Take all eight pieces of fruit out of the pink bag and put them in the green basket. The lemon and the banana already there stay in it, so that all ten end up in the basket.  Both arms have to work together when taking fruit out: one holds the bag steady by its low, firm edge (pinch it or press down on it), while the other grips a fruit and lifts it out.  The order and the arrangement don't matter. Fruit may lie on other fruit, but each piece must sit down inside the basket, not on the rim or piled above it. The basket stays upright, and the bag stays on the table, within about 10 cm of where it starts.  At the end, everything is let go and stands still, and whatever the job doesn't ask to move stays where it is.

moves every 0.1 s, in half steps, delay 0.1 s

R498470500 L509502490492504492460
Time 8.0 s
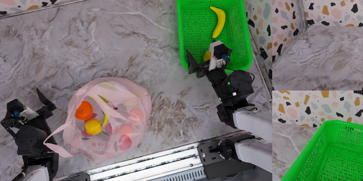C579 R557655321466516593593493535094 L408659277445519581583510554094

R496440499 L518504477486508482460
R494420499 L522502474485510478460
R480412499490496506500 L530512470476514470460
R465436490467492509500 L535534465465518465460
R444466476450490511500 L541540458460520460474
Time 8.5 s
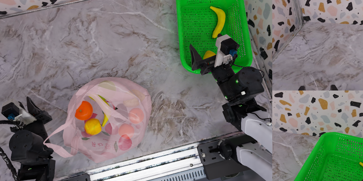C579 R555640321464515592593495537094 L411656272452529583587504549009

R432488465441492513500 L545542451459522457492
R426524458436494511500 L549548448455524454500
R428542456432498509500 L552546446456526453500
R434542458436504510500 L554540445460528453500
R434536460438508508500 L556532445464530452500
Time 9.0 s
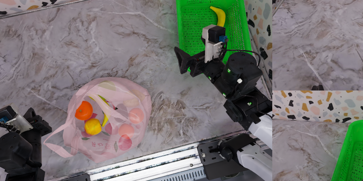C579 R539638314455541579589514544094 L417660264471555578592492539000

R435530460440510508500 L560524444466530453500
R435524460443512507500 L564518447470532452500
R435520462445516507500 L566514448472534452500
R434520460445516506500 L566512448474534453500
R434520460446518504500 L568508448476536453500
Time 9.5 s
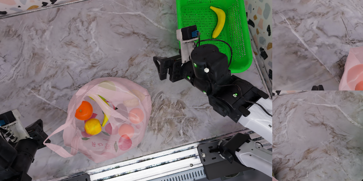C579 R523644307454564562589530534094 L424663255498572569591473531000

R436520458446520502500 L570506449479538452500
R436520456447522498500 L570508449481538450500
R437520454448522496500 L572506449483538451500
R437520454448524494500 L575506452485538449500
R439520453447524491500 L574502456487536450500
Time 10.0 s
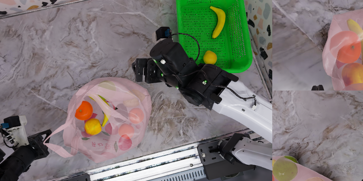C579 R507648300459581542591538515094 L432666246529578555586454521000

R438522450447524488500 L573506462490534448500
R439526446446524485500 L572506466490532446500
R440530443446524483500 L571516480493528451500
R444536440445526481500 L570526490497524454500
R453538439448526477500 L557518495500516465500
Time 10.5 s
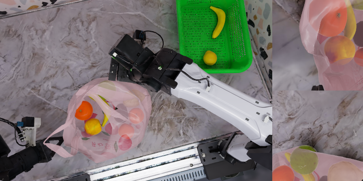C579 R491652295469592522594533493094 L442673242557572540574434513000

R462538444452524476500 L540504495504510476500
R478532447460520478500 L525490498506504485500
R488530454470516480500 L522488495503502486500
R496526458477512484500 L522490493499502485500
R496522464482508488500 L523490491499502485500
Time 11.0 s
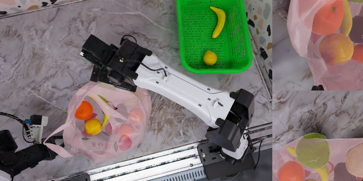C579 R482658290478597507595523477094 L444674242561569538572431510000

R495520468484504488500 L523490491499502485500
R494516472488504491500 L523490491499502485500
R494514474490502491500 L523490491499502485500
R496514472490502491500 L523490491497502485500
R493514476490502491500 L523492489497502485500
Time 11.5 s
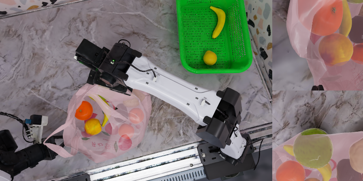C579 R479661288481598503595520474094 L444674243562568539571430509000

R495514476490502491500 L519492488497500487500
R501510478492502492500 L519494488497500487500
R507508479492502492500 L517494488495500488500
R509504480494500492500 L517496488495500488500
R509502481494500492500 L517496488495500488500
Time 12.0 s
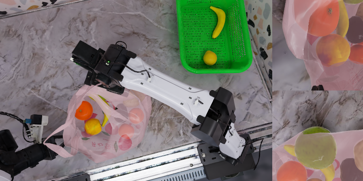C579 R478662287481598502594519473094 L445674243563567539571430508000

R509502481494500492500 L517496488495500488500
R509502481494500492500 L517496488495500488500
R507504481494500492500 L517496488495500488500
R507506481494500492500 L515496489496500491500
R507506481494500492500 L512498491496500493500
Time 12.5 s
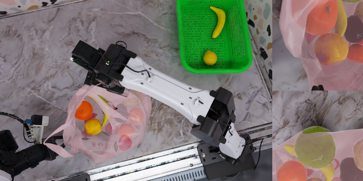C579 R478662287481598502594518472094 L446673242565566538568428509000

R509506481494500492500 L507498496
R507504481493498494500 L505498497
R509504481493498494500
R509504481494498492500
R509504481494500492500
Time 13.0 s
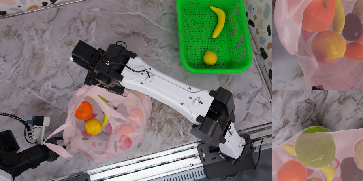C579 R477662287481598501594518472094 L447673241565565538568427509000

R508504483496500493500
R508504483496498493500
R508504483496498493500
R508504483496498493500
R508504483496498493500
R508504483496498493500
R506504485495500495500
R505504489
R503502495
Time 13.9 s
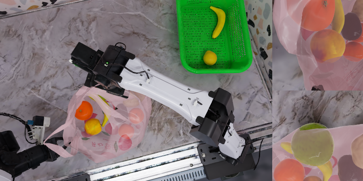C579 R478662285483599500595516473094 L447673241566565537567426510000

R503502497
hold
R491520504 L497516503
R482538508 L495532505
R477556509 L494546507
R475564509 L491552512
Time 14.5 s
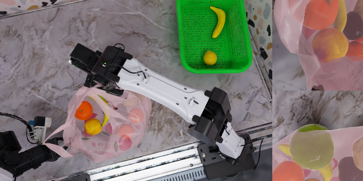C579 R477667286485599499595514473094 L448677240567565536566425512000

R478560505 L488550516507500504500
R483556502 L488544516509500506500
R490552498 L488536516509500506500
R492540498 L488522516509500506500
R494534499 L489520514507500506500
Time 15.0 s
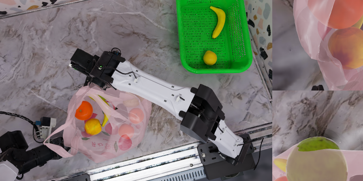C579 R474676287484599500595515473094 L448684241568564537565425511000

R497530497 L488524509504500507500
R499534498 L488528505503502507500
R499536494 L487530503502502509500
R499536496 L485534501499502512500
R499534494 L484538498500502516500
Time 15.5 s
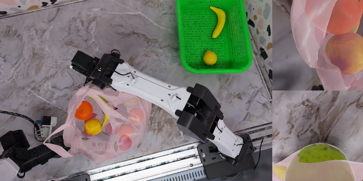C579 R473679287483599500595516473094 L449684242570559539561421510000

R501532494 L482540498498504518500
R503526495 L480536497498502518500
R503520495 L480534497496502518500
R503516495 L481532495496504518500
R505516495 L481532495495504519500
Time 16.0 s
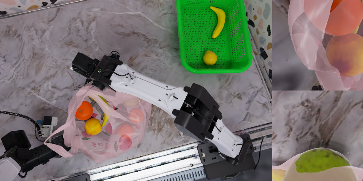C579 R472681287483599500595516473094 L449685243571558540560421509000

R505516495 L479532495495504519500
R505516495 L479532495495504519500
R505516495 L479532495495504519500
R505516495 L479532495495504519500
R505514495 L479532495495504519500
R505512495 L479532495495504519500
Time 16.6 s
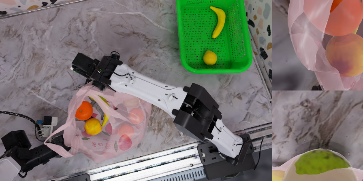C579 R472682287483599500595516472094 L449685243571558540560420509000

R505510495 L481532495495504519500
R505512495 L479532495495504521500
R505510495 L479532495495504521500
R505510495 L479532495495504521500
R505510495 L479532495495504521500
R505510495 L479532495495504521500
R505508495 L479532495495504521500
R503508497 L479532495495504521500
R503508497 L479532495495504521500
R503506497 L479532495495504521500
R503506497 L477532494495504521500
R503508497 L477532494495504521500
R503508497 L479532495495504521500
R503506497 L479532495495504521500
R503506497 L479532495495504521500
R503506497499500498460 L477532494495504521500
R503508497499500498460 L479532495495504521500
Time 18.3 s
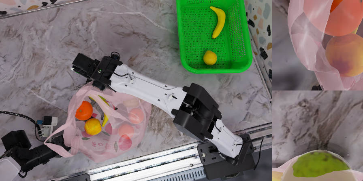C579 R473682287484599500595516472075 L449685243571558540559420509000

R503506497498500500460 L479532495495504521500
R503506497498500500460 L479532495495504521500
R503504497498500500460 L477532494495504521500
R503504497498500500460 L477532494495504521500
R511464498 L479532495495504521500
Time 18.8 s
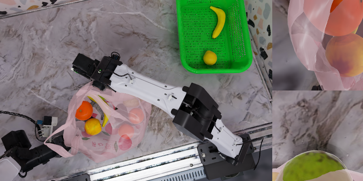C579 R473683287484599500595515472067 L449685243571558540559420509000

R518424500 L479532495495504521500
R530388511501502502490 L479532495495504521500
R540362524505504505490 L477532494495504521500
R559354539508506508490 L477532494495504521500
R571348554512508511490 L479532495495504521500
R583356567516510512490 L479532495495504521500
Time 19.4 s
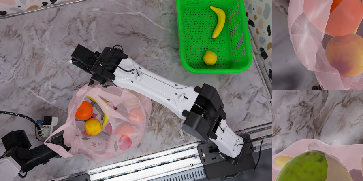C579 R478667290484599500594515469067 L449685243571558540559420509000

R586370572516508510490 L479532495495504521500
R582394569517506508490 L477532494495504521500
R579412566517504508490 L477532494495504521500
R571426558517504508490 L479532495495504521500
R571436554517502506490 L479532495495504521500
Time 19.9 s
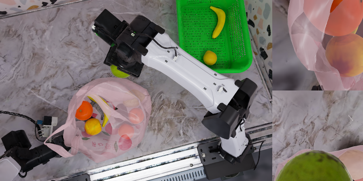C579 R492652303480598507590521463067 L449685243571558540559420509000

R575448555517502506490 L479532495495504521500
R573456554515502506490 L479532495495504521500
R574462561517504506490 L477532494495504521500
R571464564519504507490 L477532494495504521500
R566466561520502509490 L479532495495504521500
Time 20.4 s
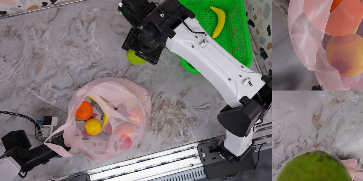C579 R506650313480597511588523459067 L449685243571558540559420509000

R568468561520502509490 L479532495495504521500
R569470564522502509490 L479532495495504521500
R563470562522502509490 L479532495495504521500
R563470562522502509490 L477532494495504521500
R563470564522500509490 L479532495495504521500
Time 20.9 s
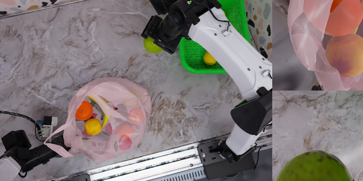C579 R520651324480596517586526456067 L449685243571558540559420509000

R559470561520500509490 L479532495495504521500
R563470562520500509490 L477532494495504521500
R563470562522502509490 L477532494495504521500
R558474557521500507490 L479532495495504521500
R562474560521502507490 L479532495495504521500
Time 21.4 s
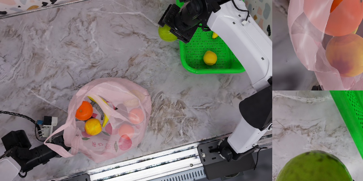C579 R533653335480595523583529453067 L449685243571558540559420509000

R561470564523500507490 L479532495495504521500
R559474561521502507490 L479532495495504521500
R563480564519502505490 L479532495495504521500
R563486564519502505490 L479532495495504521500
R557490565518500504490 L477532494495504521500
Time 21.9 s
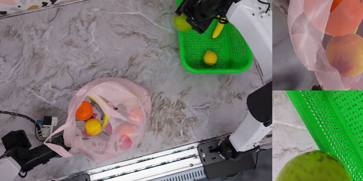C579 R546652345479593530580534451067 L449685243571558540559420509000

R557500571518502504490 L477532494495504521500
R556504575519502505490 L479532495495504521500
R552500574519502505490 L479532495495504521500
R548510575522502503490 L479532495495504521500
R542520576524502504490 L479532495495504521500
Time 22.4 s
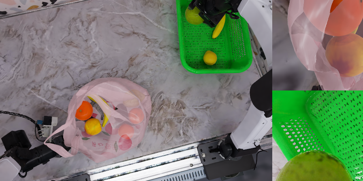C579 R558658355480592534577536448067 L449685243571558540559420509000

R535526570522502503490 L479532495495504521500
R525544561518500502490 L479532495495504521500
R519560552514498501490 L477532494495504521500
R512564544512498501490 L477532494495504521500
R508542535512496501490 L479532495495504521500
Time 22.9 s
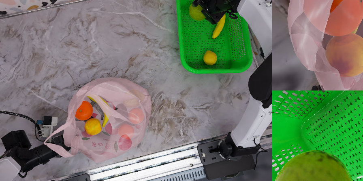C579 R562670363481590539576538448067 L449685243571558540559420509000

R507528532514498503490 L479532495495504521500
R505518532514498503490 L479532495495504521500
R503520530514498503490 L477532494495504521500
R504524526510498502490 L477532494495504521500
R504522519508498502490 L479532495495504521500
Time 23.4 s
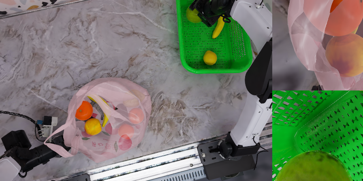C579 R562677366481589540576540449067 L449685243571558540559420509000

R506514520508498502490 L479532495495504521500
R504510517510498502490 L479532495495504521500
R504512517510498502490 L479532495495504521500
R505514515508498502490 L477532494495504521500
R504512517508498502490 L477532494495504521500
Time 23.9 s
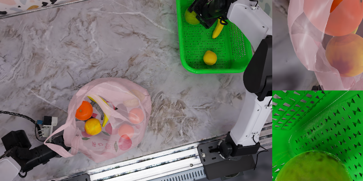C579 R562681367481589541576540449067 L449685243571558540559420509000

R505504515508498502490 L479532495495504521500
R505500514508498502490 L479532495495504521500
R505500512506498501490 L479532495495504521500
R506502510506498501490 L479532495495504521500
R506502510506498501490 L479532495495504521500
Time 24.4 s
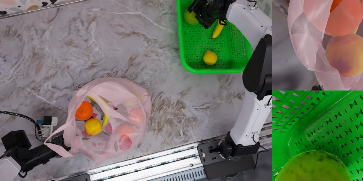C579 R562681368480589541576541449067 L449685243571558540559420509000

R506500510506498501490 L477532494495504521500
R506502510 L477532494495504521500
R506502510 L477532494495504521500
R506502510 L479532495495504521500
R506502510 L479532495495504521500
R506500510 L479532495495504521500
R506500508 L477532494495504521500
R505500505 L477532494495504521500
R505502503 L479532495495504521500
R505502503 L479532495495504521500
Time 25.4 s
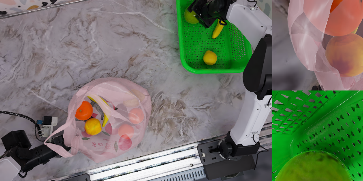C579 R562681368479588543576542451067 L449685243571558540559420509000

R503502503 L479532495495504521500
R503500503 L479532495495504521500
R505500503 L477532494495504521500
R503500503 L477532494495504521500
R503500503 L479532495495504521500
R503500503 L479532495495504521500
R504500501 L479532495495504521500
R503500503 L477532494495504521500
R504500501 L477532494495504521500
R504500501 L479532495495504521500
R504500501502500499526 L479532495495504521500
R504500501500500498526 L479532495495504521500
R504500501500500498523 L479532495495504521500
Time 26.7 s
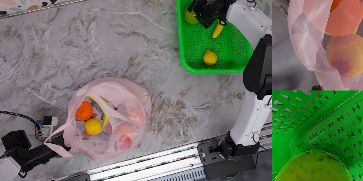C579 R562681368479588543576542451090 L449685243571558540559420509000

R503498503 L477532494495504521500
R503498503 L477532494495504521500
R503498503 L479532495495504521500
R510460484 L479532495495504521500
R517422463 L479532495495504521500
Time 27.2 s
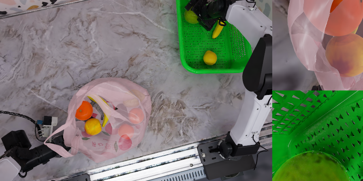C579 R562682368479588542576542451091 L449685243571558540559420509000

R510390441503492497500 L477532494495504521500
R502356431508484494500 L477532494495504521500
R480344427512472491500 L479532495495504521500
R465358422511464488500 L479532495495504521500
R444388409506458485500 L479532495495504521500
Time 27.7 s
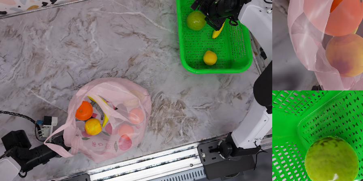C579 R563663358479587544582540459091 L449685243571558540559420509000

R427410399500454482500 L477532494495504521500
R429430399500458482500 L477532494495504521500
R438442407502462482500 L479532495495504521500
R453450419504470484500 L479532495495504521500
R456458424504472484500 L479532495495504521500
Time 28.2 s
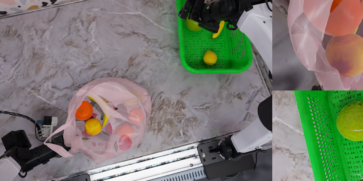C579 R547652343475589537593534483091 L449685243571558540559420509000

R454464425506472485500 L479532495495504521500
R454468427508474485500 L477532494495504521500
R452472427508472485500 L477532494495504521500
R451476429510472486500 L479532495495504521500
R456478434509474488500 L479532495495504521500
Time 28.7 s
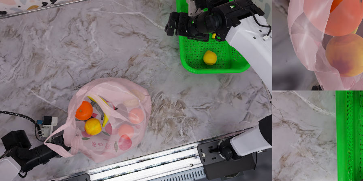C579 R535651330474591533596527502091 L449685243571558540559420509000

R455482432509474488500 L479532495495504521500
R452480435511474488500 L477532494495504521500
R455480438511476488500 L477532494495504521500
R453480438511476490500 L479532495495504521500
R453482439512476491500 L479532495495504521500
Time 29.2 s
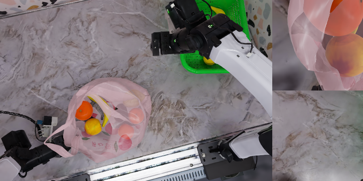C579 R523653317475592529596520520091 L449685243571558540559420509000

R456482442512476491500 L479532495495504521500
R453482439512474491500 L479532495495504521500
R450480441512474491500 L479532495495504521500
R454482444512476491500 L477532494495504521500
R454484444512476491500 L477532494495504521500
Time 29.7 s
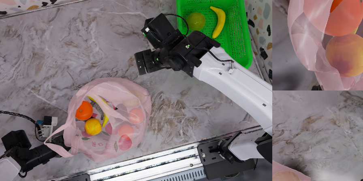C579 R511655305475593526591514539091 L449685243571558540559420509000

R454488444511476490500 L479532495495504521500
R455490446511476490500 L479532495495504521500
R451494445509476488500 L479532495495504521500
R449498447509474488500 L477532494495504521500
R450496451509476488500 L477532494495504521500
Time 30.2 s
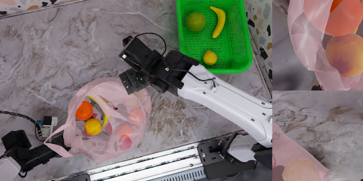C579 R500656293475594524583508555091 L449685243571558540559420509000

R450496449509476490500 L479532495495504521500
R448494449509476490500 L479532495495504521500
R450494451509476490500 L479532495495504521500
R448500451509476490500 L479532495495504521500
R450504451509478490500 L477532494495504521500
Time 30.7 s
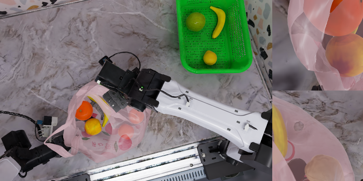C579 R488659281476595522572503570091 L449685243571558540559420509000

R455506454509482490500 L477532494495504521500
R470498470508488492500 L479532495495504521500
R478498478507494496500 L479532495495504521500
R483496486507500497500 L479532495495504521500
R481498485506502499500 L479532495495504521500
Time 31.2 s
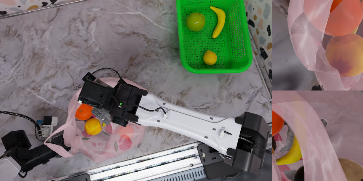C579 R481663274478595520564499576091 L449685243571558540559420509000

R477498484506502499500 L477532494495504521500
R480494487506504501500 L477532494495504521500
R481490491505506503500 L479532495495504521500
R483488494505506503500 L479532495495504521500
R481488495507506504500 L479532495495504521500
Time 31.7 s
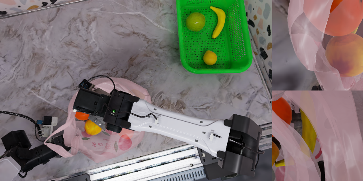C579 R478666270479596520563498577091 L449685243571558540559420509000

R479488495507506504500 L477532494495504521500
R482488496505506503500 L477532494495504521500
R486484499505506503500 L477532494495504521500
R491482502505506503500 L479532495495504521500
R493482503505506503500 L479532495495504521500
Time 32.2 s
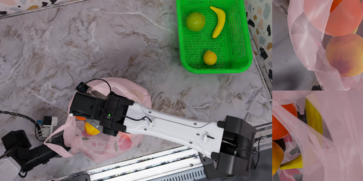C579 R476667269479596520564498577091 L449685243571558540559420509000

R495482503505504503500 L479532495495504521500
R495482503505504503500 L477532494495504521500
R495482503505504503500 L477532494495504521500
R495482503505504503500 L479532495495504521500
R495482503506504501500 L479532495495504521500
R495482503506504501500 L479532495495504521500
R495482503506504501500 L477532494495504521500
R498482501506504501500 L477532494495504521500
R498482501506504501500 L479532495495504521500
R500486502 L479532495495504521500
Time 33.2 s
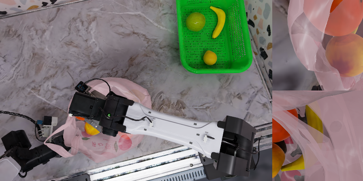C579 R475666269478595521564498577091 L449685243571558540559420509000

R500488502 L479532495495504521500
R500488502 L477532494495504521500
R500488502 L477532494495504521500
R500488502 L479532495495504521500
R500488502 L479532495495504521500
R502490500 L479532495495504521500
R502494499 L477532494495504521500
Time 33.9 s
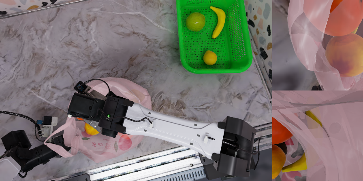C579 R475665269478595523565497576091 L449685243571558540559420509000

R504496499 L477532494495504521500
R502496499 L479532495495504521500
R502496500 L479532495495504521500
R502494500 L479532495495504521500
R502496500 L477532494495504521500
R493520503500500500468 L477532494495504521500
R486544505500500500468 L479532495495504521500
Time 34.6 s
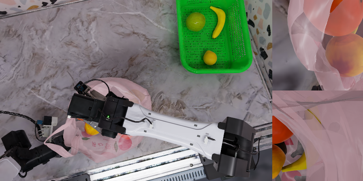C579 R475665269478595523565496576077 L449685243571558540559420509000

R479566509500500500483 L479532495495504521500
R480580514 L479532495495504521500
R484582515 L477532494495504521500
R488572518 L479532495495504521500
R490558518 L479532495495504521500
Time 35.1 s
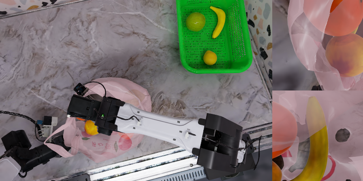C579 R471678270479595523565496576060 L449685243571558540559420509000

R494540515 L479532495495504521500
R497534512 L477532494495504521500
R501534513 L477532494495504521500
R503538513 L479532495495504521500
R507540514 L479532495495504521500
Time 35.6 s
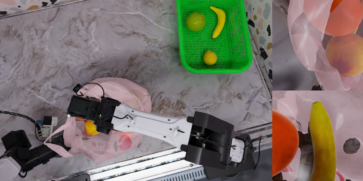C579 R468682271477594524565497576060 L449685243571558540559420509000

R507538512 L479532495495504521500
R507536512 L477532494495504521500
R507534512 L477532494495504521500
R508532510 L477532494495504521500
R510526509 L479532495495504521500
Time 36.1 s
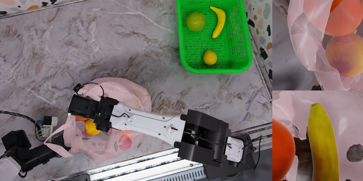C579 R468686272477594524566497575060 L449685243571558540559420509000

R510522509 L479532495495504521500
R513518507 L479532495495504521500
R513518507 L477532494495504521500
R513518507 L477532494495504521500
R513518505 L479532495495504521500
R513518507 L479532495495504521500
R513518507 L479532495495504521500
R513518507 L477532494495504521500
R513520505 L477532494495504521500
R513518505 L477532494495504521500
R511516505 L479532495495504521500
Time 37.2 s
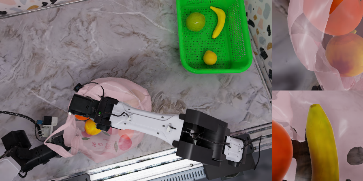C579 R468687273477594524566497575060 L449685243571558540559420509000

R509514504 L479532495495504521500
R508514502 L479532495495504521500
R508514502 L477532494495504521500
R510514502 L477532494495504521500
R510512502 L479532495495504521500
R510512502 L479532495495504521500
R510512502 L479532495495504521500
R510512502 L477532494495504521500
R510512502 L477532494495504521500
R508512500 L479532495495504521500
R504508499 L479532495495504521500
R500504498 L479532495495504521500
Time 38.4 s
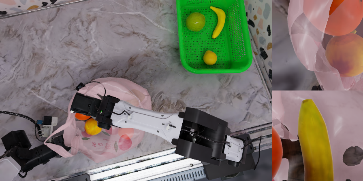C579 R469688274478595524565496576060 L449685243571558540559420509000

R499502498 L477532494495504521500
R499502498498500501460 L477532494495504521500
R499502496498500501460 L477532494495504521500
R499502496498500500460 L479532495495504521500
R501502496498500500477 L479532495495504521500
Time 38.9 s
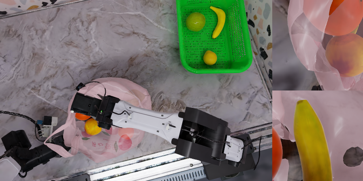C579 R469688274478595524565496576021 L449685243571558540559420509000

R501502496498500500480 L479532495495504521500
R501502496498500500480 L477532494495504521500
R501502496498500500480 L477532494495504521500
R506460493 L477532494495504521500
R513418489 L479532495495504521500
R523380489498506500490 L479532495495504521500
R530344493499512504490 L479532495495504521500
R517358498502512509490 L477532494495504521500
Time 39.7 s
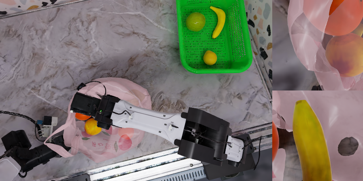C579 R472682273483596522565494575021 L449685243571558540559420509000

R529356509504520511490 L477532494495504521500
R547366519503526507490 L479532495495504521500
R572368534501532504490 L479532495495504521500
R583360548505536505490 L479532495495504521500
R586372553506536508490 L477532494495504521500
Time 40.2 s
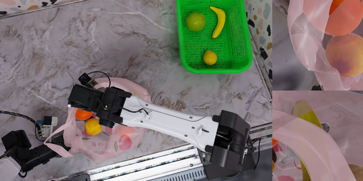C579 R480663276484596523575496567021 L449685243571558540559420509000

R583388550507532506490 L477532494495504521500
R574410542505528505490 L477532494495504521500
R575426540505526503490 L479532495495504521500
R578432543505526505490 L479532495495504521500
R578436543507524506490 L479532495495504521500
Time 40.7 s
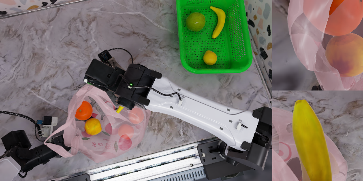C579 R493652286487596526585497553021 L449685243571558540559420509000

R584446543507524506490 L477532494495504521500
R585460541505524503490 L477532494495504521500
R581468538505522503490 L477532494495504521500
R581472542505522503490 L479532495495504521500
R581474542505522503490 L479532495495504521500
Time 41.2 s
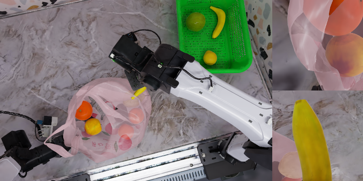C579 R509649296492596528592497539021 L449685243571558540559420509000

R572474542507520506490 L479532495495504521500
R572476544509518506490 L477532494495504521500
R570478543509516506490 L477532494495504521500
R566478542509516506490 L479532495495504521500
R566478542509516506490 L479532495495504521500
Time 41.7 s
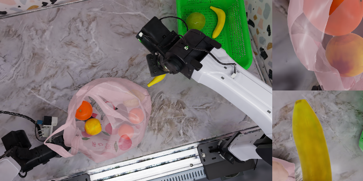C579 R525650305497596529597496524021 L449685243571558540559420509000

R568478543508516508490 L479532495495504521500
R565478540508516508490 L477532494495504521500
R566478542508516508490 L477532494495504521500
R564478542509516506490 L477532494495504521500
R561480539509514506490 L479532495495504521500
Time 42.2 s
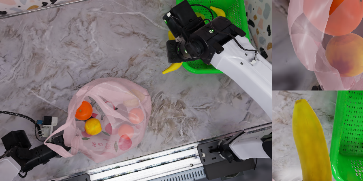C579 R540652315501596529599496510021 L449685243571558540559420509000

R564480542507514506490 L479532495495504521500
R564482542507514506490 L479532495495504521500
R562484541507514506490 L477532494495504521500
R561490545507516506490 L477532494495504521500
R559496547507516504490 L479532495495504521500
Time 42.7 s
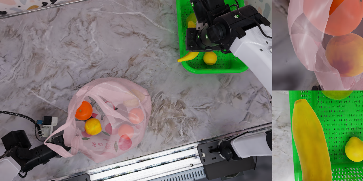C579 R555652323503595530600497497021 L449685243571558540559420509000

R556500548505514503490 L479532495495504521500
R554512550505514503490 L479532495495504521500
R551520553505516503490 L477532494495504521500
R545520554507516504490 L477532494495504521500
R535534551507516504490 L479532495495504521500
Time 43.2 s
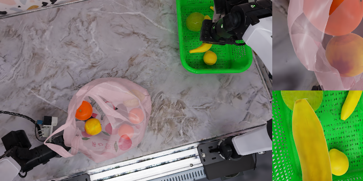C579 R568658331507596528599497484021 L449685243571558540559420509000

R529544550507516504490 L479532495495504521500
R522548546507516504490 L479532495495504521500
R516562539507514504490 L477532494495504521500
R511568533508510502490 L477532494495504521500
R505564532508508502490 L477532494495504521500
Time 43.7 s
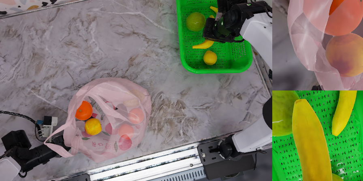C579 R573671337509596527597497476021 L449685243571558540559420509000

R503540530510506502490 L479532495495504521500
R501528529510506502490 L479532495495504521500
R502522525510504502490 L479532495495504521500
R501526523508504502490 L477532494495504521500
R502528517506504501490 L477532494495504521500
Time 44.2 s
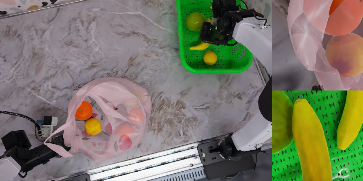C579 R574680341509595529597498475021 L449685243571558540559420509000

R501522515 L479532495495504521500
R501514515506502501490 L479532495495504521500
R501510515506502501490 L479532495495504521500
R501512513 L477532494495504521500
R500514510 L477532494495504521500
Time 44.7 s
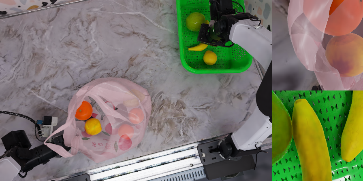C579 R574685342509595530597499475021 L449685243571558540559420509000

R500512508 L477532494495504521500
R501506506 L479532495495504521500
R499500506 L479532495495504521500
R499496506 L479532495495504521500
R499496504 L477532494495504521500
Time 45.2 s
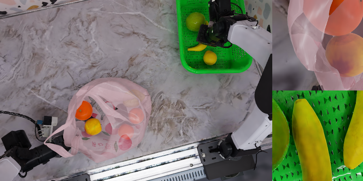C579 R574687343509595530597499474021 L449685243571558540559420509000

R499498504 L477532494495504521500
R499498504 L479532495495504521500
R499496504 L479532495495504521500
R500496502 L479532495495504521500
L477532494495504521500
R500496502 L479532495495504521500
L477532494495504521500
R500496502 L479532495495504521500
L477532494495504521500
L479532495495504521500
R500496502 L479532495495504521500
L479532495495504521500
L477532494495504521500
L477532494495504521500
L477532494495504521500
L479532495495504521500
R500498502500502500532 L479532495495504521500
R500498502500502500532 L479532495495504521500
R500498502500502500526 L477532494495504521500
L477532494495504521500
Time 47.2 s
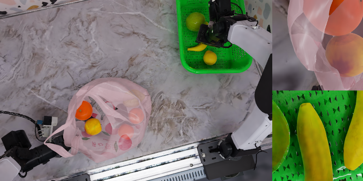C579 R574687343509595531597499474051 L449685243571558540559420509000

L479532495495504521500
L479532495495504521500
L479532495495504521500
R495460488 L477532494495504521500
R490422473 L477532494495504521500
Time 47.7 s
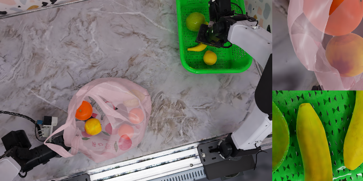C579 R574687342509595530596499473051 L449685243571558540559420509000

R480386462502492500500 L477532494495504521500
R470358460507484504500 L479532495495504521500
R451356454507474504500 L479532495495504521500
R441374445503466505500 L479532495495504521500
R427396433497460505500 L477532494495504521500
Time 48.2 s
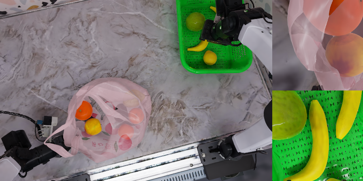C579 R570665336505594534598502480051 L449685243571558540559420509000

R420408430497458505500 L477532494495504521500
R420424432497460505500 L479532495495504521500
R421434436499464504500 L479532495495504521500
R431446445499468504500 L479532495495504521500
R430458447501470504500 L477532494495504521500
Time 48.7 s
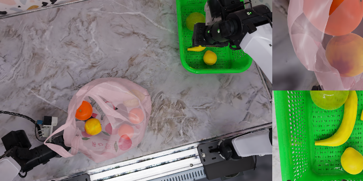C579 R555653325496595532600504501051 L449685243571558540559420509000

R429462446503470505500 L477532494495504521500
R430464448503472505500 L477532494495504521500
R429474446503472505500 L479532495495504521500
R427484446503472505500 L479532495495504521500
R430488448503474507500 L479532495495504521500
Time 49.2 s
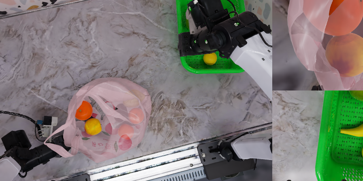C579 R541649316489594531598506518051 L449685243571558540559420509000

R429496446503474507500 L477532494495504521500
R429504446503474507500 L477532494495504521500
R431506451504476507500 L479532495495504521500
R427504452504476509500 L479532495495504521500
R425502453506476510500 L479532495495504521500
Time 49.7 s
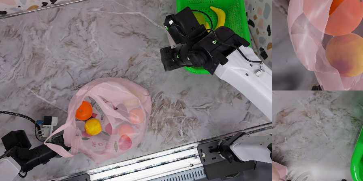C579 R527651306483595528594507534051 L449685243571558540559420509000

R426500456506478510500 L477532494495504521500
R425504453504478509500 L477532494495504521500
R423506453504476509500 L477532494495504521500
R426510456502478509500 L479532495495504521500
R424518455500476508500 L479532495495504521500
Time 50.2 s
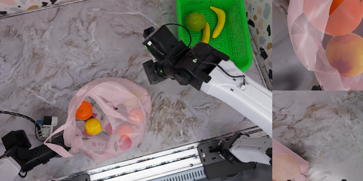C579 R513651297474593527587510549051 L449685243571558540559420509000

R422524455499476506500 L479532495495504521500
R424524455499478506500 L477532494495504521500
R420520454501476506500 L477532494495504521500
R416514455502476509500 L479532495495504521500
R417508460504476509500 L479532495495504521500
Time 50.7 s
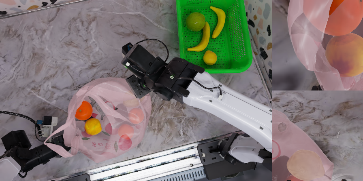C579 R500656288470593522579511561051 L449685243571558540559420509000

R411504458504476511500 L479532495495504521500
R409502458504474511500 L477532494495504521500
R413502461504474511500 L477532494495504521500
R411506458504474511500 L477532494495504521500
R412508456504472511500 L479532495495504521500
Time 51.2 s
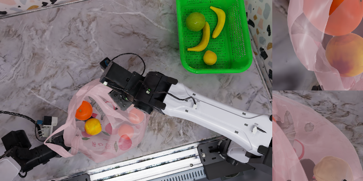C579 R486659279465592517570513571051 L449685243571558540559420509000

R414508457504472511500 L479532495495504521500
R412512455504472511500 L479532495495504521500
R414514455504474511500 L477532494495504521500
R417514458504476509500 L477532494495504521500
R437506471504480509500 L477532494495504521500
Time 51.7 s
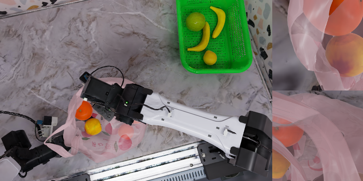C579 R472664271461591513559514579051 L449685243571558540559420509000

R446504477502486509500 L479532495495504521500
R453504481503490507500 L479532495495504521500
R452506478503492507500 L479532495495504521500
R454508477503492507500 L477532494495504521500
R461508481503494505500 L477532494495504521500
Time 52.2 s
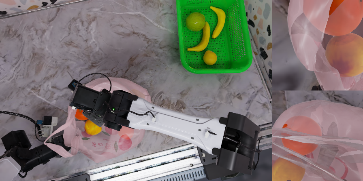C579 R466666267459591511555515582051 L449685243571558540559420509000

R464504485503498507500 L479532495495504521500
R466502488503498507500 L479532495495504521500
R468502488503498507500 L479532495495504521500
R467502490503498507500 L477532494495504521500
R469500491503498505500 L477532494495504521500
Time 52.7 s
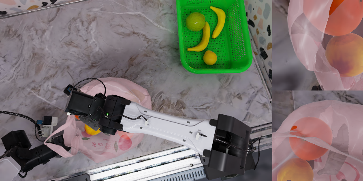C579 R463668265459591510554516583051 L449685243571558540559420509000

R475498494 L477532494495504521500
R479496495 L479532495495504521500
R484498496 L479532495495504521500
R486498497 L479532495495504521500
R486498497 L477532494495504521500
R486498497 L477532494495504521500
R486498497 L477532494495504521500
R486498497 L479532495495504521500
R488498497 L479532495495504521500
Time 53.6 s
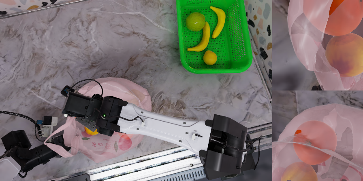C579 R460668264458590510553516583051 L449685243571558540559420509000

R490498500 L479532495495504521500
R494498501 L477532494495504521500
R495498503 L477532494495504521500
R495498503 L479532495495504521500
R496498501 L479532495495504521500
R496498501 L479532495495504521500
L477532494495504521500
L477532494495504521500
L477532494495504521500
L479532495495504521500
R498500501500500502540 L479532495495504521500
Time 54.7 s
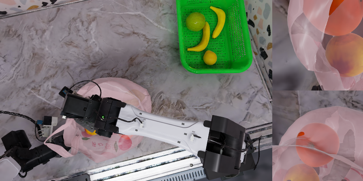C579 R459668264457590511553515583051 L449685243571558540559420509000

R498500501500500502540 L479532495495504521500
R500502500500500500523 L477532494495504521500
L477532494495504521500
L477532494495504521500
L479532495495504521500
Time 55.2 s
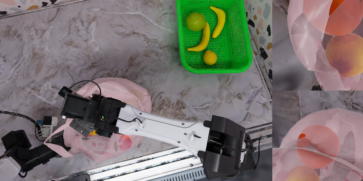C579 R459668264456589511553516583092 L449685243571558540559420509000

L479532495495504521500
L479532495495504521500
R491520504 L477532494495504521500
R482540508 L477532494495504521500
R471554510 L477532494495504521500
R469558511 L479532495495504521500
R475532509 L479532495495504521500
R473520508501500506500 L479532495495504521500
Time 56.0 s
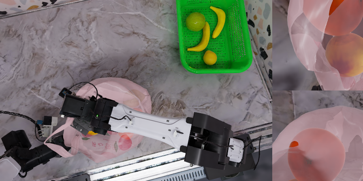C579 R456679265459591510553515583092 L449685243571558540559420509000

R473514508503500507500 L477532494495504521500
R473518510501500506500 L477532494495504521500
R482518506 L479532495495504521500
R486518505 L479532495495504521500
R486512505 L479532495495504521500
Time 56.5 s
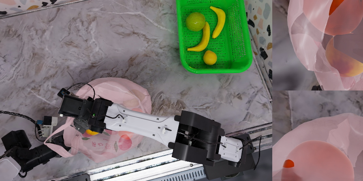C579 R453683266458590510553515583092 L449685243571558540559420509000

R484510507 L477532494495504521500
R486510505 L477532494495504521500
R488512505 L477532494495504521500
R488512505 L479532495495504521500
R488510505 L479532495495504521500
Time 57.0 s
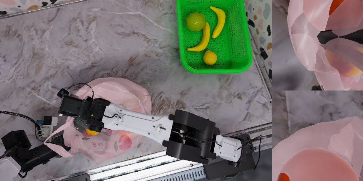C579 R450686267458590511553515583092 L449685243571558540559420509000

R491504504 L479532495495504521500
R495500503 L477532494495504521500
R495496503 L477532494495504521500
R495496503 L477532494495504521500
R497496503 L479532495495504521500
R497496503 L479532495495504521500
R498498501 L479532495495504521500
R498498501 L477532494495504521500
R498498501 L477532494495504521500
L479532495495504521500
R498498501 L479532495495504521500
L479532495495504521500
L477532494495504521500
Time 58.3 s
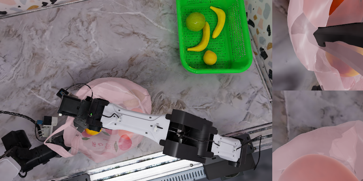C579 R450687267457590511553515583092 L449685243571558540559420509000

L477532494495504521500
L479532495495504521500
R500498502500500502460 L479532495495504521500
R500498502500500500460 L479532495495504521500
R501500502500500500460 L477532494495504521500
R502500500500500500460 L477532494495504521500
R502500500500500500460 L477532494495504521500
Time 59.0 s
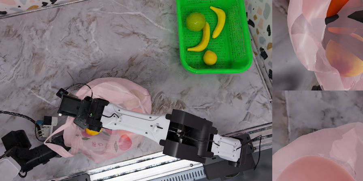C579 R449687267457589511553516583064 L449685243571558540559420509000

R502500500500500500460 L479532495495504521500
R506460501 L479532495495504521500
R508418502 L479532495495504521500
R518380510500508500490 L477532494495504521500
R527352517500514502490 L477532494495504521500
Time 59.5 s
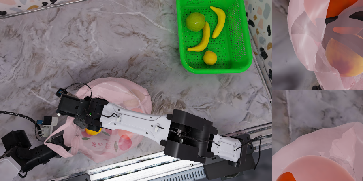C579 R449683267458590511553515583064 L449685243571558540559420509000

R548342530500524500490 L477532494495504521500
R565340540500530500490 L479532495495504521500
R583356559500536498490 L479532495495504521500
R597374568501538496490 L479532495495504521500
R599400569501536494490 L477532494495504521500
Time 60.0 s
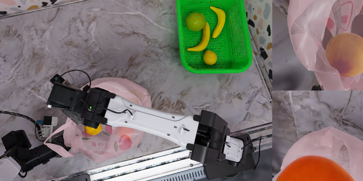C579 R456660274459590516565517574064 L449685243571558540559420509000

R594414561501534496490 L477532494495504521500
R584426553502528499490 L477532494495504521500
R585434551502526499490 L479532495495504521500
R588444554502526499490 L479532495495504521500
R589456550503526497490 L479532495495504521500
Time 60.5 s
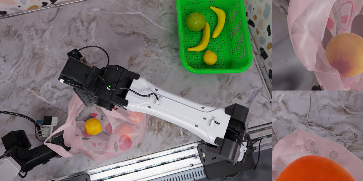C579 R469649286463590523577516561064 L449685243571558540559420509000

R592468553501526496490 L477532494495504521500
R592474553501526496490 L477532494495504521500
R589478550503524497490 L477532494495504521500
R590480552502526499490 L479532495495504521500
R588482552504526499490 L479532495495504521500
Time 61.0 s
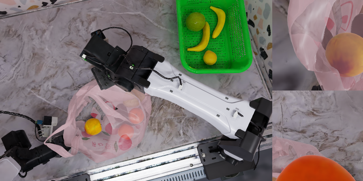C579 R483648297469591528586515549064 L449685243571558540559420509000

R583480550504524501490 L479532495495504521500
R582480554506524501490 L477532494495504521500
R581480556505524503490 L477532494495504521500
R578482551506524501490 L477532494495504521500
R578482553506524501490 L479532495495504521500
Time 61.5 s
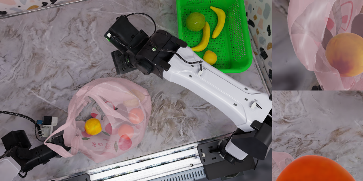C579 R497649309475591532593514534064 L449685243571558540559420509000

R578482551508524502490 L479532495495504521500
R577484549506524501490 L479532495495504521500
R581484550506524501490 L477532494495504521500
R580482552508524502490 L477532494495504521500
R579484548506522501490 L479532495495504521500
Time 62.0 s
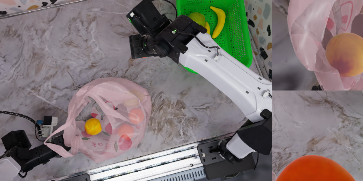C579 R510650320479591535597514520064 L449685243571558540559420509000

R581482548506524501490 L479532495495504521500
R581482550508524502490 L479532495495504521500
R575484547508522500490 L477532494495504521500
R577488547506522499490 L477532494495504521500
R577488547506524499490 L477532494495504521500
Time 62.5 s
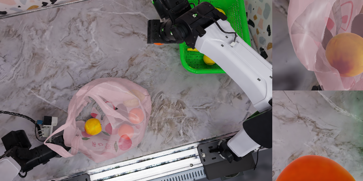C579 R523650331484591540599515506064 L449685243571558540559420509000

R575492547504522499490 L479532495495504521500
R576494551504524499490 L479532495495504521500
R575496555504524499490 L479532495495504521500
R569498557504522499490 L477532494495504521500
R570500560505524497490 L477532494495504521500
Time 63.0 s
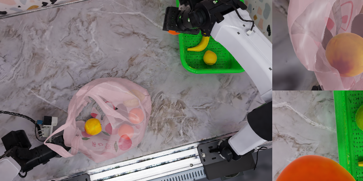C579 R537650341490590542598515491064 L449685243571558540559420509000

R572500560505524497490 L479532495495504521500
R569500555505524497490 L479532495495504521500
R573500556504524499490 L479532495495504521500
R575498557504524499490 L477532494495504521500
R571498556504524499490 L477532494495504521500
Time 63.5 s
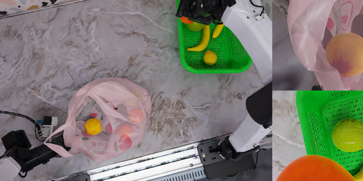C579 R550651352496589545596515478064 L449685243571558540559420509000

R573500554503524497490 L477532494495504521500
R574502552503526497490 L479532495495504521500
R573504548501524496490 L479532495495504521500
R576514545499526498490 L479532495495504521500
R576524543499526498490 L477532494495504521500
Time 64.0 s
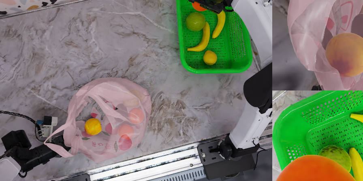C579 R562652365502588548592517464064 L449685243571558540559420509000

R571528539499524498490 L477532494495504521500
R564544534499526496490 L477532494495504521500
R556554532501526496490 L479532495495504521500
R548556530503526497490 L479532495495504521500
R539566526503520497490 L479532495495504521500
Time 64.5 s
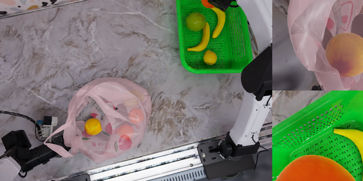C579 R573662372509588546586516452064 L449685243571558540559420509000

R532574520503514497490 L477532494495504521500
R528580513501510496490 L477532494495504521500
R523562507500508498490 L479532495495504521500
R519552507501506496490 L479532495495504521500
R518542504503504497490 L479532495495504521500
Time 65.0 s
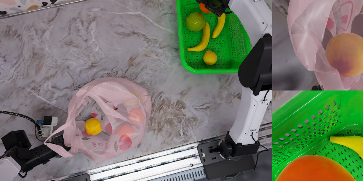C579 R575674375511588546584517448064 L449685243571558540559420509000

R516540502 L477532494495504521500
R517542498 L477532494495504521500
R517538498 L477532494495504521500
R517534498 L479532495495504521500
R517534496 L479532495495504521500
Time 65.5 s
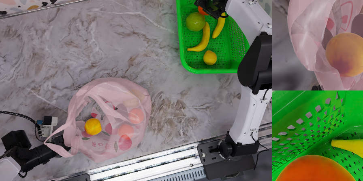C579 R575679376511587547584518448064 L449685243571558540559420509000

R516534493497504497490 L479532495495504521500
R516534492497504497490 L477532494495504521500
R516532492497504497490 L477532494495504521500
R517526490497504497490 L477532494495504521500
R516520492497504497490 L479532495495504521500
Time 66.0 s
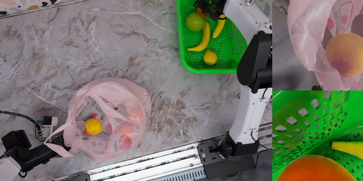C579 R575682377511587548583518448064 L449685243571558540559420509000

R516516492497504497490 L479532495495504521500
R515516489495504497490 L479532495495504521500
R515516489495504497490 L477532494495504521500
R515516489495504497490 L477532494495504521500
R515514489497504497490 L477532494495504521500
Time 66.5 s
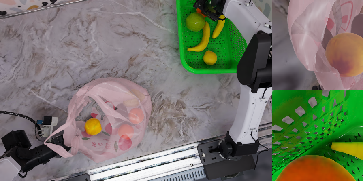C579 R575683377511587548583518448064 L449685243571558540559420509000

R514512491497504497490 L479532495495504521500
R514512491 L479532495495504521500
R512510491 L479532495495504521500
R512510491 L477532494495504521500
R512510491 L477532494495504521500
R512510491 L477532494495504521500
R512510491 L479532495495504521500
R510508492 L479532495495504521500
R507504496 L479532495495504521500
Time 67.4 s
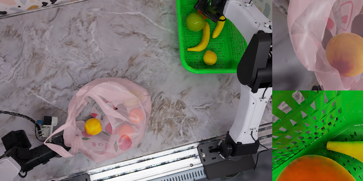C579 R577685376512588546583517447064 L449685243571558540559420509000

L477532494495504521500
L477532494495504521500
R500496502 L479532495495504521500
R500496502 L479532495495504521500
R500496502 L479532495495504521500
R500496502 L477532494495504521500
R500496502 L477532494495504521500
R500496502 L477532494495504521500
R500496502 L479532495495504521500
R500496502500500500528 L479532495495504521500
R500496502500500500528 L479532495495504521500
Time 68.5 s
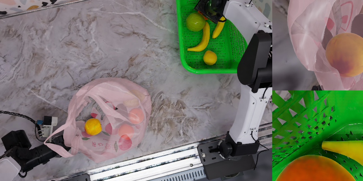C579 R577685375513588546583516446067 L449685243571558540559420509000

R500496502500500500524 L477532494495504521500
R500496502 L477532494495504521500
R500496502 L477532494495504521500
R498496501 L479532495495504521500
R492460482 L479532495495504521500
R486424462 L479532495495504521500
R475394441498488500500 L477532494495504521500
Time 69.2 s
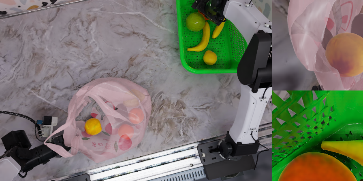C579 R578685374513589544582515445090 L449685243571558540559420509000

R468364429500478498500 L477532494495504521500
R448354426500462498500 L477532494495504521500
R435366419495448497500 L479532495495504521500
R422392412488440497500 L479532495495504521500
R418410403484436496500 L479532495495504521500
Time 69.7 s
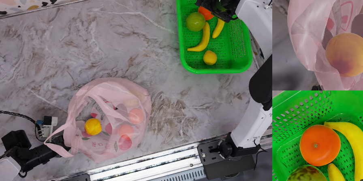C579 R572661363508588547590514460090 L449685243571558540559420509000

R415418398484436498500 L477532494495504521500
R414414395484434498500 L477532494495504521500
R417422400488438499500 L477532494495504521500
R424428406490442500500 L479532495495504521500
R431432420493450503500 L479532495495504521500
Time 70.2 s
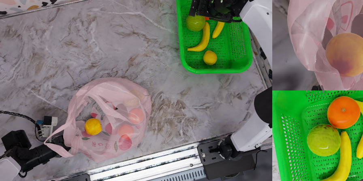C579 R558649348496591540599509491090 L449685243571558540559420509000

R431438420495452503500 L479532495495504521500
R429440419497452503500 L477532494495504521500
R429444419497454503500 L477532494495504521500
R427456417497452503500 L477532494495504521500
R428470413495452503500 L479532495495504521500
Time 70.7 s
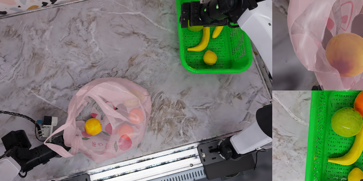C579 R547642336488593536599507515090 L449685243571558540559420509000

R430480414495454505500 L479532495495504521500
R431492412495454505500 L479532495495504521500
R431498412495454505500 L477532494495504521500
R433500416497456505500 L477532494495504521500
R428500421499456506500 L477532494495504521500
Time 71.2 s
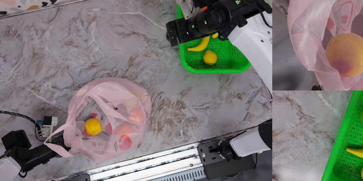C579 R535643323481594528592507538090 L449685243571558540559420509000

R426500423500454508500 L479532495495504521500
R429500426500456508500 L479532495495504521500
R430500424500456510500 L479532495495504521500
R430500424500454510500 L477532494495504521500
R431498426500456510500 L477532494495504521500
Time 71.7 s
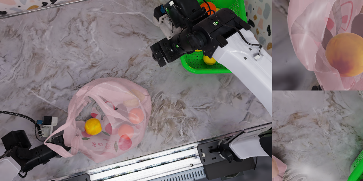C579 R523648311475594522581508558090 L449685243571558540559420509000

R430498424502454511500 L479532495495504521500
R430500422502454511500 L479532495495504521500
R434500423499456512500 L479532495495504521500
R432500422499456512500 L477532494495504521500
R430500422499456512500 L477532494495504521500
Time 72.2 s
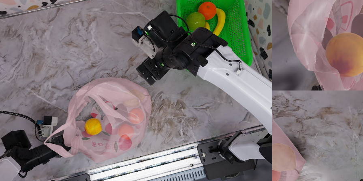C579 R511651299469594515565509576090 L449685243571558540559420509000

R432502422499456512500 L477532494495504521500
R433504420497454512500 L479532495495504521500
R433510420497454512500 L479532495495504521500
R436514421496456509500 L479532495495504521500
R435522419494456507500 L477532494495504521500
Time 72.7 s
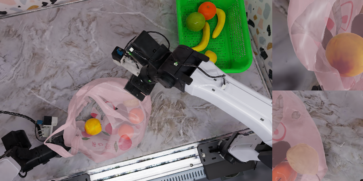C579 R499653287462592509545510589090 L449685243571558540559420509000

R433526418494454507500 L477532494495504521500
R436528421494456507500 L477532494495504521500
R435526421494454509500 L479532495495504521500
R433526418494454509500 L479532495495504521500
R436524421494456509500 L479532495495504521500
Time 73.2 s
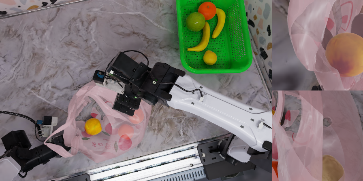C579 R488658276460592500523510597090 L449685243571558540559420509000

R433524420496458509500 L477532494495504521500
R432518422495460511500 L477532494495504521500
R433512429495462511500 L477532494495504521500
R447502444495470511500 L479532495495504521500
R454498452495480511500 L479532495495504521500
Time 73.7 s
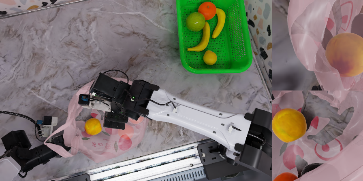C579 R478665264460591492503511599090 L449685243571558540559420509000

R461500456496486509500 L479532495495504521500
R461502456494488509500 L477532494495504521500
R465504459492490506500 L477532494495504521500
R469502464493494504500 L477532494495504521500
R471498468493496504500 L479532495495504521500
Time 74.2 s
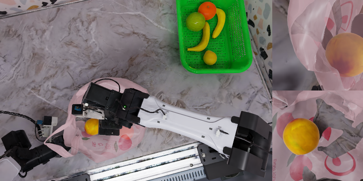C579 R473668260459591490499510599090 L449685243571558540559420509000

R472496469495496505500 L479532495495504521500
R474496469495496505500 L479532495495504521500
R476498472495496505500 L477532494495504521500
R477498474495496503500 L477532494495504521500
R480496479495496503500 L477532494495504521500
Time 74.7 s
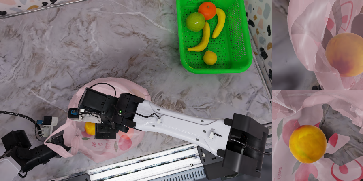C579 R471669257458590489498511599090 L449685243571558540559420509000

R484492482497496503500 L479532495495504521500
R488490483497496503500 L479532495495504521500
R490490483497496503500 L479532495495504521500
R490490483495496503500 L477532494495504521500
R490490483495496503500 L477532494495504521500
R490490483495494503500 L477532494495504521500
R490490483495494503500 L479532495495504521500
R490490483497494503500 L479532495495504521500
R490490483495494503500 L479532495495504521500
R492492484495494503500 L477532494495504521500
R490490483495494503500 L477532494495504521500
R490492483495494503500 L477532494495504521500
R490490483495494503500 L479532495495504521500
R492490484495494503500 L479532495495504521500
R490490483495494503500 L479532495495504521500
R490490483495494503500 L477532494495504521500
R492492484495494503500 L477532494495504521500
R492492484495494503500 L479532495495504521500
R492492484495494503500 L479532495495504521500
R492492484495494503500 L479532495495504521500
R492492484495494503500 L477532494495504521500
R492492484495494503500 L477532494495504521500
R493494484496496501500 L477532494495504521500
R497498487 L479532495495504521500
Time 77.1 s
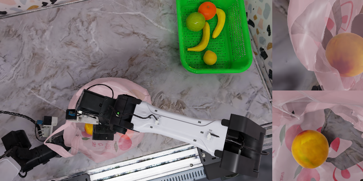C579 R469668256456589488498512599090 L449685243571558540559420509000

R500502492 L479532495495504521500
R503502495 L479532495495504521500
R505502497 L477532494495504521500
R505502497 L477532494495504521500
R505502497 L477532494495504521500
R498522491 L479532495495504521500
R491540486 L479532495495504521500
R481558483 L479532495495504521500
R477568482 L477532494495504521500
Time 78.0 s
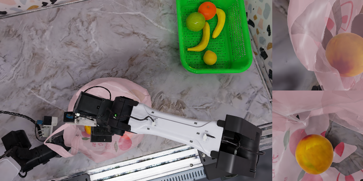C579 R466671254457589487496512599090 L449685243571558540559420509000

R480566489 L477532494495504521500
R483558494 L477532494495504521500
R486546497 L479532495495504521500
R494534499 L479532495495504521500
R497530497 L479532495495504521500
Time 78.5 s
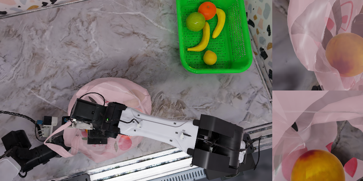C579 R462681252457589486495513599090 L449685243571558540559420509000

R496526499 L477532494495504521500
R498530500 L477532494495504521500
R500532500 L477532494495504521500
R498528500 L479532495495504521500
R498526500 L479532495495504521500
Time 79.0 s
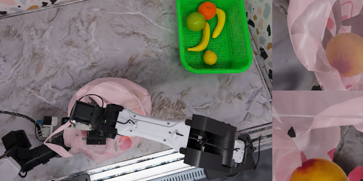C579 R460684251457589486495514599090 L449685243571558540559420509000

R498522500 L479532495495504521500
R500518502 L477532494495504521500
R501512504 L477532494495504521500
R503508505 L477532494495504521500
R503508505 L479532495495504521500
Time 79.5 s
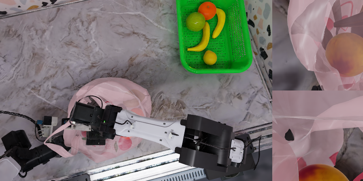C579 R460686251457589486495514599090 L449685243571558540559420509000

R503508505 L479532495495504521500
R503508505 L479532495495504521500
R503508505 L477532494495504521500
R503508505 L477532494495504521500
R503508505 L477532494495504521500
R503508505 L479532495495504521500
R503506503 L479532495495504521500
R504504501 L479532495495504521500
R504504501 L477532494495504521500
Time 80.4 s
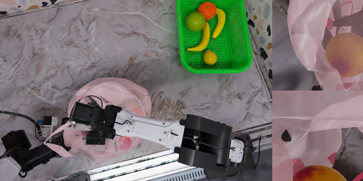C579 R459687251457589486497513599090 L449685243571558540559420509000

R504504501 L477532494495504521500
R504504501 L477532494495504521500
R504504501 L479532495495504521500
R504504501 L479532495495504521500
R504504501 L479532495495504521500
R504504501 L477532494495504521500
R504504499 L477532494495504521500
R504504499 L477532494495504521500
R504504499 L479532495495504521500
R504504499 L479532495495504521500
R504504499 L479532495495504521500
R504504499 L477532494495504521500
R504504499500500500460 L477532494495504521500
R504504499500500500460 L477532494495504521500
R504504499500500500460 L479532495495504521500
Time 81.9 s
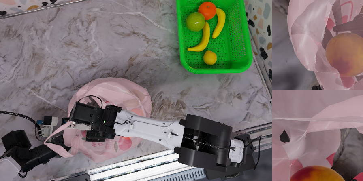C579 R459687251456589487497513599054 L449685243571558540559420509000

R504502499500500498460 L479532495495504521500
R504502499500500498460 L479532495495504521500
R504502499500500498460 L477532494495504521500
R504502499500500498460 L477532494495504521500
R522464503 L477532494495504521500
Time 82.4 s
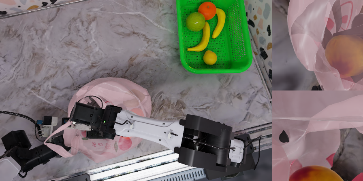C579 R459687251456589487497513599053 L449685243571558540559420509000

R539426509 L479532495495504521500
R559392518499506498490 L479532495495504521500
R569362529500514498490 L479532495495504521500
R572352542502524500490 L477532494495504521500
R579364549500532498490 L477532494495504521500
R586384555499536494490 L477532494495504521500
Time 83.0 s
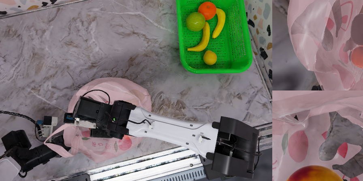C579 R469667255456589491505512599053 L449685243571558540559420509000

R592394561498538491490 L479532495495504521500
R594402570500540492490 L479532495495504521500
R596402574499540494490 L479532495495504521500
R590412573500536498490 L477532494495504521500
R585424567502532500490 L477532494495504521500
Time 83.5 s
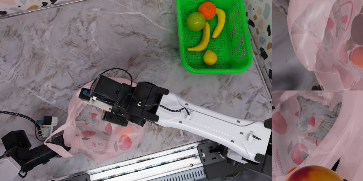C579 R485653268461592500529512595053 L449685243571558540559420509000

R577438557502526500490 L477532494495504521500
R576454553502524499490 L479532495495504521500
R578466553500524498490 L479532495495504521500
R578472553500524498490 L479532495495504521500
R582482552500524498490 L477532494495504521500
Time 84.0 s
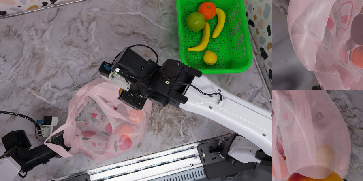C579 R498648281463593508546511588053 L449685243571558540559420509000

R582488552501524496490 L477532494495504521500
R577490547502522499490 L477532494495504521500
R576492551502522499490 L479532495495504521500
R578492551504522499490 L479532495495504521500
R572490552504522499490 L479532495495504521500
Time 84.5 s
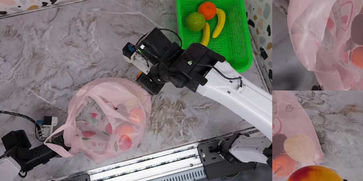C579 R511650292468594512561511579053 L449685243571558540559420509000

R572490552506520499490 L477532494495504521500
R571490554506520499490 L477532494495504521500
R572492552506518499490 L477532494495504521500
R571490554508520500490 L479532495495504521500
R571492556508518500490 L479532495495504521500
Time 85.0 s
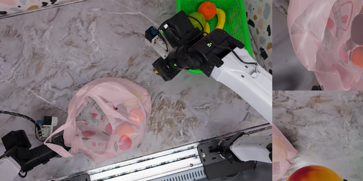C579 R525652303473595517573509567053 L449685243571558540559420509000

R568492553508518500490 L479532495495504521500
R569494555506518499490 L477532494495504521500
R569498555507518497490 L477532494495504521500
R565502554505518497490 L477532494495504521500
R567506557503518497490 L479532495495504521500
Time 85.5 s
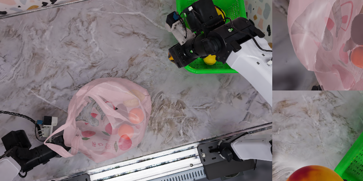C579 R538652314477594523583507555053 L449685243571558540559420509000

R568508561503520497490 L479532493495504521500
R563502562505518497490 L479532495495504521500
R564494567509518498490 L477532494495504521500
R563490571509518498490 L477532494495504521500
R562490568509518498490 L477532494495504521500
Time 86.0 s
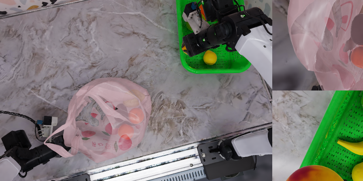C579 R551657324483595525591506541053 L449685243571558540559420509000

R566494569507520496490 L479532495495504521500
R569496566507520496490 L479532495495504521500
R567494563507520496490 L479532495495504521500
R569496566507522497490 L477532494495504521500
R568498568507522497490 L477532494495504521500
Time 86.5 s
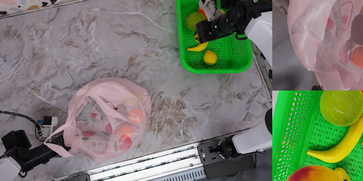C579 R564659336489596527596503528053 L449685243571558540559420509000

R564498567507522497490 L477532494495504521500
R565508565507524497490 L479532495495504521500
R563516564505526497490 L479532495495504521500
R561518562505526497490 L479532495495504521500
R557528563507520497490 L477532494495504521500
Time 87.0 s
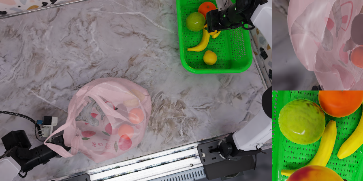C579 R575665347494596529599502514053 L449685243571558540559420509000

R552534560507512497490 L477532494495504521500
R544534556507508497490 L477532494495504521500
R533518545508504500490 L479532495495504521500
R526514537508502500490 L479532495495504521500
R521508534508500500490 L479532495495504521500
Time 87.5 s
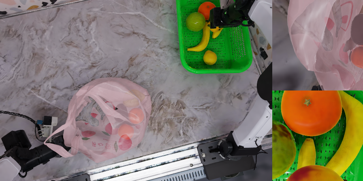C579 R581675354497596528600501507053 L449685243571558540559420509000

R519512533509498498490 L477532494495504521500
R518514529507498497490 L477532494495504521500
R519508525507498497490 L477532494495504521500
R517504523506498499490 L479532495495504521500
R517502523506498499490 L479532495495504521500
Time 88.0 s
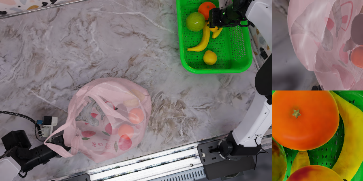C579 R582679357497595530600501507053 L449685243571558540559420509000

R518502521 L479532495495504521500
R515502522 L477532494495504521500
R516498520 L477532494495504521500
R514494518 L477532494495504521500
R513492515 L479532495495504521500
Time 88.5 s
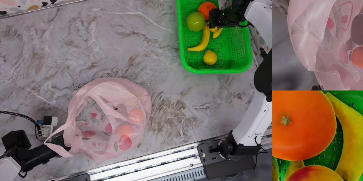C579 R583682359497595530600500507053 L449685243571558540559420509000

R511490513 L479532495495504521500
R509488512 L479532495495504521500
R510488511 L477532494495504521500
R510488511 L477532494495504521500
R510488511 L477532494495504521500
R510488511 L479532495495504521500
R510488511 L479532495495504521500
R510488511 L479532495495504521500
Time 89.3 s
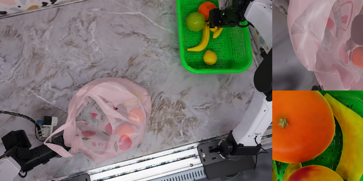C579 R584682359497595531600500507053 L449685243571558540559420509000

R510490511 L477532494495504521500
R507494506 L477532494495504521500
L477532494495504521500
L479532495495504521500
L479532495495504521500
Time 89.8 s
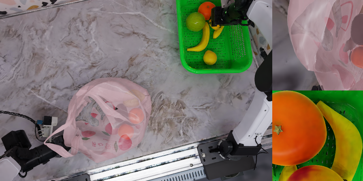C579 R585681361498595532600500508053 L449685243571558540559420509000

L479532495495504521500
L477532494495504521500
L477532494495504521500
R496500499500500502528 L477532494495504521500
R498500500500500500528 L479532495495504521500
R498500500498500500524 L479532495495504521500
L479532495495504521500
L477532494495504521500
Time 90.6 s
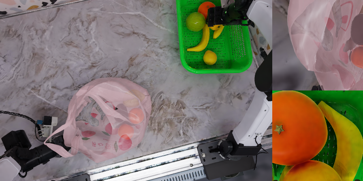C579 R585681361497595532600500508079 L449685243571558540559420509000

R501502496 L477532494495504521500
R499464479 L477532494495504521500
R497426462 L479532495495504521500
R486394445500500502500 L479532495495504521500
R476360435503502505500 L479532495495504521500
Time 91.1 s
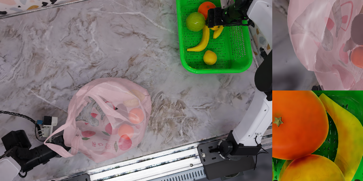C579 R585678357497596528600500508079 L449685243571558540559420509000

R460350425504502507500 L477532494495504521500
R445368411498502510500 L477532494495504521500
R431396399491502510500 L477532494495504521500
R427414392487502511500 L479532495495504521500
R427420390487504511500 L479532495495504521500
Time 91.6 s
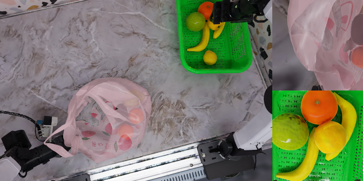C579 R576654346493595531599504510079 L449685243571558540559420509000

R430420387487506511500 L479532495495504521500
R436434390488506509500 L477532494495504521500
R440448395486506509500 L477532494495504521500
R448462406488508507500 L477532494495504521500
R450476406486508505500 L479532495495504521500
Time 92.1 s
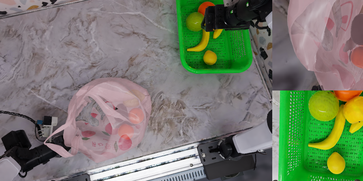C579 R563641331488596527599509510079 L449685243571558540559420509000

R448484406488508505500 L479532495495504521500
R451486410488508505500 L479532495495504521500
R451492410491508504500 L477532494495504521500
R451498412491508504500 L477532494495504521500
R453504413491508504500 L477532494495504521500
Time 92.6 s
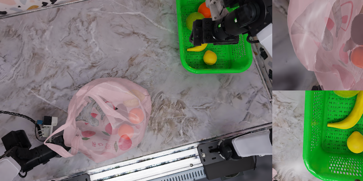C579 R551640316486597521599513509079 L449685243571558540559420509000

R454508417493508504500 L479532495495504521500
R455512420493510503500 L479532495495504521500
R456512424495510503500 L479532495495504521500
R455512428497510503500 L477532494495504521500
R455514430497512503500 L477532494495504521500
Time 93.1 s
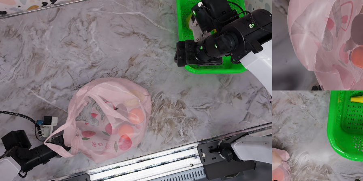C579 R540643301484598515598515509079 L449685243571558540559420509000

R458512433497512503500 L477532494495504521500
R456512432497512503500 L479532495495504521500
R456514432498512501500 L479532495495504521500
R460514433498512501500 L479532495495504521500
R460514433498512501500 L477532494495504521500
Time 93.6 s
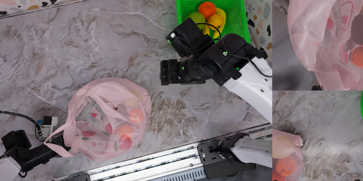C579 R528647288483598510598517508079 L449685243571558540559420509000

R462516435498514500500 L477532494495504521500
R463514438498512500500 L477532494495504521500
R461516437498512500500 L479532495495504521500
R462520435496514499500 L479532495495504521500
R463524438497512497500 L479532495495504521500
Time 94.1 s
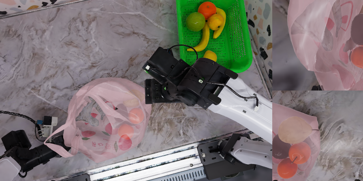C579 R518649274481598507598519507079 L449685243571558540559420509000

R463530438495512495500 L477532494495504521500
R461536439496512493500 L477532494495504521500
R462536442496514493500 L477532494495504521500
R460536443497512495500 L479532493495504521500
R461534448497512495500 L479532495495504521500
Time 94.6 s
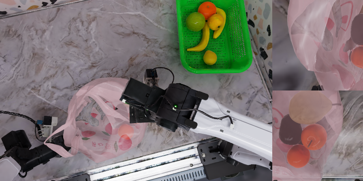C579 R508654261483598502598517505079 L449685243571558540559420509000

R462532452499512496500 L479532495495504521500
R473522467501512496500 L479532495495504521500
R475516476502510499500 L477532494495504521500
R477510482506510501500 L477532494495504521500
R477512482506508501500 L477532494495504521500
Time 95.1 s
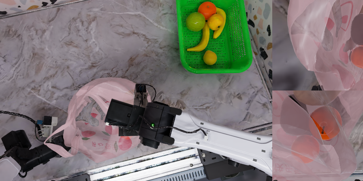C579 R501659253485599499599515502079 L449685243571558540559420509000

R481512483506506499500 L479532495495504521500
R486510489506506499500 L479532495495504521500
R490508491506506499500 L479532495495504521500
R489506493506506499500 L477532494495504521500
R491506494506504499500 L477532494495504521500
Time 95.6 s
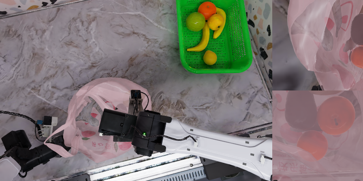C579 R498662249484599499599516501079 L449685243571558540559420509000

R491506494506504499500 L477532494495504521500
R493504494506504499500 L479532495495504521500
R497502497506504499500 L479532495495504521500
R500500502506504499500 L479532495495504521500
R501500504507504497500 L477532494495504521500
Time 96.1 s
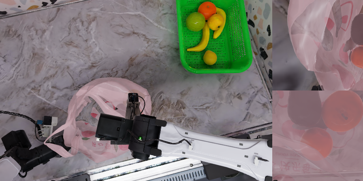C579 R496663247484599499599516501079 L449685243571558540559420509000

R503500505507504497500 L477532494495504521500
R503500503507504497500 L477532494495504521500
R505498503507504497500 L479532495495504521500
R505498503507504497500 L479532495495504521500
R505498503507502497500 L479532495495504521500
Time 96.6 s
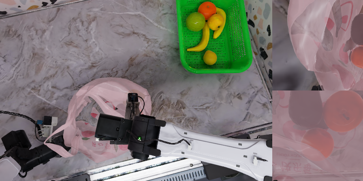C579 R496663247484599499599516500079 L449685243571558540559420509000

R505498503507502497500 L477532494495504521500
R505498503507502497500 L477532494495504521500
R505498503507502497500 L477532494495504521500
R505498503507502497500 L479532495495504521500
R506498501504502499500 L479532495495504521500
R506498501 L479532495495504521500
R506498501 L477532494495504521500
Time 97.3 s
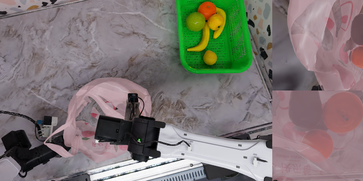C579 R496663248484599501599516500079 L449685243571558540559420509000

R504498501 L477532494495504521500
R504498501 L477532494495504521500
R504498501 L479532495495504521500
R504498501 L479532495495504521500
R504498501 L479532495495504521500
R504498499 L477532494495504521500
R504498499 L477532494495504521500
R504498499 L477532494495504521500
R504498499 L479532495495504521500
R504498499 L479532495495504521500
R499522498500500500505 L479532495495504521500
R493544494500500500505 L477532494495504521500
R489566493 L477532494495504521500
R483578494500498500500 L477532494495504521500
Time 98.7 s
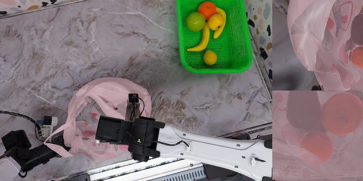C579 R496666247484599502599516500083 L449685243571558540559420509000

R480582499 L479532495495504521500
R479576501 L479532495495504521500
R481564502 L479532495495504521500
R485544501 L477532494495504521500
R487540501 L477532494495504521500
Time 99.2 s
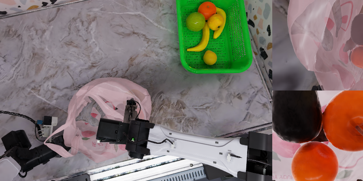C579 R494677247484599502599516500083 L449685243571558540559420509000

R492540500 L477532494495504521500
R494542499 L479532495495504521500
R499544498 L479532495495504521500
R498542500 L479532495495504521500
R498540500 L477532494495504521500
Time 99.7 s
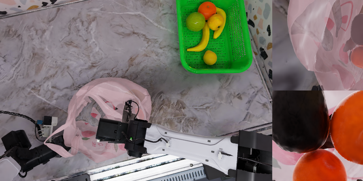C579 R492681247483599502599517500083 L449685243571558540559420509000

R500540498 L477532494495504521500
R500534498 L477532494495504521500
R502530499 L479532495495504521500
R502524499 L479532495495504521500
R504524499 L479532495495504521500
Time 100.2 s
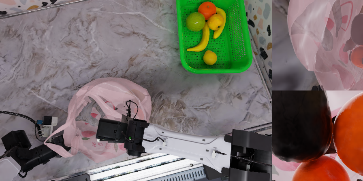C579 R491683248482598502598518500083 L449685243571558540559420509000

R505524497 L477532494495504521500
R507524497 L477532494495504521500
R507524497 L477532494495504521500
R507524497 L479532495495504521500
R507524497499498494500 L479532495495504521500
R507524497499498494500 L479532495495504521500
R507520497 L477532494495504521500
R505514497 L477532494495504521500
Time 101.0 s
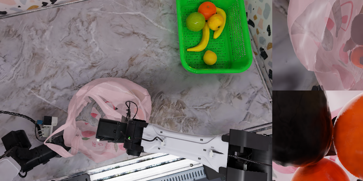C579 R492684248483599502599517500083 L449685243571558540559420509000

R505514497 L477532494495504521500
R504514499 L479532495495504521500
R504514499 L479532493495504521500
R504514499 L479532495495504521500
R504514499 L477532494495504521500
R504514499 L479532495495504521500
R504512499 L477532494495504521500
R502508499 L479532495495504521500
L477532494495504521500
L479532495495504521500
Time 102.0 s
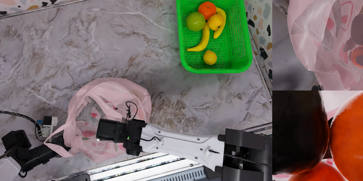C579 R492686247485599502599515500083 L449685243571558540559420509000

R500500500500498500460 L477532494495504521500
R500500500500498500460 L479532495495504521500
R500500500500498500460 L477532494495504521500
R500500498500498500460 L479532495495504521500
R500500500500498500460 L477532494495504521500
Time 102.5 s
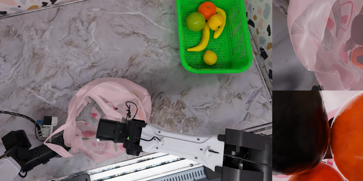C579 R492686247485599502599515500051 L449685243571558540559420509000

R500500500500500500460 L479532495495504521500
R506460499 L477532494495504521500
R515420499 L479532495495504521500
R525382506504492501490 L477532494495504521500
R529352515507484506490 L479532495495504521500
R541344528511474507490 L477532494495504521500
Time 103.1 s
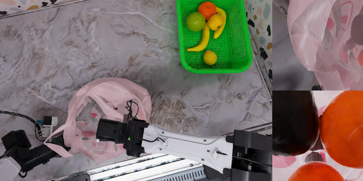C579 R495676247486599502599514503051 L449685243571558540559420509000

R557356538512466501490 L479532495495504521500
R574378552514462495490 L477532494495504521500
R583388559514458493490 L479532495495504521500
R588394562514456495490 L477532494495504521500
R590394562514454495490 L477532494495504521500
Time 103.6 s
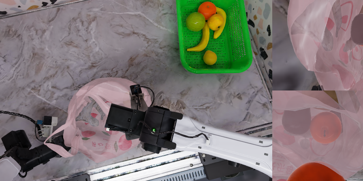C579 R506656257487599506596512524051 L449685243571558540559420509000

R590398562514452495490 L477532494495504521500
R590402562514450495490 L479532495495504521500
R589420558512452495490 L479532495495504521500
R586434553512456495490 L479532495495504521500
R574446542509460496490 L477532494495504521500
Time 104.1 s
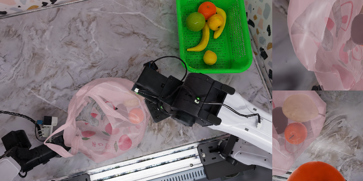C579 R522642270489599509588505546051 L449685243571558540559420509000

R570458543509460498490 L477532494495504521500
R569464547510460500490 L477532494495504521500
R566470544510464500490 L479532495495504521500
R566482542510462500490 L479532495495504521500
R566496540509462498490 L479532495495504521500
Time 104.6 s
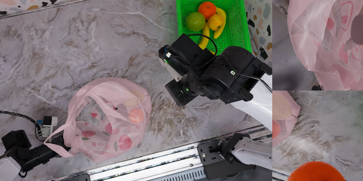C579 R535639281491599511578500562051 L449685243571558540559420509000

R563504539507464497490 L477532494495504521500
R557508544506464499490 L477532494495504521500
R554510548508462500490 L477532494495504521500
R551510545510464502490 L479532495495504521500
R552512547510462500490 L479532495495504521500
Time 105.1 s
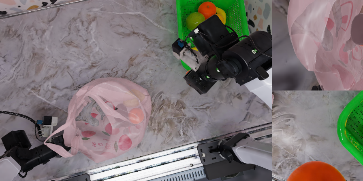C579 R550644291496599511567495574051 L449685243571558540559420509000

R552514549510460500490 L479532495495504521500
R548512548508462502490 L477532494495504521500
R550516551508462500490 L477532494495504521500
R549520553506462499490 L477532494495504521500
R546524550504464499490 L479532495495504521500
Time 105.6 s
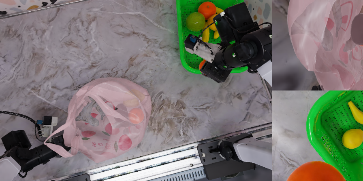C579 R562648301497599514551489585051 L449685243571558540559420509000

R548524550504464499490 L479532495495504521500
R547524552504462499490 L479532495495504521500
R546522550504464499490 L477532494495504521500
R546526550504464499490 L477532494495504521500
R547528552504464499490 L477532494495504521500
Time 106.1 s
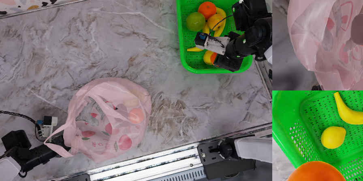C579 R574655310500599513535487593051 L449685243571558540559420509000

R543526551504466499490 L479532495495504521500
R541534551504466499490 L479532495495504521500
R539538552506464499490 L479532495495504521500
R537536552508466500490 L477532494495504521500
R534546547508476502490 L477532494495504521500
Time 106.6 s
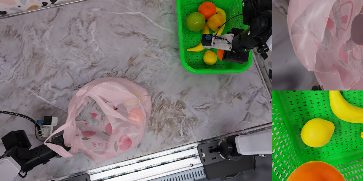C579 R584664319502599513516487598051 L449685243571558540559420509000

R527554541505484503490 L477532494495504521500
R523558534505490505490 L479532495495504521500
R514540526503494505490 L479532495495504521500
R509532521504496507490 L479532495495504521500
R504526517504498507490 L477532494495504521500
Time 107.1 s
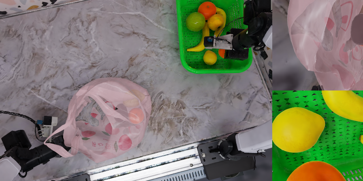C579 R589675325502599514510486599051 L449685243571558540559420509000

R503530513504498507490 L477532494495504521500
R504530509502500509490 L477532494495504521500
R502524509502500509490 L479532495495504521500
R500518508502500509490 L479532495495504521500
R500516508502500509490 L479532495495504521500
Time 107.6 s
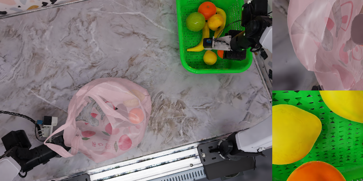C579 R591680327502599515509485598051 L449685243571558540559420509000

R499516506500500508490 L477532494495504521500
R499518504500500508490 L477532494495504521500
R498514501500500508490 L477532494495504521500
R498508500500500508490 L479532495495504521500
R498502500500500508490 L479532495495504521500
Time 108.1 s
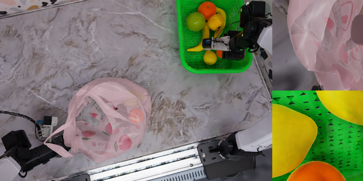C579 R591683328502599516509484598051 L449685243571558540559420509000

R496500499498500508490 L479532495495504521500
R497500497498502508490 L477532494495504521500
R495500497498502508490 L477532494495504521500
R496498499500502508490 L477532494495504521500
R497498497500502508490 L479532495495504521500
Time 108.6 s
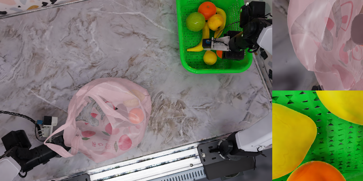C579 R592684328502599516508484598051 L449685243571558540559420509000

R495498497498500508490 L479532495495504521500
R495498497498500508490 L479532495495504521500
R495498497498502508490 L477532494495504521500
R497498497500502508490 L477532494495504521500
R497498497500502508490 L477532494495504521500
R495498497498500508490 L479532495495504521500
R495498497498502508490 L479532495495504521500
R495498497498502508490 L479532495495504521500
R497498497500502508490 L477532494495504521500
R497498497500500508490 L477532494495504521500
R495498497498500508490 L477532494495504521500
R495498497498502508490 L479532495495504521500
R495498497498502508490 L479532495495504521500
R497498497500502508490 L479532495495504521500
R497498497500502508490 L477532494495504521500
R497498497498502508490 L477532494495504521500
R495498497498502508490 L477532494495504521500
R495498497498502508490 L479532495495504521500
R497496497500502508526 L479532495495504521500
R496496499500502508526 L479532495495504521500
R497496497498500508522 L477532494495504521500
R495496497498500508500 L477532494495504521500
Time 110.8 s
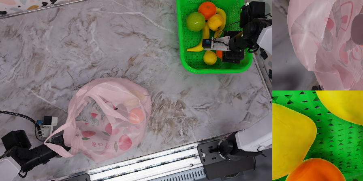C579 R592684328502599516508484598075 L449685243571558540559420509000

R495496497498502508500 L477532494495504521500
R496496499500502508500 L479532495495504521500
R496456493500502508500 L479532495495504521500
R493416484500502508500 L479532495495504521500
R489378477502506509500 L477532494495504521500
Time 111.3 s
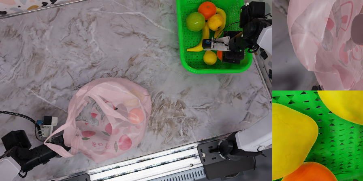C579 R591683327502599513508487599075 L449685243571558540559420509000

R485348476510510511500 L477532494495504521500
R473342465513516513500 L477532494495504521500
R463354450510520517500 L479532495495504521500
R445372436508522520500 L479532495495504521500
R432382430507522522500 L479532495495504521500
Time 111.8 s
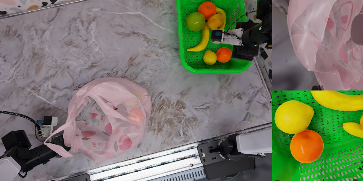C579 R589658322501598521515479597075 L449685243571558540559420509000

R421392424507524524500 L477532494495504521500
R416398422508526527500 L477532494495504521500
R417418425508526527500 L477532494495504521500
R421436428506526526500 L479532495495504521500
R431454434503524523500 L479532495495504521500
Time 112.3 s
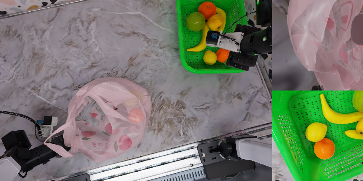C579 R574642310495596528526474593075 L449685243571558540559420509000

R432476432501524523500 L479532495495504521500
R432490430499524522500 L477532494495504521500
R437492436501522521500 L477532494495504521500
R438496440503524521500 L477532494495504521500
R439500444503526521500 L479532495495504521500
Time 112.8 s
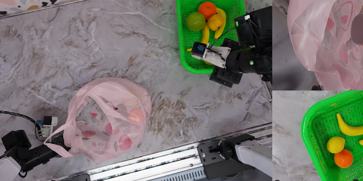C579 R560641297489595528534477591075 L449685243571558540559420509000

R442504451504524519500 L479532495495504521500
R441506455505526522500 L479532495495504521500
R438508457507526522500 L477532494495504521500
R440506459507526522500 L477532494495504521500
R438506459507526524500 L477532494495504521500
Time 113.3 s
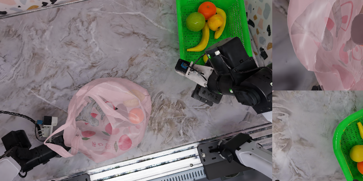C579 R548646284485595528541481589075 L449685243571558540559420509000

R437506462506528526500 L479532495495504521500
R439506463504526526500 L479532495495504521500
R437504462504528528500 L479532495495504521500
R433504462504528528500 L477532494495504521500
R435504464502526527500 L477532494495504521500
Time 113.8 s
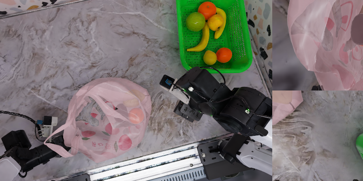C579 R537652274480594529549484586075 L449685243571558540559420509000

R435506464502526527500 L477532494495504521500
R430508465499528529500 L479532495495504521500
R432512465498526526500 L479532495495504521500
R430516467498524524500 L479532495495504521500
R429516469498524524500 L477532494495504521500
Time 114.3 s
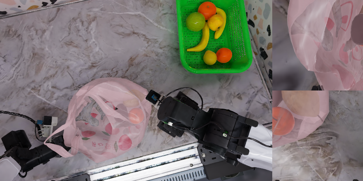C579 R525657264475592530557489582075 L449685243571558540559420509000

R431516469498522524500 L477532494495504521500
R448506484497520522500 L477532494495504521500
R455502489500518518500 L479532493495504521500
R459500492501514515500 L479532495495504521500
R458504488501510513500 L479532495495504521500
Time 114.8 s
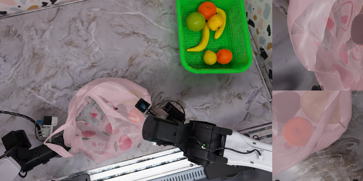C579 R517662258472591531562492578075 L449685243571558540559420509000

R461500491501508513500 L479532495495504521500
R466494496501508513500 L477532494495504521500
R468492497501508513500 L477532494495504521500
R470490497501508513500 L477532494495504521500
R468490497501506513500 L479532495495504521500
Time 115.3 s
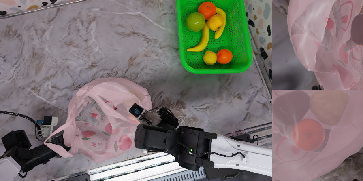C579 R513665256473591531563492578075 L449685243571558540559420509000

R468488497501506513500 L479532495495504521500
R470486497501506513500 L479532495495504521500
R475484500501506513500 L477532494495504521500
R477478503501506513500 L477532494495504521500
R478478505501506513500 L477532494495504521500
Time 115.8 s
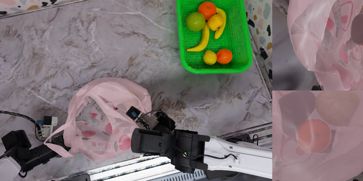C579 R512666254473591531563492577075 L449685243571558540559420509000

R480478506501506513500 L479532493495504521500
R480478506501504513500 L479532493495504521500
R480478506501504513500 L479532495495504521500
R481478504501504513500 L479532495495504521500
R483480504500504510500 L479532495495504521500
R483480504500504510500 L477532494495504521500
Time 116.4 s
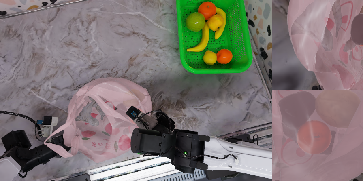C579 R511666255472591532563492577075 L449685243571558540559420509000

R483480504500504510500 L477532494495504521500
R483480504500504510500 L477532494495504521500
R483480504500504510500 L479532495495504521500
R483480504500504510500 L479532493495504521500
R485482505500504510500 L479532495495504521500
R489486504501502506500 L477532494495504521500
R496492501 L477532494495504521500
R498494501 L477532494495504521500
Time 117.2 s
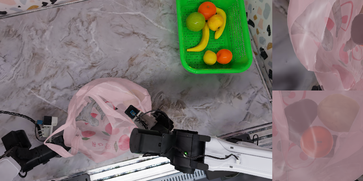C579 R509664255469590532564495576075 L449685243571558540559420509000

R500496502 L479532493495504521500
R500496502 L479532495495504521500
R500496502 L479532495495504521500
R500496502 L479532495495504521500
R500496502 L477532494495504521500
L477532494495504521500
R500496502 L477532494495504521500
L479532495495504521500
R492520508500500502510 L479532493495504521500
R482542514500500502510 L479532495495504521500
R476564521500500500506 L477532494495504521500
R480586522 L477532494495504521500
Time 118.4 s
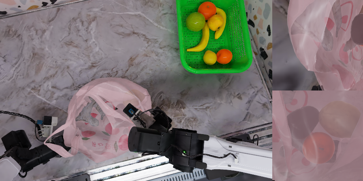C579 R506666257467588533566497575085 L449685243571558540559420509000

R491570512499496496500 L477532494495504521500
R489560510 L479532495495504521500
R488552509498494500500 L479532495495504521500
R489558510499494498500 L479532495495504521500
R499552504497494495500 L477532494495504521500
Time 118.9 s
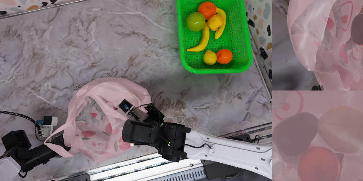C579 R502676261468588535567496574085 L449685243571558540559420509000

R500546498497494495500 L477532494495504521500
R500540498497494497500 L477532494495504521500
R502544499497494495500 L479532495495504521500
R506544499496494493500 L479532495495504521500
R509544498496494493500 L479532495495504521500
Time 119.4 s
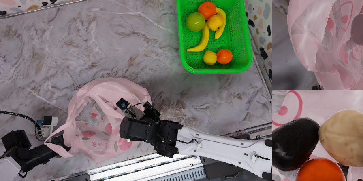C579 R500680263467588535567496574085 L449685243571558540559420509000

R507542497495494495500 L477532494495504521500
R507542497495494495500 L477532494495504521500
R509538496496494493500 L477532494495504521500
R514534493496494493500 L479532495495504521500
R514528491496494493500 L479532495495504521500
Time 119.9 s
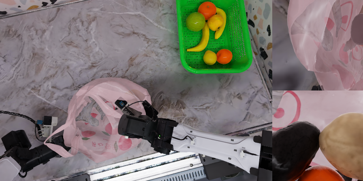C579 R499683264467588535567496574085 L449685243571558540559420509000

R514526491496494493500 L479532495495504521500
R517528490496494493500 L477532494495504521500
R517528490496494493500 L477532494495504521500
R517528490496494493500 L477532494495504521500
R517528490496494493500 L479532495495504521500
R517528490496494493500 L479532495495504521500
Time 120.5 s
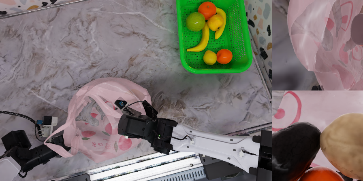C579 R499683264466588535566496575085 L449685243571558540559420509000

R516524492496496493500 L479532495495504521500
R512518495495496495500 L477532494495504521500
R512516495497498495500 L477532494495504521500
R512516495497498495500 L477532494495504521500
R512516493497498495500 L479532495495504521500
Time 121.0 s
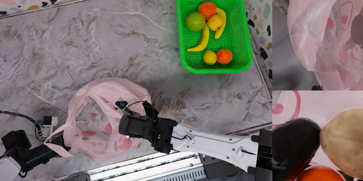C579 R499684264467588534566496575085 L449685243571558540559420509000

R512516493497498495500 L479532493495504521500
R512516495497498495500 L479532495495504521500
R512518495497496495500 L477532494495504521500
R510516492497496495500 L477532494495504521500
R512516493497498495500 L477532494495504521500
R512516493497498495500 L479532495495504521500
R512516493497498495500 L479532493495504521500
R512518493497498493500 L479532493495504521500
R512518493497498493500 L477532494495504521500
R512516495497498493500 L479532495495504521500
R512516495497498495500 L479532495495504521500
R512516495497498495500 L479532495495504521500
R512516495497498495460 L477532494495504521500
R512516495497498495460 L477532494495504521500
R512516493497498495460 L477532494495504521500
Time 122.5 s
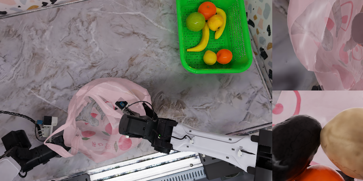C579 R499684263467588534566496575051 L449685243571558540559420509000

R512516493497498495460 L479532495495504521500
R512516495497498495460 L479532493495504521500
R512516495497498495460 L479532495495504521500
R514474493497496495490 L477532494495504521500
R516432493497498495490 L477532494495504521500
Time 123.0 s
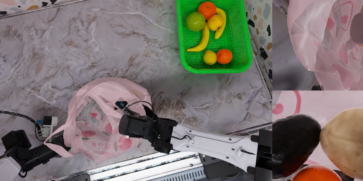C579 R500684263467588534566496575051 L449685243571558540560420509000

R522392503 L477532494495504521500
R522364513 L479532495495504521500
R538368530 L479532493495504521500
R557390536496498493490 L479532495495504521500
R573412546494498490490 L477532494495504521500
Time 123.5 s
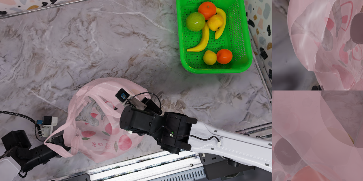C579 R502661269465587535568498573051 L449685243571558540560420509000

R578422551494496490490 L477532494495504521500
R574436551496492493490 L477532494495504521500
R565446548495490495490 L479532495495504521500
R552458539495488497490 L479532493495504521500
R548466540496488499490 L479532493495504521500
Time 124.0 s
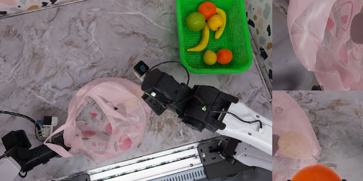C579 R516649284469588535571497570051 L449685243571558540560420509000

R549470545498488501490 L477532494495504521500
R547472544498490501490 L479532495495504521500
R546476548499490504490 L479532495495504521500
R542480549499488504490 L479532495495504521500
R540490549499488504490 L477532494495504521500
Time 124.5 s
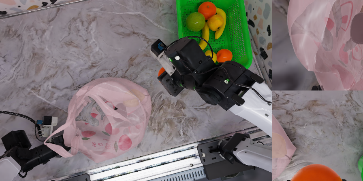C579 R527646296470589535572497569051 L449685243571558540560420509000

R539496550499488504490 L477532494495504521500
R537504554499486504490 L477532494495504521500
R532508555499488506490 L479532495495504521500
R531506559501488506490 L479532493495504521500
R528502562502488509490 L479532495495504521500
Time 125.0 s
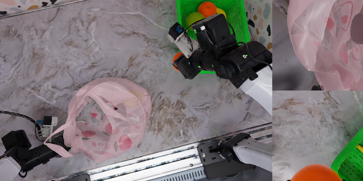C579 R539649308471590534573498568051 L449685243571558540560420509000

R526500562502488509490 L477532494495504521500
R528502564502488509490 L477532494495504521500
R530504565503488507490 L477532494495504521500
R528504562503488507490 L479532493495504521500
R526514562504490507490 L479532493495504521500
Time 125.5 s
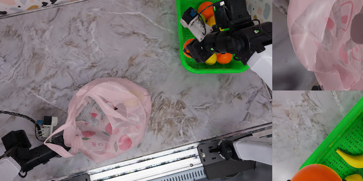C579 R550651322471590533574499568051 L449685243571558540560420509000

R526522562504490509490 L479532495495504521500
R524528557502490509490 L479532495495504521500
R522538556502490509490 L479532495495504521500
R516544555504490509490 L477532494495504521500
R513546550504492509490 L477532494495504521500
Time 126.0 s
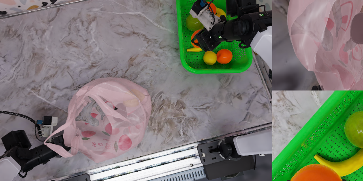C579 R558660333470590533574500567051 L449685243571558540560420509000

R508556545504492507490 L477532494495504521500
R505560540504492507490 L479532495495504521500
R500562533504492507490 L479532495495504521500
R497550520502492509490 L479532495495504521500
R496548509500492508490 L477532494495504521500
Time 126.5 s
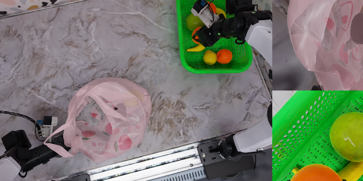C579 R562671341470589535574499568051 L449685243571558540560420509000

R493544504500492508490 L477532494495504521500
R493544503499492506490 L477532494495504521500
R494546499497494505490 L479532495495504521500
R492540498496494507490 L479532495495504521500
R493536494496494507490 L479532493495504521500
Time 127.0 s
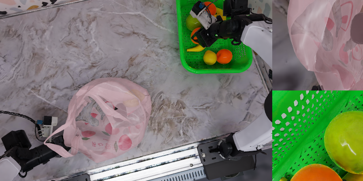C579 R563677343469588536573498568051 L449685243571558540560420509000

R493532494496494507490 L477532494495504521500
R494532492496494507490 L477532494495504521500
R492534492494494507490 L479532495495504521500
R492532490494494507490 L479532493495504521500
R491528488494494507490 L479532495495504521500
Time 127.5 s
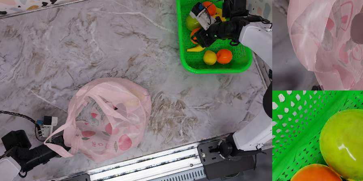C579 R563680345469588536573498568051 L449685243571558540560420509000

R491522486494494507490 L477532494495504521500
R491518486494496507490 L477532494495504521500
R492518484494496507490 L477532494495504521500
R492518484492496506490 L479532493495504521500
R492518484492496506490 L479532495495504521500
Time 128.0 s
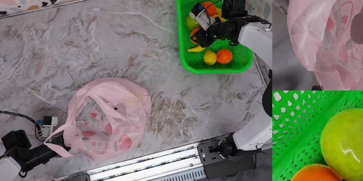C579 R563681345468587537573497569051 L449685243571558540560420509000

R492516484492496506490 L479532495495504521500
R492518484492496506490 L479532495495504521500
R492518484492496506490 L477532494495504521500
R492518484492496506490 L477532494495504521500
R492518484492496506490 L477532494495504521500
R492518484492496506490 L479532493495504521500
R492516484493496504490 L479532495495504521500
R495512486495496503490 L479532495495504521500
R496506491 L479532495495504521500
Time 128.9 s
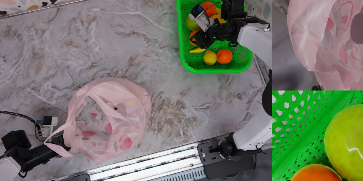C579 R562682344466588534572500569051 L449685243571558540560420509000

R497502495 L477532494495504521500
R499502496 L477532494495504521500
R499500496 L477532494495504521500
R499500496 L479532495495504521500
R499500496 L479532493495504521500
R499500496 L479532495495504521500
R499500496 L477532494495504521500
L477532494495504521500
R499500498500500500527 L477532494495504521500
R499500498498500500527 L479532493495504521500
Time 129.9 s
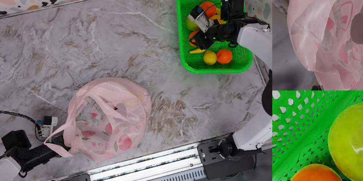C579 R562683344466588534571501570053 L449685243571558540560420509000

R499500498500500500524 L479532495495504521500
L479532493495504521500
L479532495495504521500
L477532494495504521500
R500496502 L479532495495504521500
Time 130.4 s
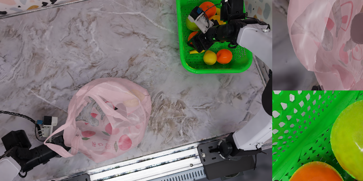C579 R562683343466588533571501570077 L449685243571558540560420509000

R511460486 L477532494495504521500
R523424471 L479532495495504521500
R524390452500490498500 L477532494495504521500
R514364440505478495500 L477532494495504521500
R488366429506464491500 L477532494495504521500
R469374423505454489500 L479532495495504521500
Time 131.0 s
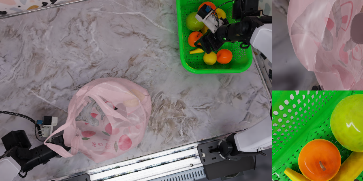C579 R566668336465588532567500574077 L449685243571558540560420509000

R448390416505448489500 L479532493495504521500
R429402409503444488500 L479532495495504521500
R427424411503448488500 L477532494495504521500
R429438417503454488500 L479532495495504521500
R441452428504462491500 L477532494495504521500
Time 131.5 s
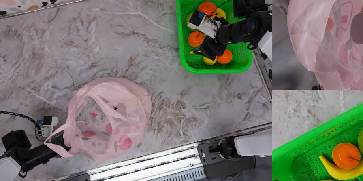C579 R554653321462590522540495592077 L449685243571558540560420509000

R444464433504466491500 L477532494495504521500
R443472437507466489500 L477532494495504521500
R444480440507468489500 L479532495495504521500
R444494440507468487500 L479532495495504521500
R449506439507468487500 L479532495495504521500
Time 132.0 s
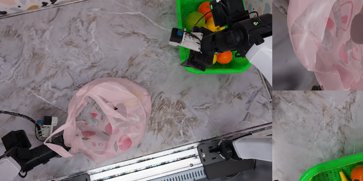C579 R540650310460591514517492598077 L449685243571558540560420509000

R452510443507470487500 L477532494495504521500
R449510447509470488500 L477532494495504521500
R446508452511470488500 L477532494495504521500
R447510455512470491500 L479532495495504521500
R447514455511470490500 L479532493495504521500
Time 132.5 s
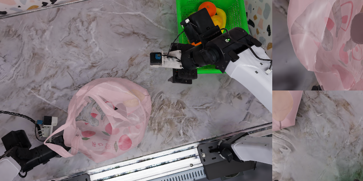C579 R527654297462593505493492599077 L449685243571558540560420509000

R447520457511470490500 L479532493495504521500
R448520459511470490500 L477532494495504521500
R446530458509472490500 L479532495495504521500
R450538459507474489500 L479532495495504521500
R452536462507476489500 L479532495495504521500
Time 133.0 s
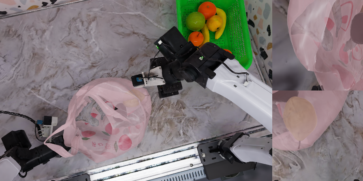C579 R515658287464593500472489595077 L449685243571558540560420509000

R469526476506484491500 L477532494495504521500
R476522482508492494500 L477532494495504521500
R478520487507500496500 L477532494495504521500
R477522484505502495500 L479532493495504521500
R479520485505504495500 L479532495495504521500
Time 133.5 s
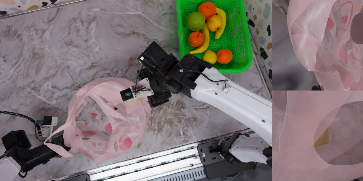C579 R508662281465594498463488592077 L449685243571558540560420509000

R483518492503506495500 L479532493495504521500
R489516493503506495500 L479532495495504521500
R489514495503506495500 L477532494495504521500
R491514494503506495500 L477532494495504521500
R490514491503506495500 L477532494495504521500
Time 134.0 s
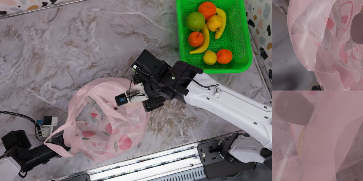C579 R505664279465594499463488592077 L449685243571558540560420509000

R493514494503506495500 L479532495495504521500
R497512497503506495500 L479532493495504521500
R500510502503506495500 L479532495495504521500
R501508502503504495500 L477532494495504521500
R503508503503504495500 L477532494495504521500
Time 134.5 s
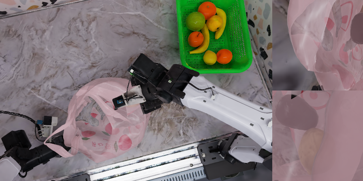C579 R503665278465594499464488592077 L449685243571558540560420509000

R504508501503504495500 L477532494495504521500
R504506501503504495500 L479532495495504521500
R504506501503504495500 L479532493495504521500
R501506502503504495500 L479532495495504521500
R501506502503504495500 L477532494495504521500
R501504502503504495500 L477532494495504521500
R501504502503504495500 L477532494495504521500
R501504502503504495500 L479532493495504521500
R501504502503504495500 L479532493495504521500
R501504502503504495500 L479532493495504521500
R501504502503504495500 L479532495495504521500
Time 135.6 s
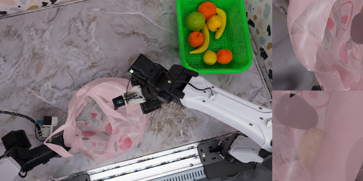C579 R504666278466594500464488593077 L449685243571558540560420509000

L479532495495504521500
L479532495495504521500
L477532494495504521500
L477532494495504521500
L477532494495504521500
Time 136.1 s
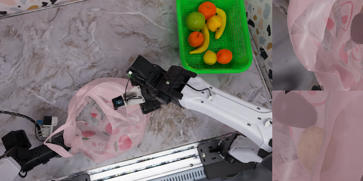C579 R504667278468595501465487593077 L449685243571558540560420509000

L479532493495504521500
L479532495495504521500
L479532493495504521500
R498496500 L479532495495504521500
R498496501 L477532494495504521500
R490516500500500502515 L477532494495504521500
R484536500500500502515 L477532494495504521500
R475554500501500502508 L479532493495504521500
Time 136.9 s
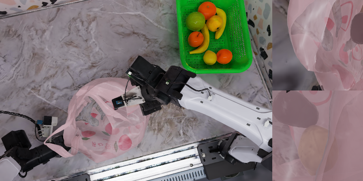C579 R503668278469595501465488593091 L449685243571558540560420509000

R475564500 L479532493495504521500
R485550501 L479532495495504521500
R485542505 L479532495495504521500
R485538505 L479532495495504521500
R485540503 L477532494495504521500
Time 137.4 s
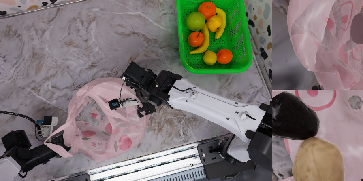C579 R499677278468595501465487593091 L449685243571558540560420509000

R494536501 L477532494495504521500
R494530501 L477532494495504521500
R494526501 L479532495495504521500
R496528499 L479532493495504521500
R499530498 L479532493495504521500
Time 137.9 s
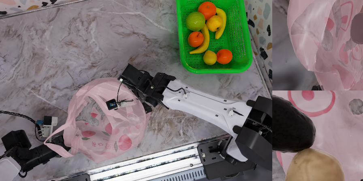C579 R497682279468595501465487593091 L449685243571558540560420509000

R499528498 L477532494495504521500
R498528500 L479532495495504521500
R499524498 L479532495495504521500
R502520499 L479532495495504521500
R505516497 L477532494495504521500
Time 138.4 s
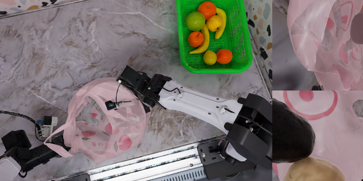C579 R496685279468595502465487593091 L449685243571558540560420509000

R505512497 L477532494495504521500
R507512497 L477532494495504521500
R507512497 L479532495495504521500
R507512496 L479532493495504521500
R507512496 L479532495495504521500
R507512496 L477532494495504521500
R507512496 L477532494495504521500
R507512496 L477532494495504521500
R505510497 L479532495495504521500
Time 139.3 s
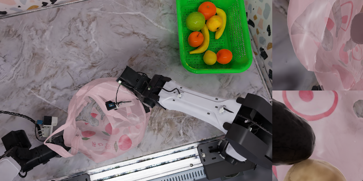C579 R497686278468595501466487593091 L449685243571558540560420509000

R502504500 L479532493495504521500
L479532495495504521500
R500502500500500500460 L477532494495504521500
R500502500500500500460 L477532494495504521500
R500502500500500500460 L477532494495504521500
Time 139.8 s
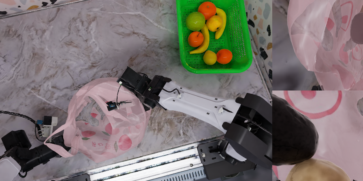C579 R497686278468595502466487593059 L449685243571558540560420509000

R502502500498500500460 L479532493495504521500
R502502500498500500460 L479532493495504521500
R500502500498500500460 L479532493495504521500
R515462499 L479532495495504521500
R527422500 L479532495495504521500
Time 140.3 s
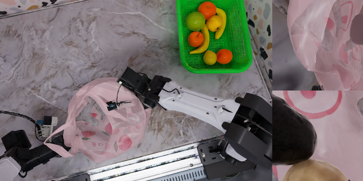C579 R497686278468595501466487593059 L449685243571558540560420509000

R544384506498510500490 L479532495495504521500
R548354515498520501490 L477532494495504521500
R555346529497534503490 L477532494495504521500
R566356534492544500490 L477532494495504521500
R580376535487550495490 L479532495495504521500
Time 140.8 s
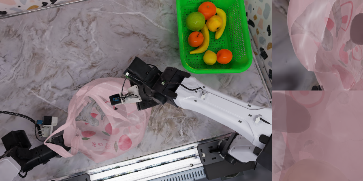C579 R504665281468595504478489597059 L449685243571558540560420509000

R588384537485554492490 L479532493495504521500
R591390540487554495490 L479532493495504521500
R595390543489554495490 L477532494495504521500
R591404540489550495490 L479532495495504521500
R587416539491546496490 L479532495495504521500
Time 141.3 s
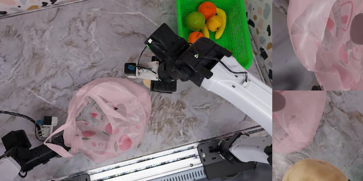C579 R519647292473596507512496599059 L449685243571558540560420509000

R579434531490538498490 L479532495495504521500
R579452531490536498490 L477532494495504521500
R580464537492536498490 L477532494495504521500
R573472540492534498490 L477532494495504521500
R570488543494534499490 L479532493495504521500
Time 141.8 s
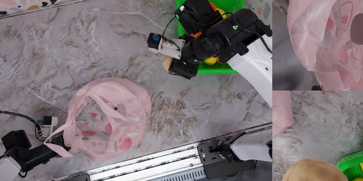C579 R534640301477597509537500593059 L449685243571558540560420509000

R569502547494534499490 L479532495495504521500
R566510544492532498490 L479532495495504521500
R567520549492534498490 L477532494495504521500
R564526550494534499490 L477532494495504521500
R560526549496534499490 L477532494495504521500
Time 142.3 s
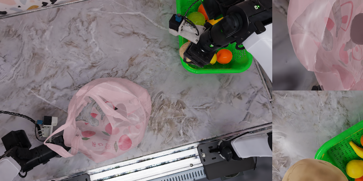C579 R547643310481598508556504582059 L449685243571558540560420509000

R562528552498534500490 L479532493495504521500
R562534550496536499490 L479532495495504521500
R562536550496534499490 L479532493495504521500
R562538550496536499490 L479532495495504521500
R564540552496536499490 L477532494495504521500
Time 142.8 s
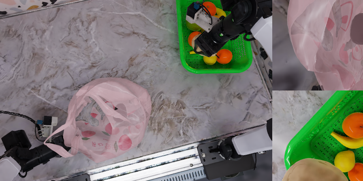C579 R558650320484598510574505567059 L449685243571558540560420509000

R560538549496536499490 L477532494495504521500
R560544549496536499490 L477532494495504521500
R558546549498536500490 L479532493495504521500
R554544548498536500490 L479532493495504521500
R551552543500526498490 L479532493495504521500
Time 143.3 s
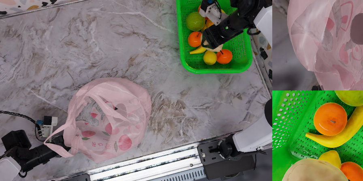C579 R569661329487599509587507549059 L449685243571558540560420509000

R546558540502516499490 L479532495495504521500
R541558534502508499490 L479532495495504521500
R531542526 L479532495495504521500
R524536520 L477532494495504521500
R519532515 L477532494495504521500
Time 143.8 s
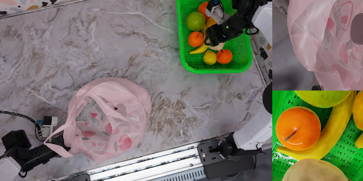C579 R575671335489599509591507541059 L449685243571558540560420509000

R518532510 L477532494495504521500
R520532509 L479532495495504521500
R519526509 L479532493495504521500
R517522508 L479532493495504521500
R515518506 L477532494495504521500
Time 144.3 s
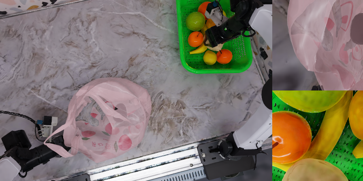C579 R577677336489599510591506541059 L449685243571558540560420509000

R514520503 L479532495495504521500
R514520501 L479532495495504521500
R514518501 L479532495495504521500
R512512501 L477532494495504521500
R512508501 L477532494495504521500
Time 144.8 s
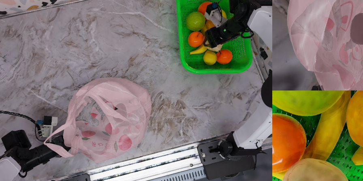C579 R578680337489599510591506541059 L449685243571558540560420509000

R510506500 L477532494495504521500
R511506498 L479532493495504521500
R511506498 L479532493495504521500
R511506498 L479532495495504521500
R511506498 L479532495495504521500
R509506498 L477532494495504521500
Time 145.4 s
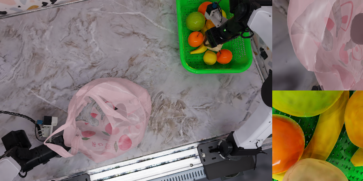C579 R578680337489599511591506541059 L449685243571558540560420509000

R507504497 L477532494495504521500
R503504497 L477532494495504521500
L479532493495504521500
L479532493495504521500
L479532493495504521500
L479532493495504521500
L479532493495504521500
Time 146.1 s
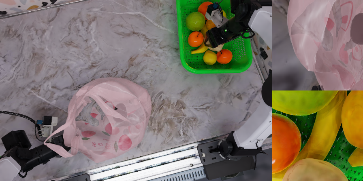C579 R579680337489599511591506542059 L449685243571558540560420509000

L479532495495504521500
L479532495495504521500
L477532494495504521500
L477532494495504521500
R499500498500500502527 L477532494495504521500
R499500498500502502527 L479532493495504521500
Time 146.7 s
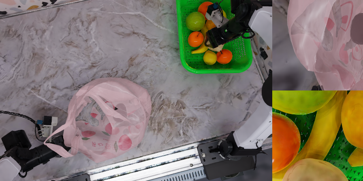C579 R579681337489599510590506542061 L449685243571558540560420509000

R499500498500502502523 L479532493495504521500
R498496501 L479532495495504521500
R497494503 L479532495495504521500
R497494503 L477532494495504521500
R499454496 L477532494495504521500
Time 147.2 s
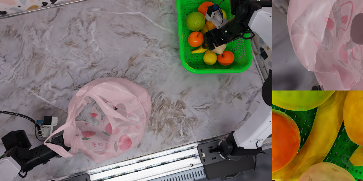C579 R579681336489599510591506542084 L449685243571558540560420509000

R498414489 L477532494495504521500
R485380476 L479532493495504521500
R470350470507506504500 L479532493495504521500
R451342455507510504500 L479532493495504521500
R433350443505514505500 L479532493495504521500
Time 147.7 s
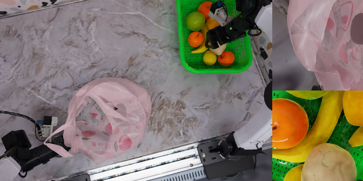C579 R578668332489599508591507540084 L449685243571558540560420509000

R419368434503516507500 L479532495495504521500
R416382429501518506500 L479532495495504521500
R417388427501520506500 L477532494495504521500
R416388429503522507500 L477532494495504521500
R420404430503522507500 L477532494495504521500
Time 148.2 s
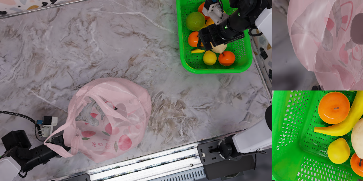C579 R561651320488599506593509536084 L449685243571558540560420509000

R427420433503522505500 L479532493495504521500
R438436440503520505500 L479532493495504521500
R439450444503520505500 L479532493495504521500
R437458444505520505500 L479532495495504521500
R439464446507520504500 L479532495495504521500
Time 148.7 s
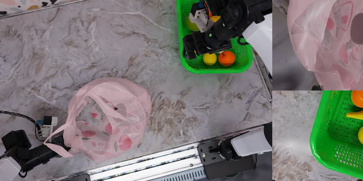C579 R547644309486599504595512529084 L449685243571558540560420509000

R439480444505520503500 L477532494495504521500
R441492447505520503500 L477532494495504521500
R444498452507520504500 L477532494495504521500
R440500457509520504500 L479532493495504521500
R437498461511520507500 L479532493495504521500
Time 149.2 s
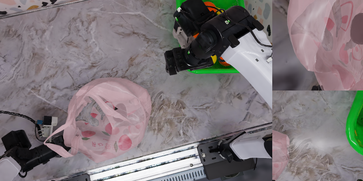C579 R534647296488599500596512524084 L449685243571558540560420509000

R440498465511520507500 L479532493495504521500
R438500465510520509500 L479532493495504521500
R435500464510520509500 L479532495495504521500
R436500464510520509500 L479532493495504521500
R435502464510520509500 L477532494495504521500
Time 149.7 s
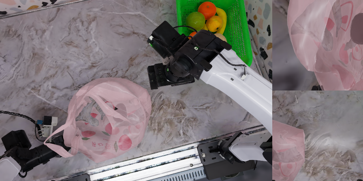C579 R522653286487599500598512518084 L449685243571558540560420509000

R435508464509520506500 L477532494495504521500
R436510466507520506500 L479532493495504521500
R432516465507520506500 L479532493495504521500
R432524465505520503500 L479532495495504521500
R436524466505520503500 L479532495495504521500
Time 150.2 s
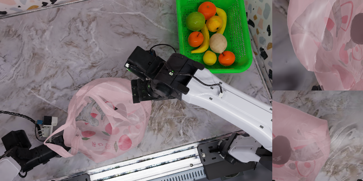C579 R510657277486599501598513512084 L449685243571558540560420509000

R432524467505518505500 L477532494495504521500
R433520470505518505500 L477532494495504521500
R435518472507518506500 L477532494495504521500
R448506484507516506500 L479532493495504521500
R451498490508512508500 L479532495495504521500
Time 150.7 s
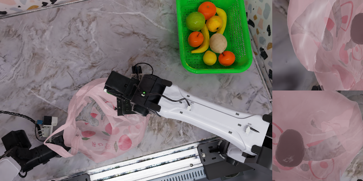C579 R500666267489599499599511507084 L449685243571558540560420509000

R454492495510510509500 L479532493495504521500
R452490495510508509500 L479532495495504521500
R454490493510506509500 L477532494495504521500
R459488499510506509500 L477532494495504521500
R463486501510506509500 L477532494495504521500
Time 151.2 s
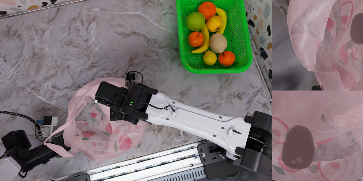C579 R495669264489599500599511504084 L449685243571558540560420509000

R465484502510506509500 L479532493495504521500
R465484502510504509500 L479532493495504521500
R465484500510504509500 L479532493495504521500
R469484503510504509500 L479532495495504521500
R472480504510504509500 L479532495495504521500
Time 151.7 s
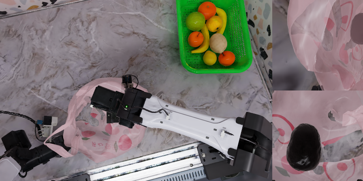C579 R492671263489599500599511504084 L449685243571558540560420509000

R476478507508504508500 L479532495495504521500
R477476509508504508500 L477532494495504521500
R479476509508504508500 L477532494495504521500
R480478508508504508500 L477532494495504521500
R480478508508504508500 L479532495495504521500
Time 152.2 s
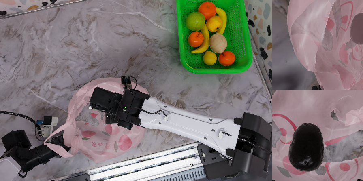C579 R492671263488599501599512504084 L449685243571558540560420509000

R482478508508504508500 L479532495495504521500
R482478508508504508500 L479532495495504521500
R482478508508504508500 L477532494495504521500
R482478506509502506500 L477532494495504521500
R484478507509502506500 L477532494495504521500
R484478507509502506500 L479532493495504521500
R484478507509502506500 L479532495495504521500
R484478507509502506500 L479532493495504521500
R484478507509502506500 L477532494495504521500
R484480507507502506500 L477532494495504521500
R488482505505502505500 L479532493495504521500
R493488504 L479532493495504521500
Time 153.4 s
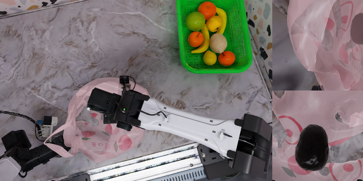C579 R490669263486599503599514504084 L449685243571558540560420509000

R497492503 L479532493495504521500
R498494501 L479532495495504521500
R498494501 L479532495495504521500
R498494501 L477532494495504521500
R498494501 L477532494495504521500
R498494501 L477532494495504521500
R498494501 L479532493495504521500
R491518504501502502495 L479532493495504521500
R484542507501502502495 L479532495495504521500
R486542505 L479532495495504521500
R494562501 L479532495495504521500
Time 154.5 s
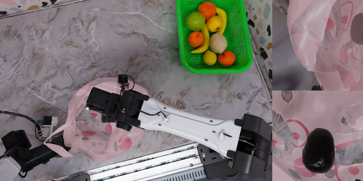C579 R487670265483598505599517503080 L449685243571558540560420509000

R498568500 L477532494495504521500
R500568500 L477532494495504521500
R500554498 L477532494495504521500
R502546499 L479532493495504521500
R502542499 L479532493495504521500
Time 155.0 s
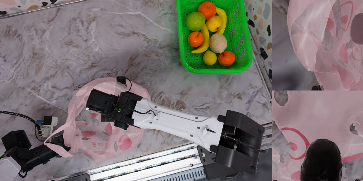C579 R485678265483598505599517502080 L449685243571558540560420509000

R505544497 L479532493495504521500
R509548496497498493500 L479532495495504521500
R509546496497498493500 L479532495495504521500
R509542496497498493500 L477532494495504521500
R509542496497498495500 L477532494495504521500
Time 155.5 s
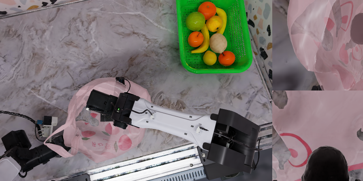C579 R484682266483598506599517502080 L449685243571558540560420509000

R512538495497498493500 L477532494495504521500
R514534495497498493500 L479532493495504521500
R514528495497498493500 L479532495495504521500
R514526495497498493500 L479532493495504521500
R514526493497498493500 L477532494495504521500
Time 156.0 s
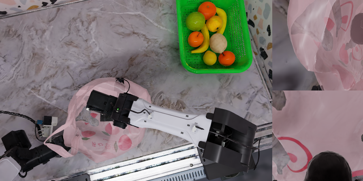C579 R484684266483598506598517502080 L449685243571558540560420509000

R516526493497498493500 L477532494495504521500
R516526493497498493500 L479532495495504521500
R516526493497498493500 L479532493495504521500
R516524493497498493500 L479532495495504521500
R516524493497498493500 L477532494495504521500
R516524493497498493500 L479532495495504521500
R516524493497498493500 L477532494495504521500
R516524493497498493500 L479532495495504521500
R514520495497498493500 L477532494495504521500
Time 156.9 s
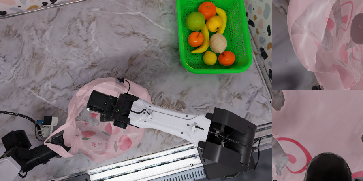C579 R485685265483598505599516502080 L449685243571558540560420509000

R507514496 L477532494495504521500
R502508499 L477532494495504521500
L479532493495504521500
L479532493495504521500
L479532493495504521500
L479532495495504521500
L479532495495504521500
L477532494495504521500
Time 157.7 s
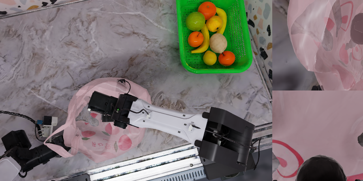C579 R485687265485599505599515502080 L449685243571558540560420509000

R500500498500500500460 L477532494495504521500
R500500498500500500460 L477532494495504521500
R500498498500500500460 L479532493495504521500
R502500499500500500460 L479532493495504521500
R502500499500500500460 L479532493495504521500
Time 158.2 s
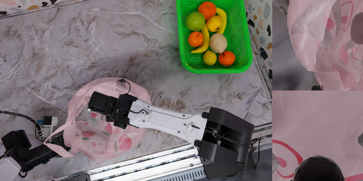C579 R485687265485599505599515503044 L449685243571558540560420509000

R502498499500500500460 L479532493495504521500
R506468499 L479532493495504521500
R511438498 L479532495495504521500
R513418497 L479532495495504521500
R516392504503496505490 L477532494495504521500
R516372510505492512490 L477532494495504521500
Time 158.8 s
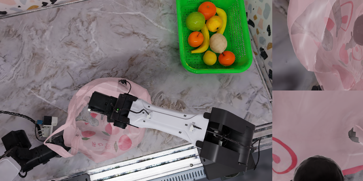C579 R488683264489599504599511503044 L449685243571558540560420509000

R517374514505490512490 L477532494495504521500
R527378523507488512490 L479532495495504521500
R536386531509486512490 L479532493495504521500
R542396532510484511490 L479532493495504521500
R547398538509482512490 L477532494495504521500
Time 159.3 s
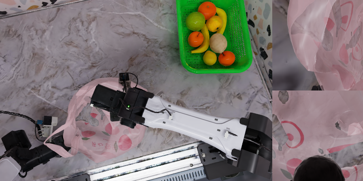C579 R493666267484599506598515511044 L449685243571558540560420509000

R550404541512480511490 L479532495495504521500
R550412543512480511490 L479532493495504521500
R553418543512480511490 L479532495495504521500
R557424544512478511490 L477532494495504521500
R558430542512478511490 L477532494495504521500
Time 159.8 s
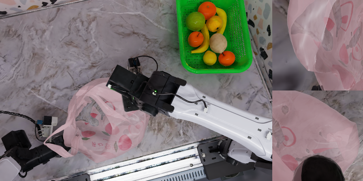C579 R502654276480597510596518522044 L449685243571558540560420509000

R564440544512478511490 L477532494495504521500
R568452543512476509490 L479532493495504521500
R565460538510478509490 L479532493495504521500
R566468540512476509490 L479532495495504521500
R566472542514474510490 L479532495495504521500
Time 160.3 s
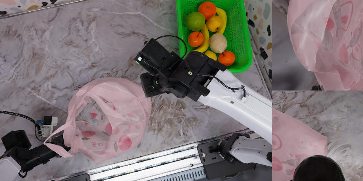C579 R516648287477596515593517533044 L449685243571558540560420509000

R560476541514476510490 L477532494495504521500
R557478546518476512490 L477532494495504521500
R554482548520474513490 L477532494495504521500
R551484547520474513490 L479532493495504521500
R552484551522474513490 L479532493495504521500
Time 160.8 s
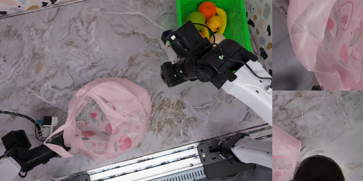C579 R531650296476596517589515543044 L449685243571558540560420509000

R549484553523474514490 L479532493495504521500
R548484548522476511490 L479532495495504521500
R548484550524474512490 L479532495495504521500
R547484552526474510490 L477532494495504521500
R546486550524474510490 L477532494495504521500
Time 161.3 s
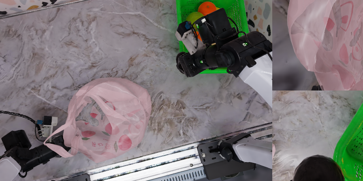C579 R544653306473594521584512553044 L449685243571558540560420509000

R545494554526476510490 L477532494495504521500
R540504555527474508490 L479532493495504521500
R537512554525476508490 L479532493495504521500
R530526554523476506490 L481516493495504521500
R525538557525476506490 L482502496495504521500
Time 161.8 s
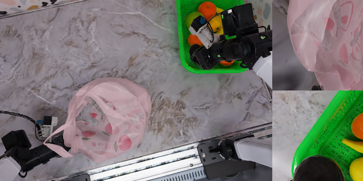C579 R556657315471592528578506562044 L449685243571558540560420509000

R520540554523478506490 L484492496495504519500
R514546553521482507490 L490478498494502515500
R507544555519488509490 L494472501494500509500
R502544552516492510490 L495468503494500509500
R499526541512494509490 L494480501492500506500
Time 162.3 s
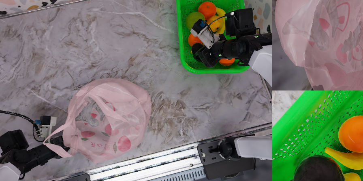C579 R561672321470591529573502569044 L449680243568562540565424507000

R496516536512496509490 L494482501492500506500
R495512532512496509490 L491486502494498507500
R497514528510498511490 L491484504496500507500
R499518522508498510490 L488486505498500508500
R497512522508500510490 L488488505498500508500
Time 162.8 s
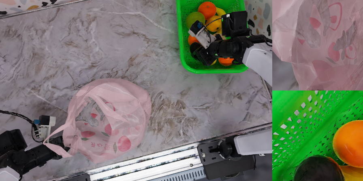C579 R562678325470590531572500570044 L450677242568562538564424509000

R495506521508498510490 L488490505498500508500
R493502519508498510490 L488490505498500508500
R496502518506500510490 L488490507498500508500
R496504518506500510490 L488492507500500508500
R496502516506500510490 L488492507500500508500
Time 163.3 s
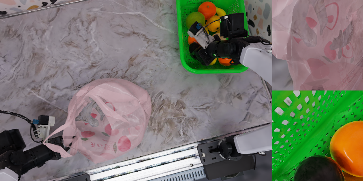C579 R562682327469590532571500570044 L450675242568562538564424510000

R497498514504500509490 L488496509500500508500
R496492509504500509490 L488496509500500508500
R496490509504500509490 L486498509500500508500
R496488509504500509490 L486498509502500509500
R496488509504500509490 L485498511502500511500
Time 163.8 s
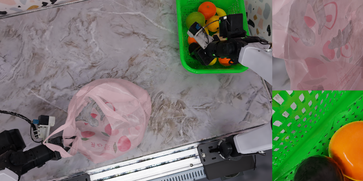C579 R562683327469590532571500570044 L451674242569562537564424510000

R496488509504500509490 L485498511502500511500
R496488509504500509490 L485500511502500509500
R496488509504500509490 L483500510502500509500
R496490509504500507490 L483500510502500509500
R496490507505500505490 L486500509502500509500
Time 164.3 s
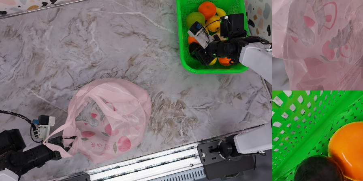C579 R562682328467589532571501570044 L451674242569562537564424510000

R497492505 L486500509502500509500
R497494503 L486500509502500509500
R500494502 L486500509502500509500
R500496502 L486500509502500509500
R500496500 L486500509502500509500
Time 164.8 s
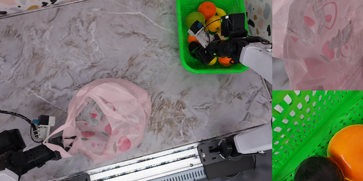C579 R561682328466588533571501570044 L451674242569562537564424510000

L486500509502500509500
L488502507500500508500
L493502504
L496502501
hold
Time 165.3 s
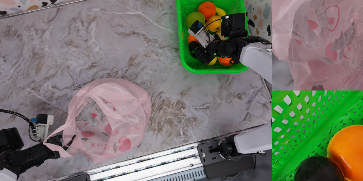C579 R561682329466588533571501570044 L449674243566565537567426510000

R500496500
R500496500
R500494500
R500496500
R500496500
R500496500500500500527 L500500502502500500540
R500494500500500500527 L500500502502500500540
R500494500500500500524 L500500502500500500535
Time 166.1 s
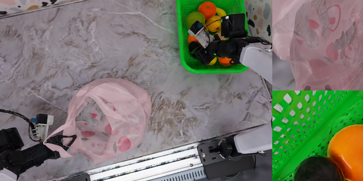C579 R561682328466588533571501570069 L449674243566565537567427510039

R500494500 L500500502500500500511
R500494500 L500500502500500500506
R500494500
R500494500
R500494500
R508466494 L491486496
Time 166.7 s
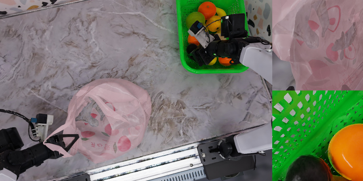C579 R561682328466588533571502570070 L449674243566565538567427510050

R515438487 L484472490
R518420486 L481464485
R519404488 L483460477
R519406482 L487460470497506497500
R518420476 L489460469497506495500
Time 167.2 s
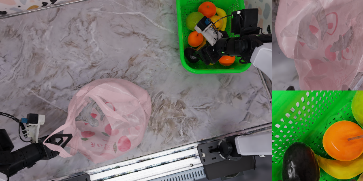C579 R565669326466587535572500569070 L443667243564566540568428510050

R517426461 L491458469497508495500
R517432453 L493460468495508495500
R516436450 L495462468495508495500
R510452465 L503474472494506492500
R506464466 L510488476494506492500
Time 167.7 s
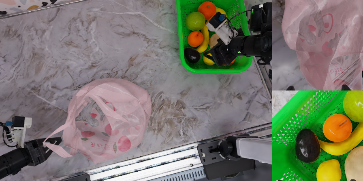C579 R569656319466587535572501569070 L438660241563566541569428509050

R504476464 L515496481494506492500
R506478465 L512498484496504493500
R506480466 L511498488496502493500
R503490470 L509500490495502495500
R501498471 L509500490495502495500
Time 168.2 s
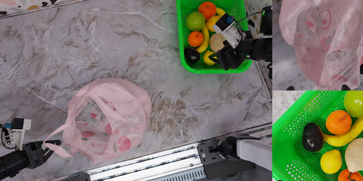C579 R570650314466587536572500569070 L439659239564566539569428508050

R501502471 L509500490495502495500
R502502474 L508500492495502495500
R504500474 L508498492496502493500
R503500478 L508498492496502493500
R500504482 L508498492495502495500
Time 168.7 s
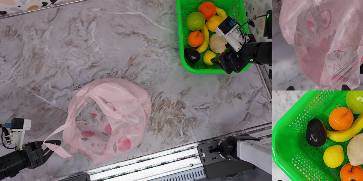C579 R571649311466587535572500569070 L439659239565566539569428508050

R499506487 L508498492497502495500
R498510489 L508498492497502495500
R498510491 L508498492497502495500
R498508491 L508498492497502495500
R497508493 L508498492497502495500
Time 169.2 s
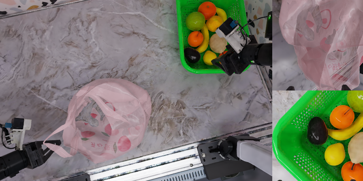C579 R571649310466587535572500570070 L439659239565566539568428508050

R497508493 L508498492
R497508493 L506500493
R497508493 L505500497
R497508493
R499506494
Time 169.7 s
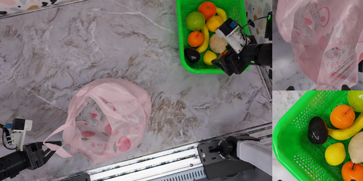C579 R571649310466587534572501570070 L440659238566565538568427508050

R499502496
hold
hold
hold
hold
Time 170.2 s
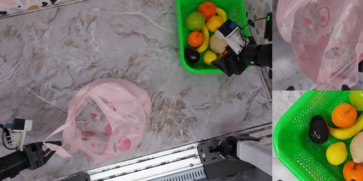C579 R571650310466588534572501570070 L440659238566565538568427508050

hold
hold
hold
hold
hold
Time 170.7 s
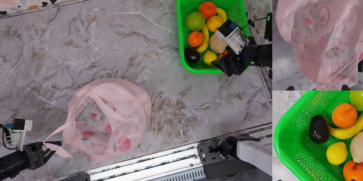C579 R571649309465588534571501570070 L440659238566565537568427509050

hold
hold
hold
hold
hold
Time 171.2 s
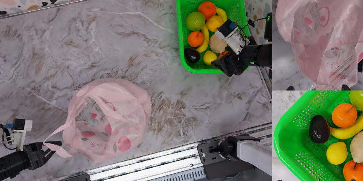C579 R571650309465588534571501570070 L440659238566565537567427509050

done
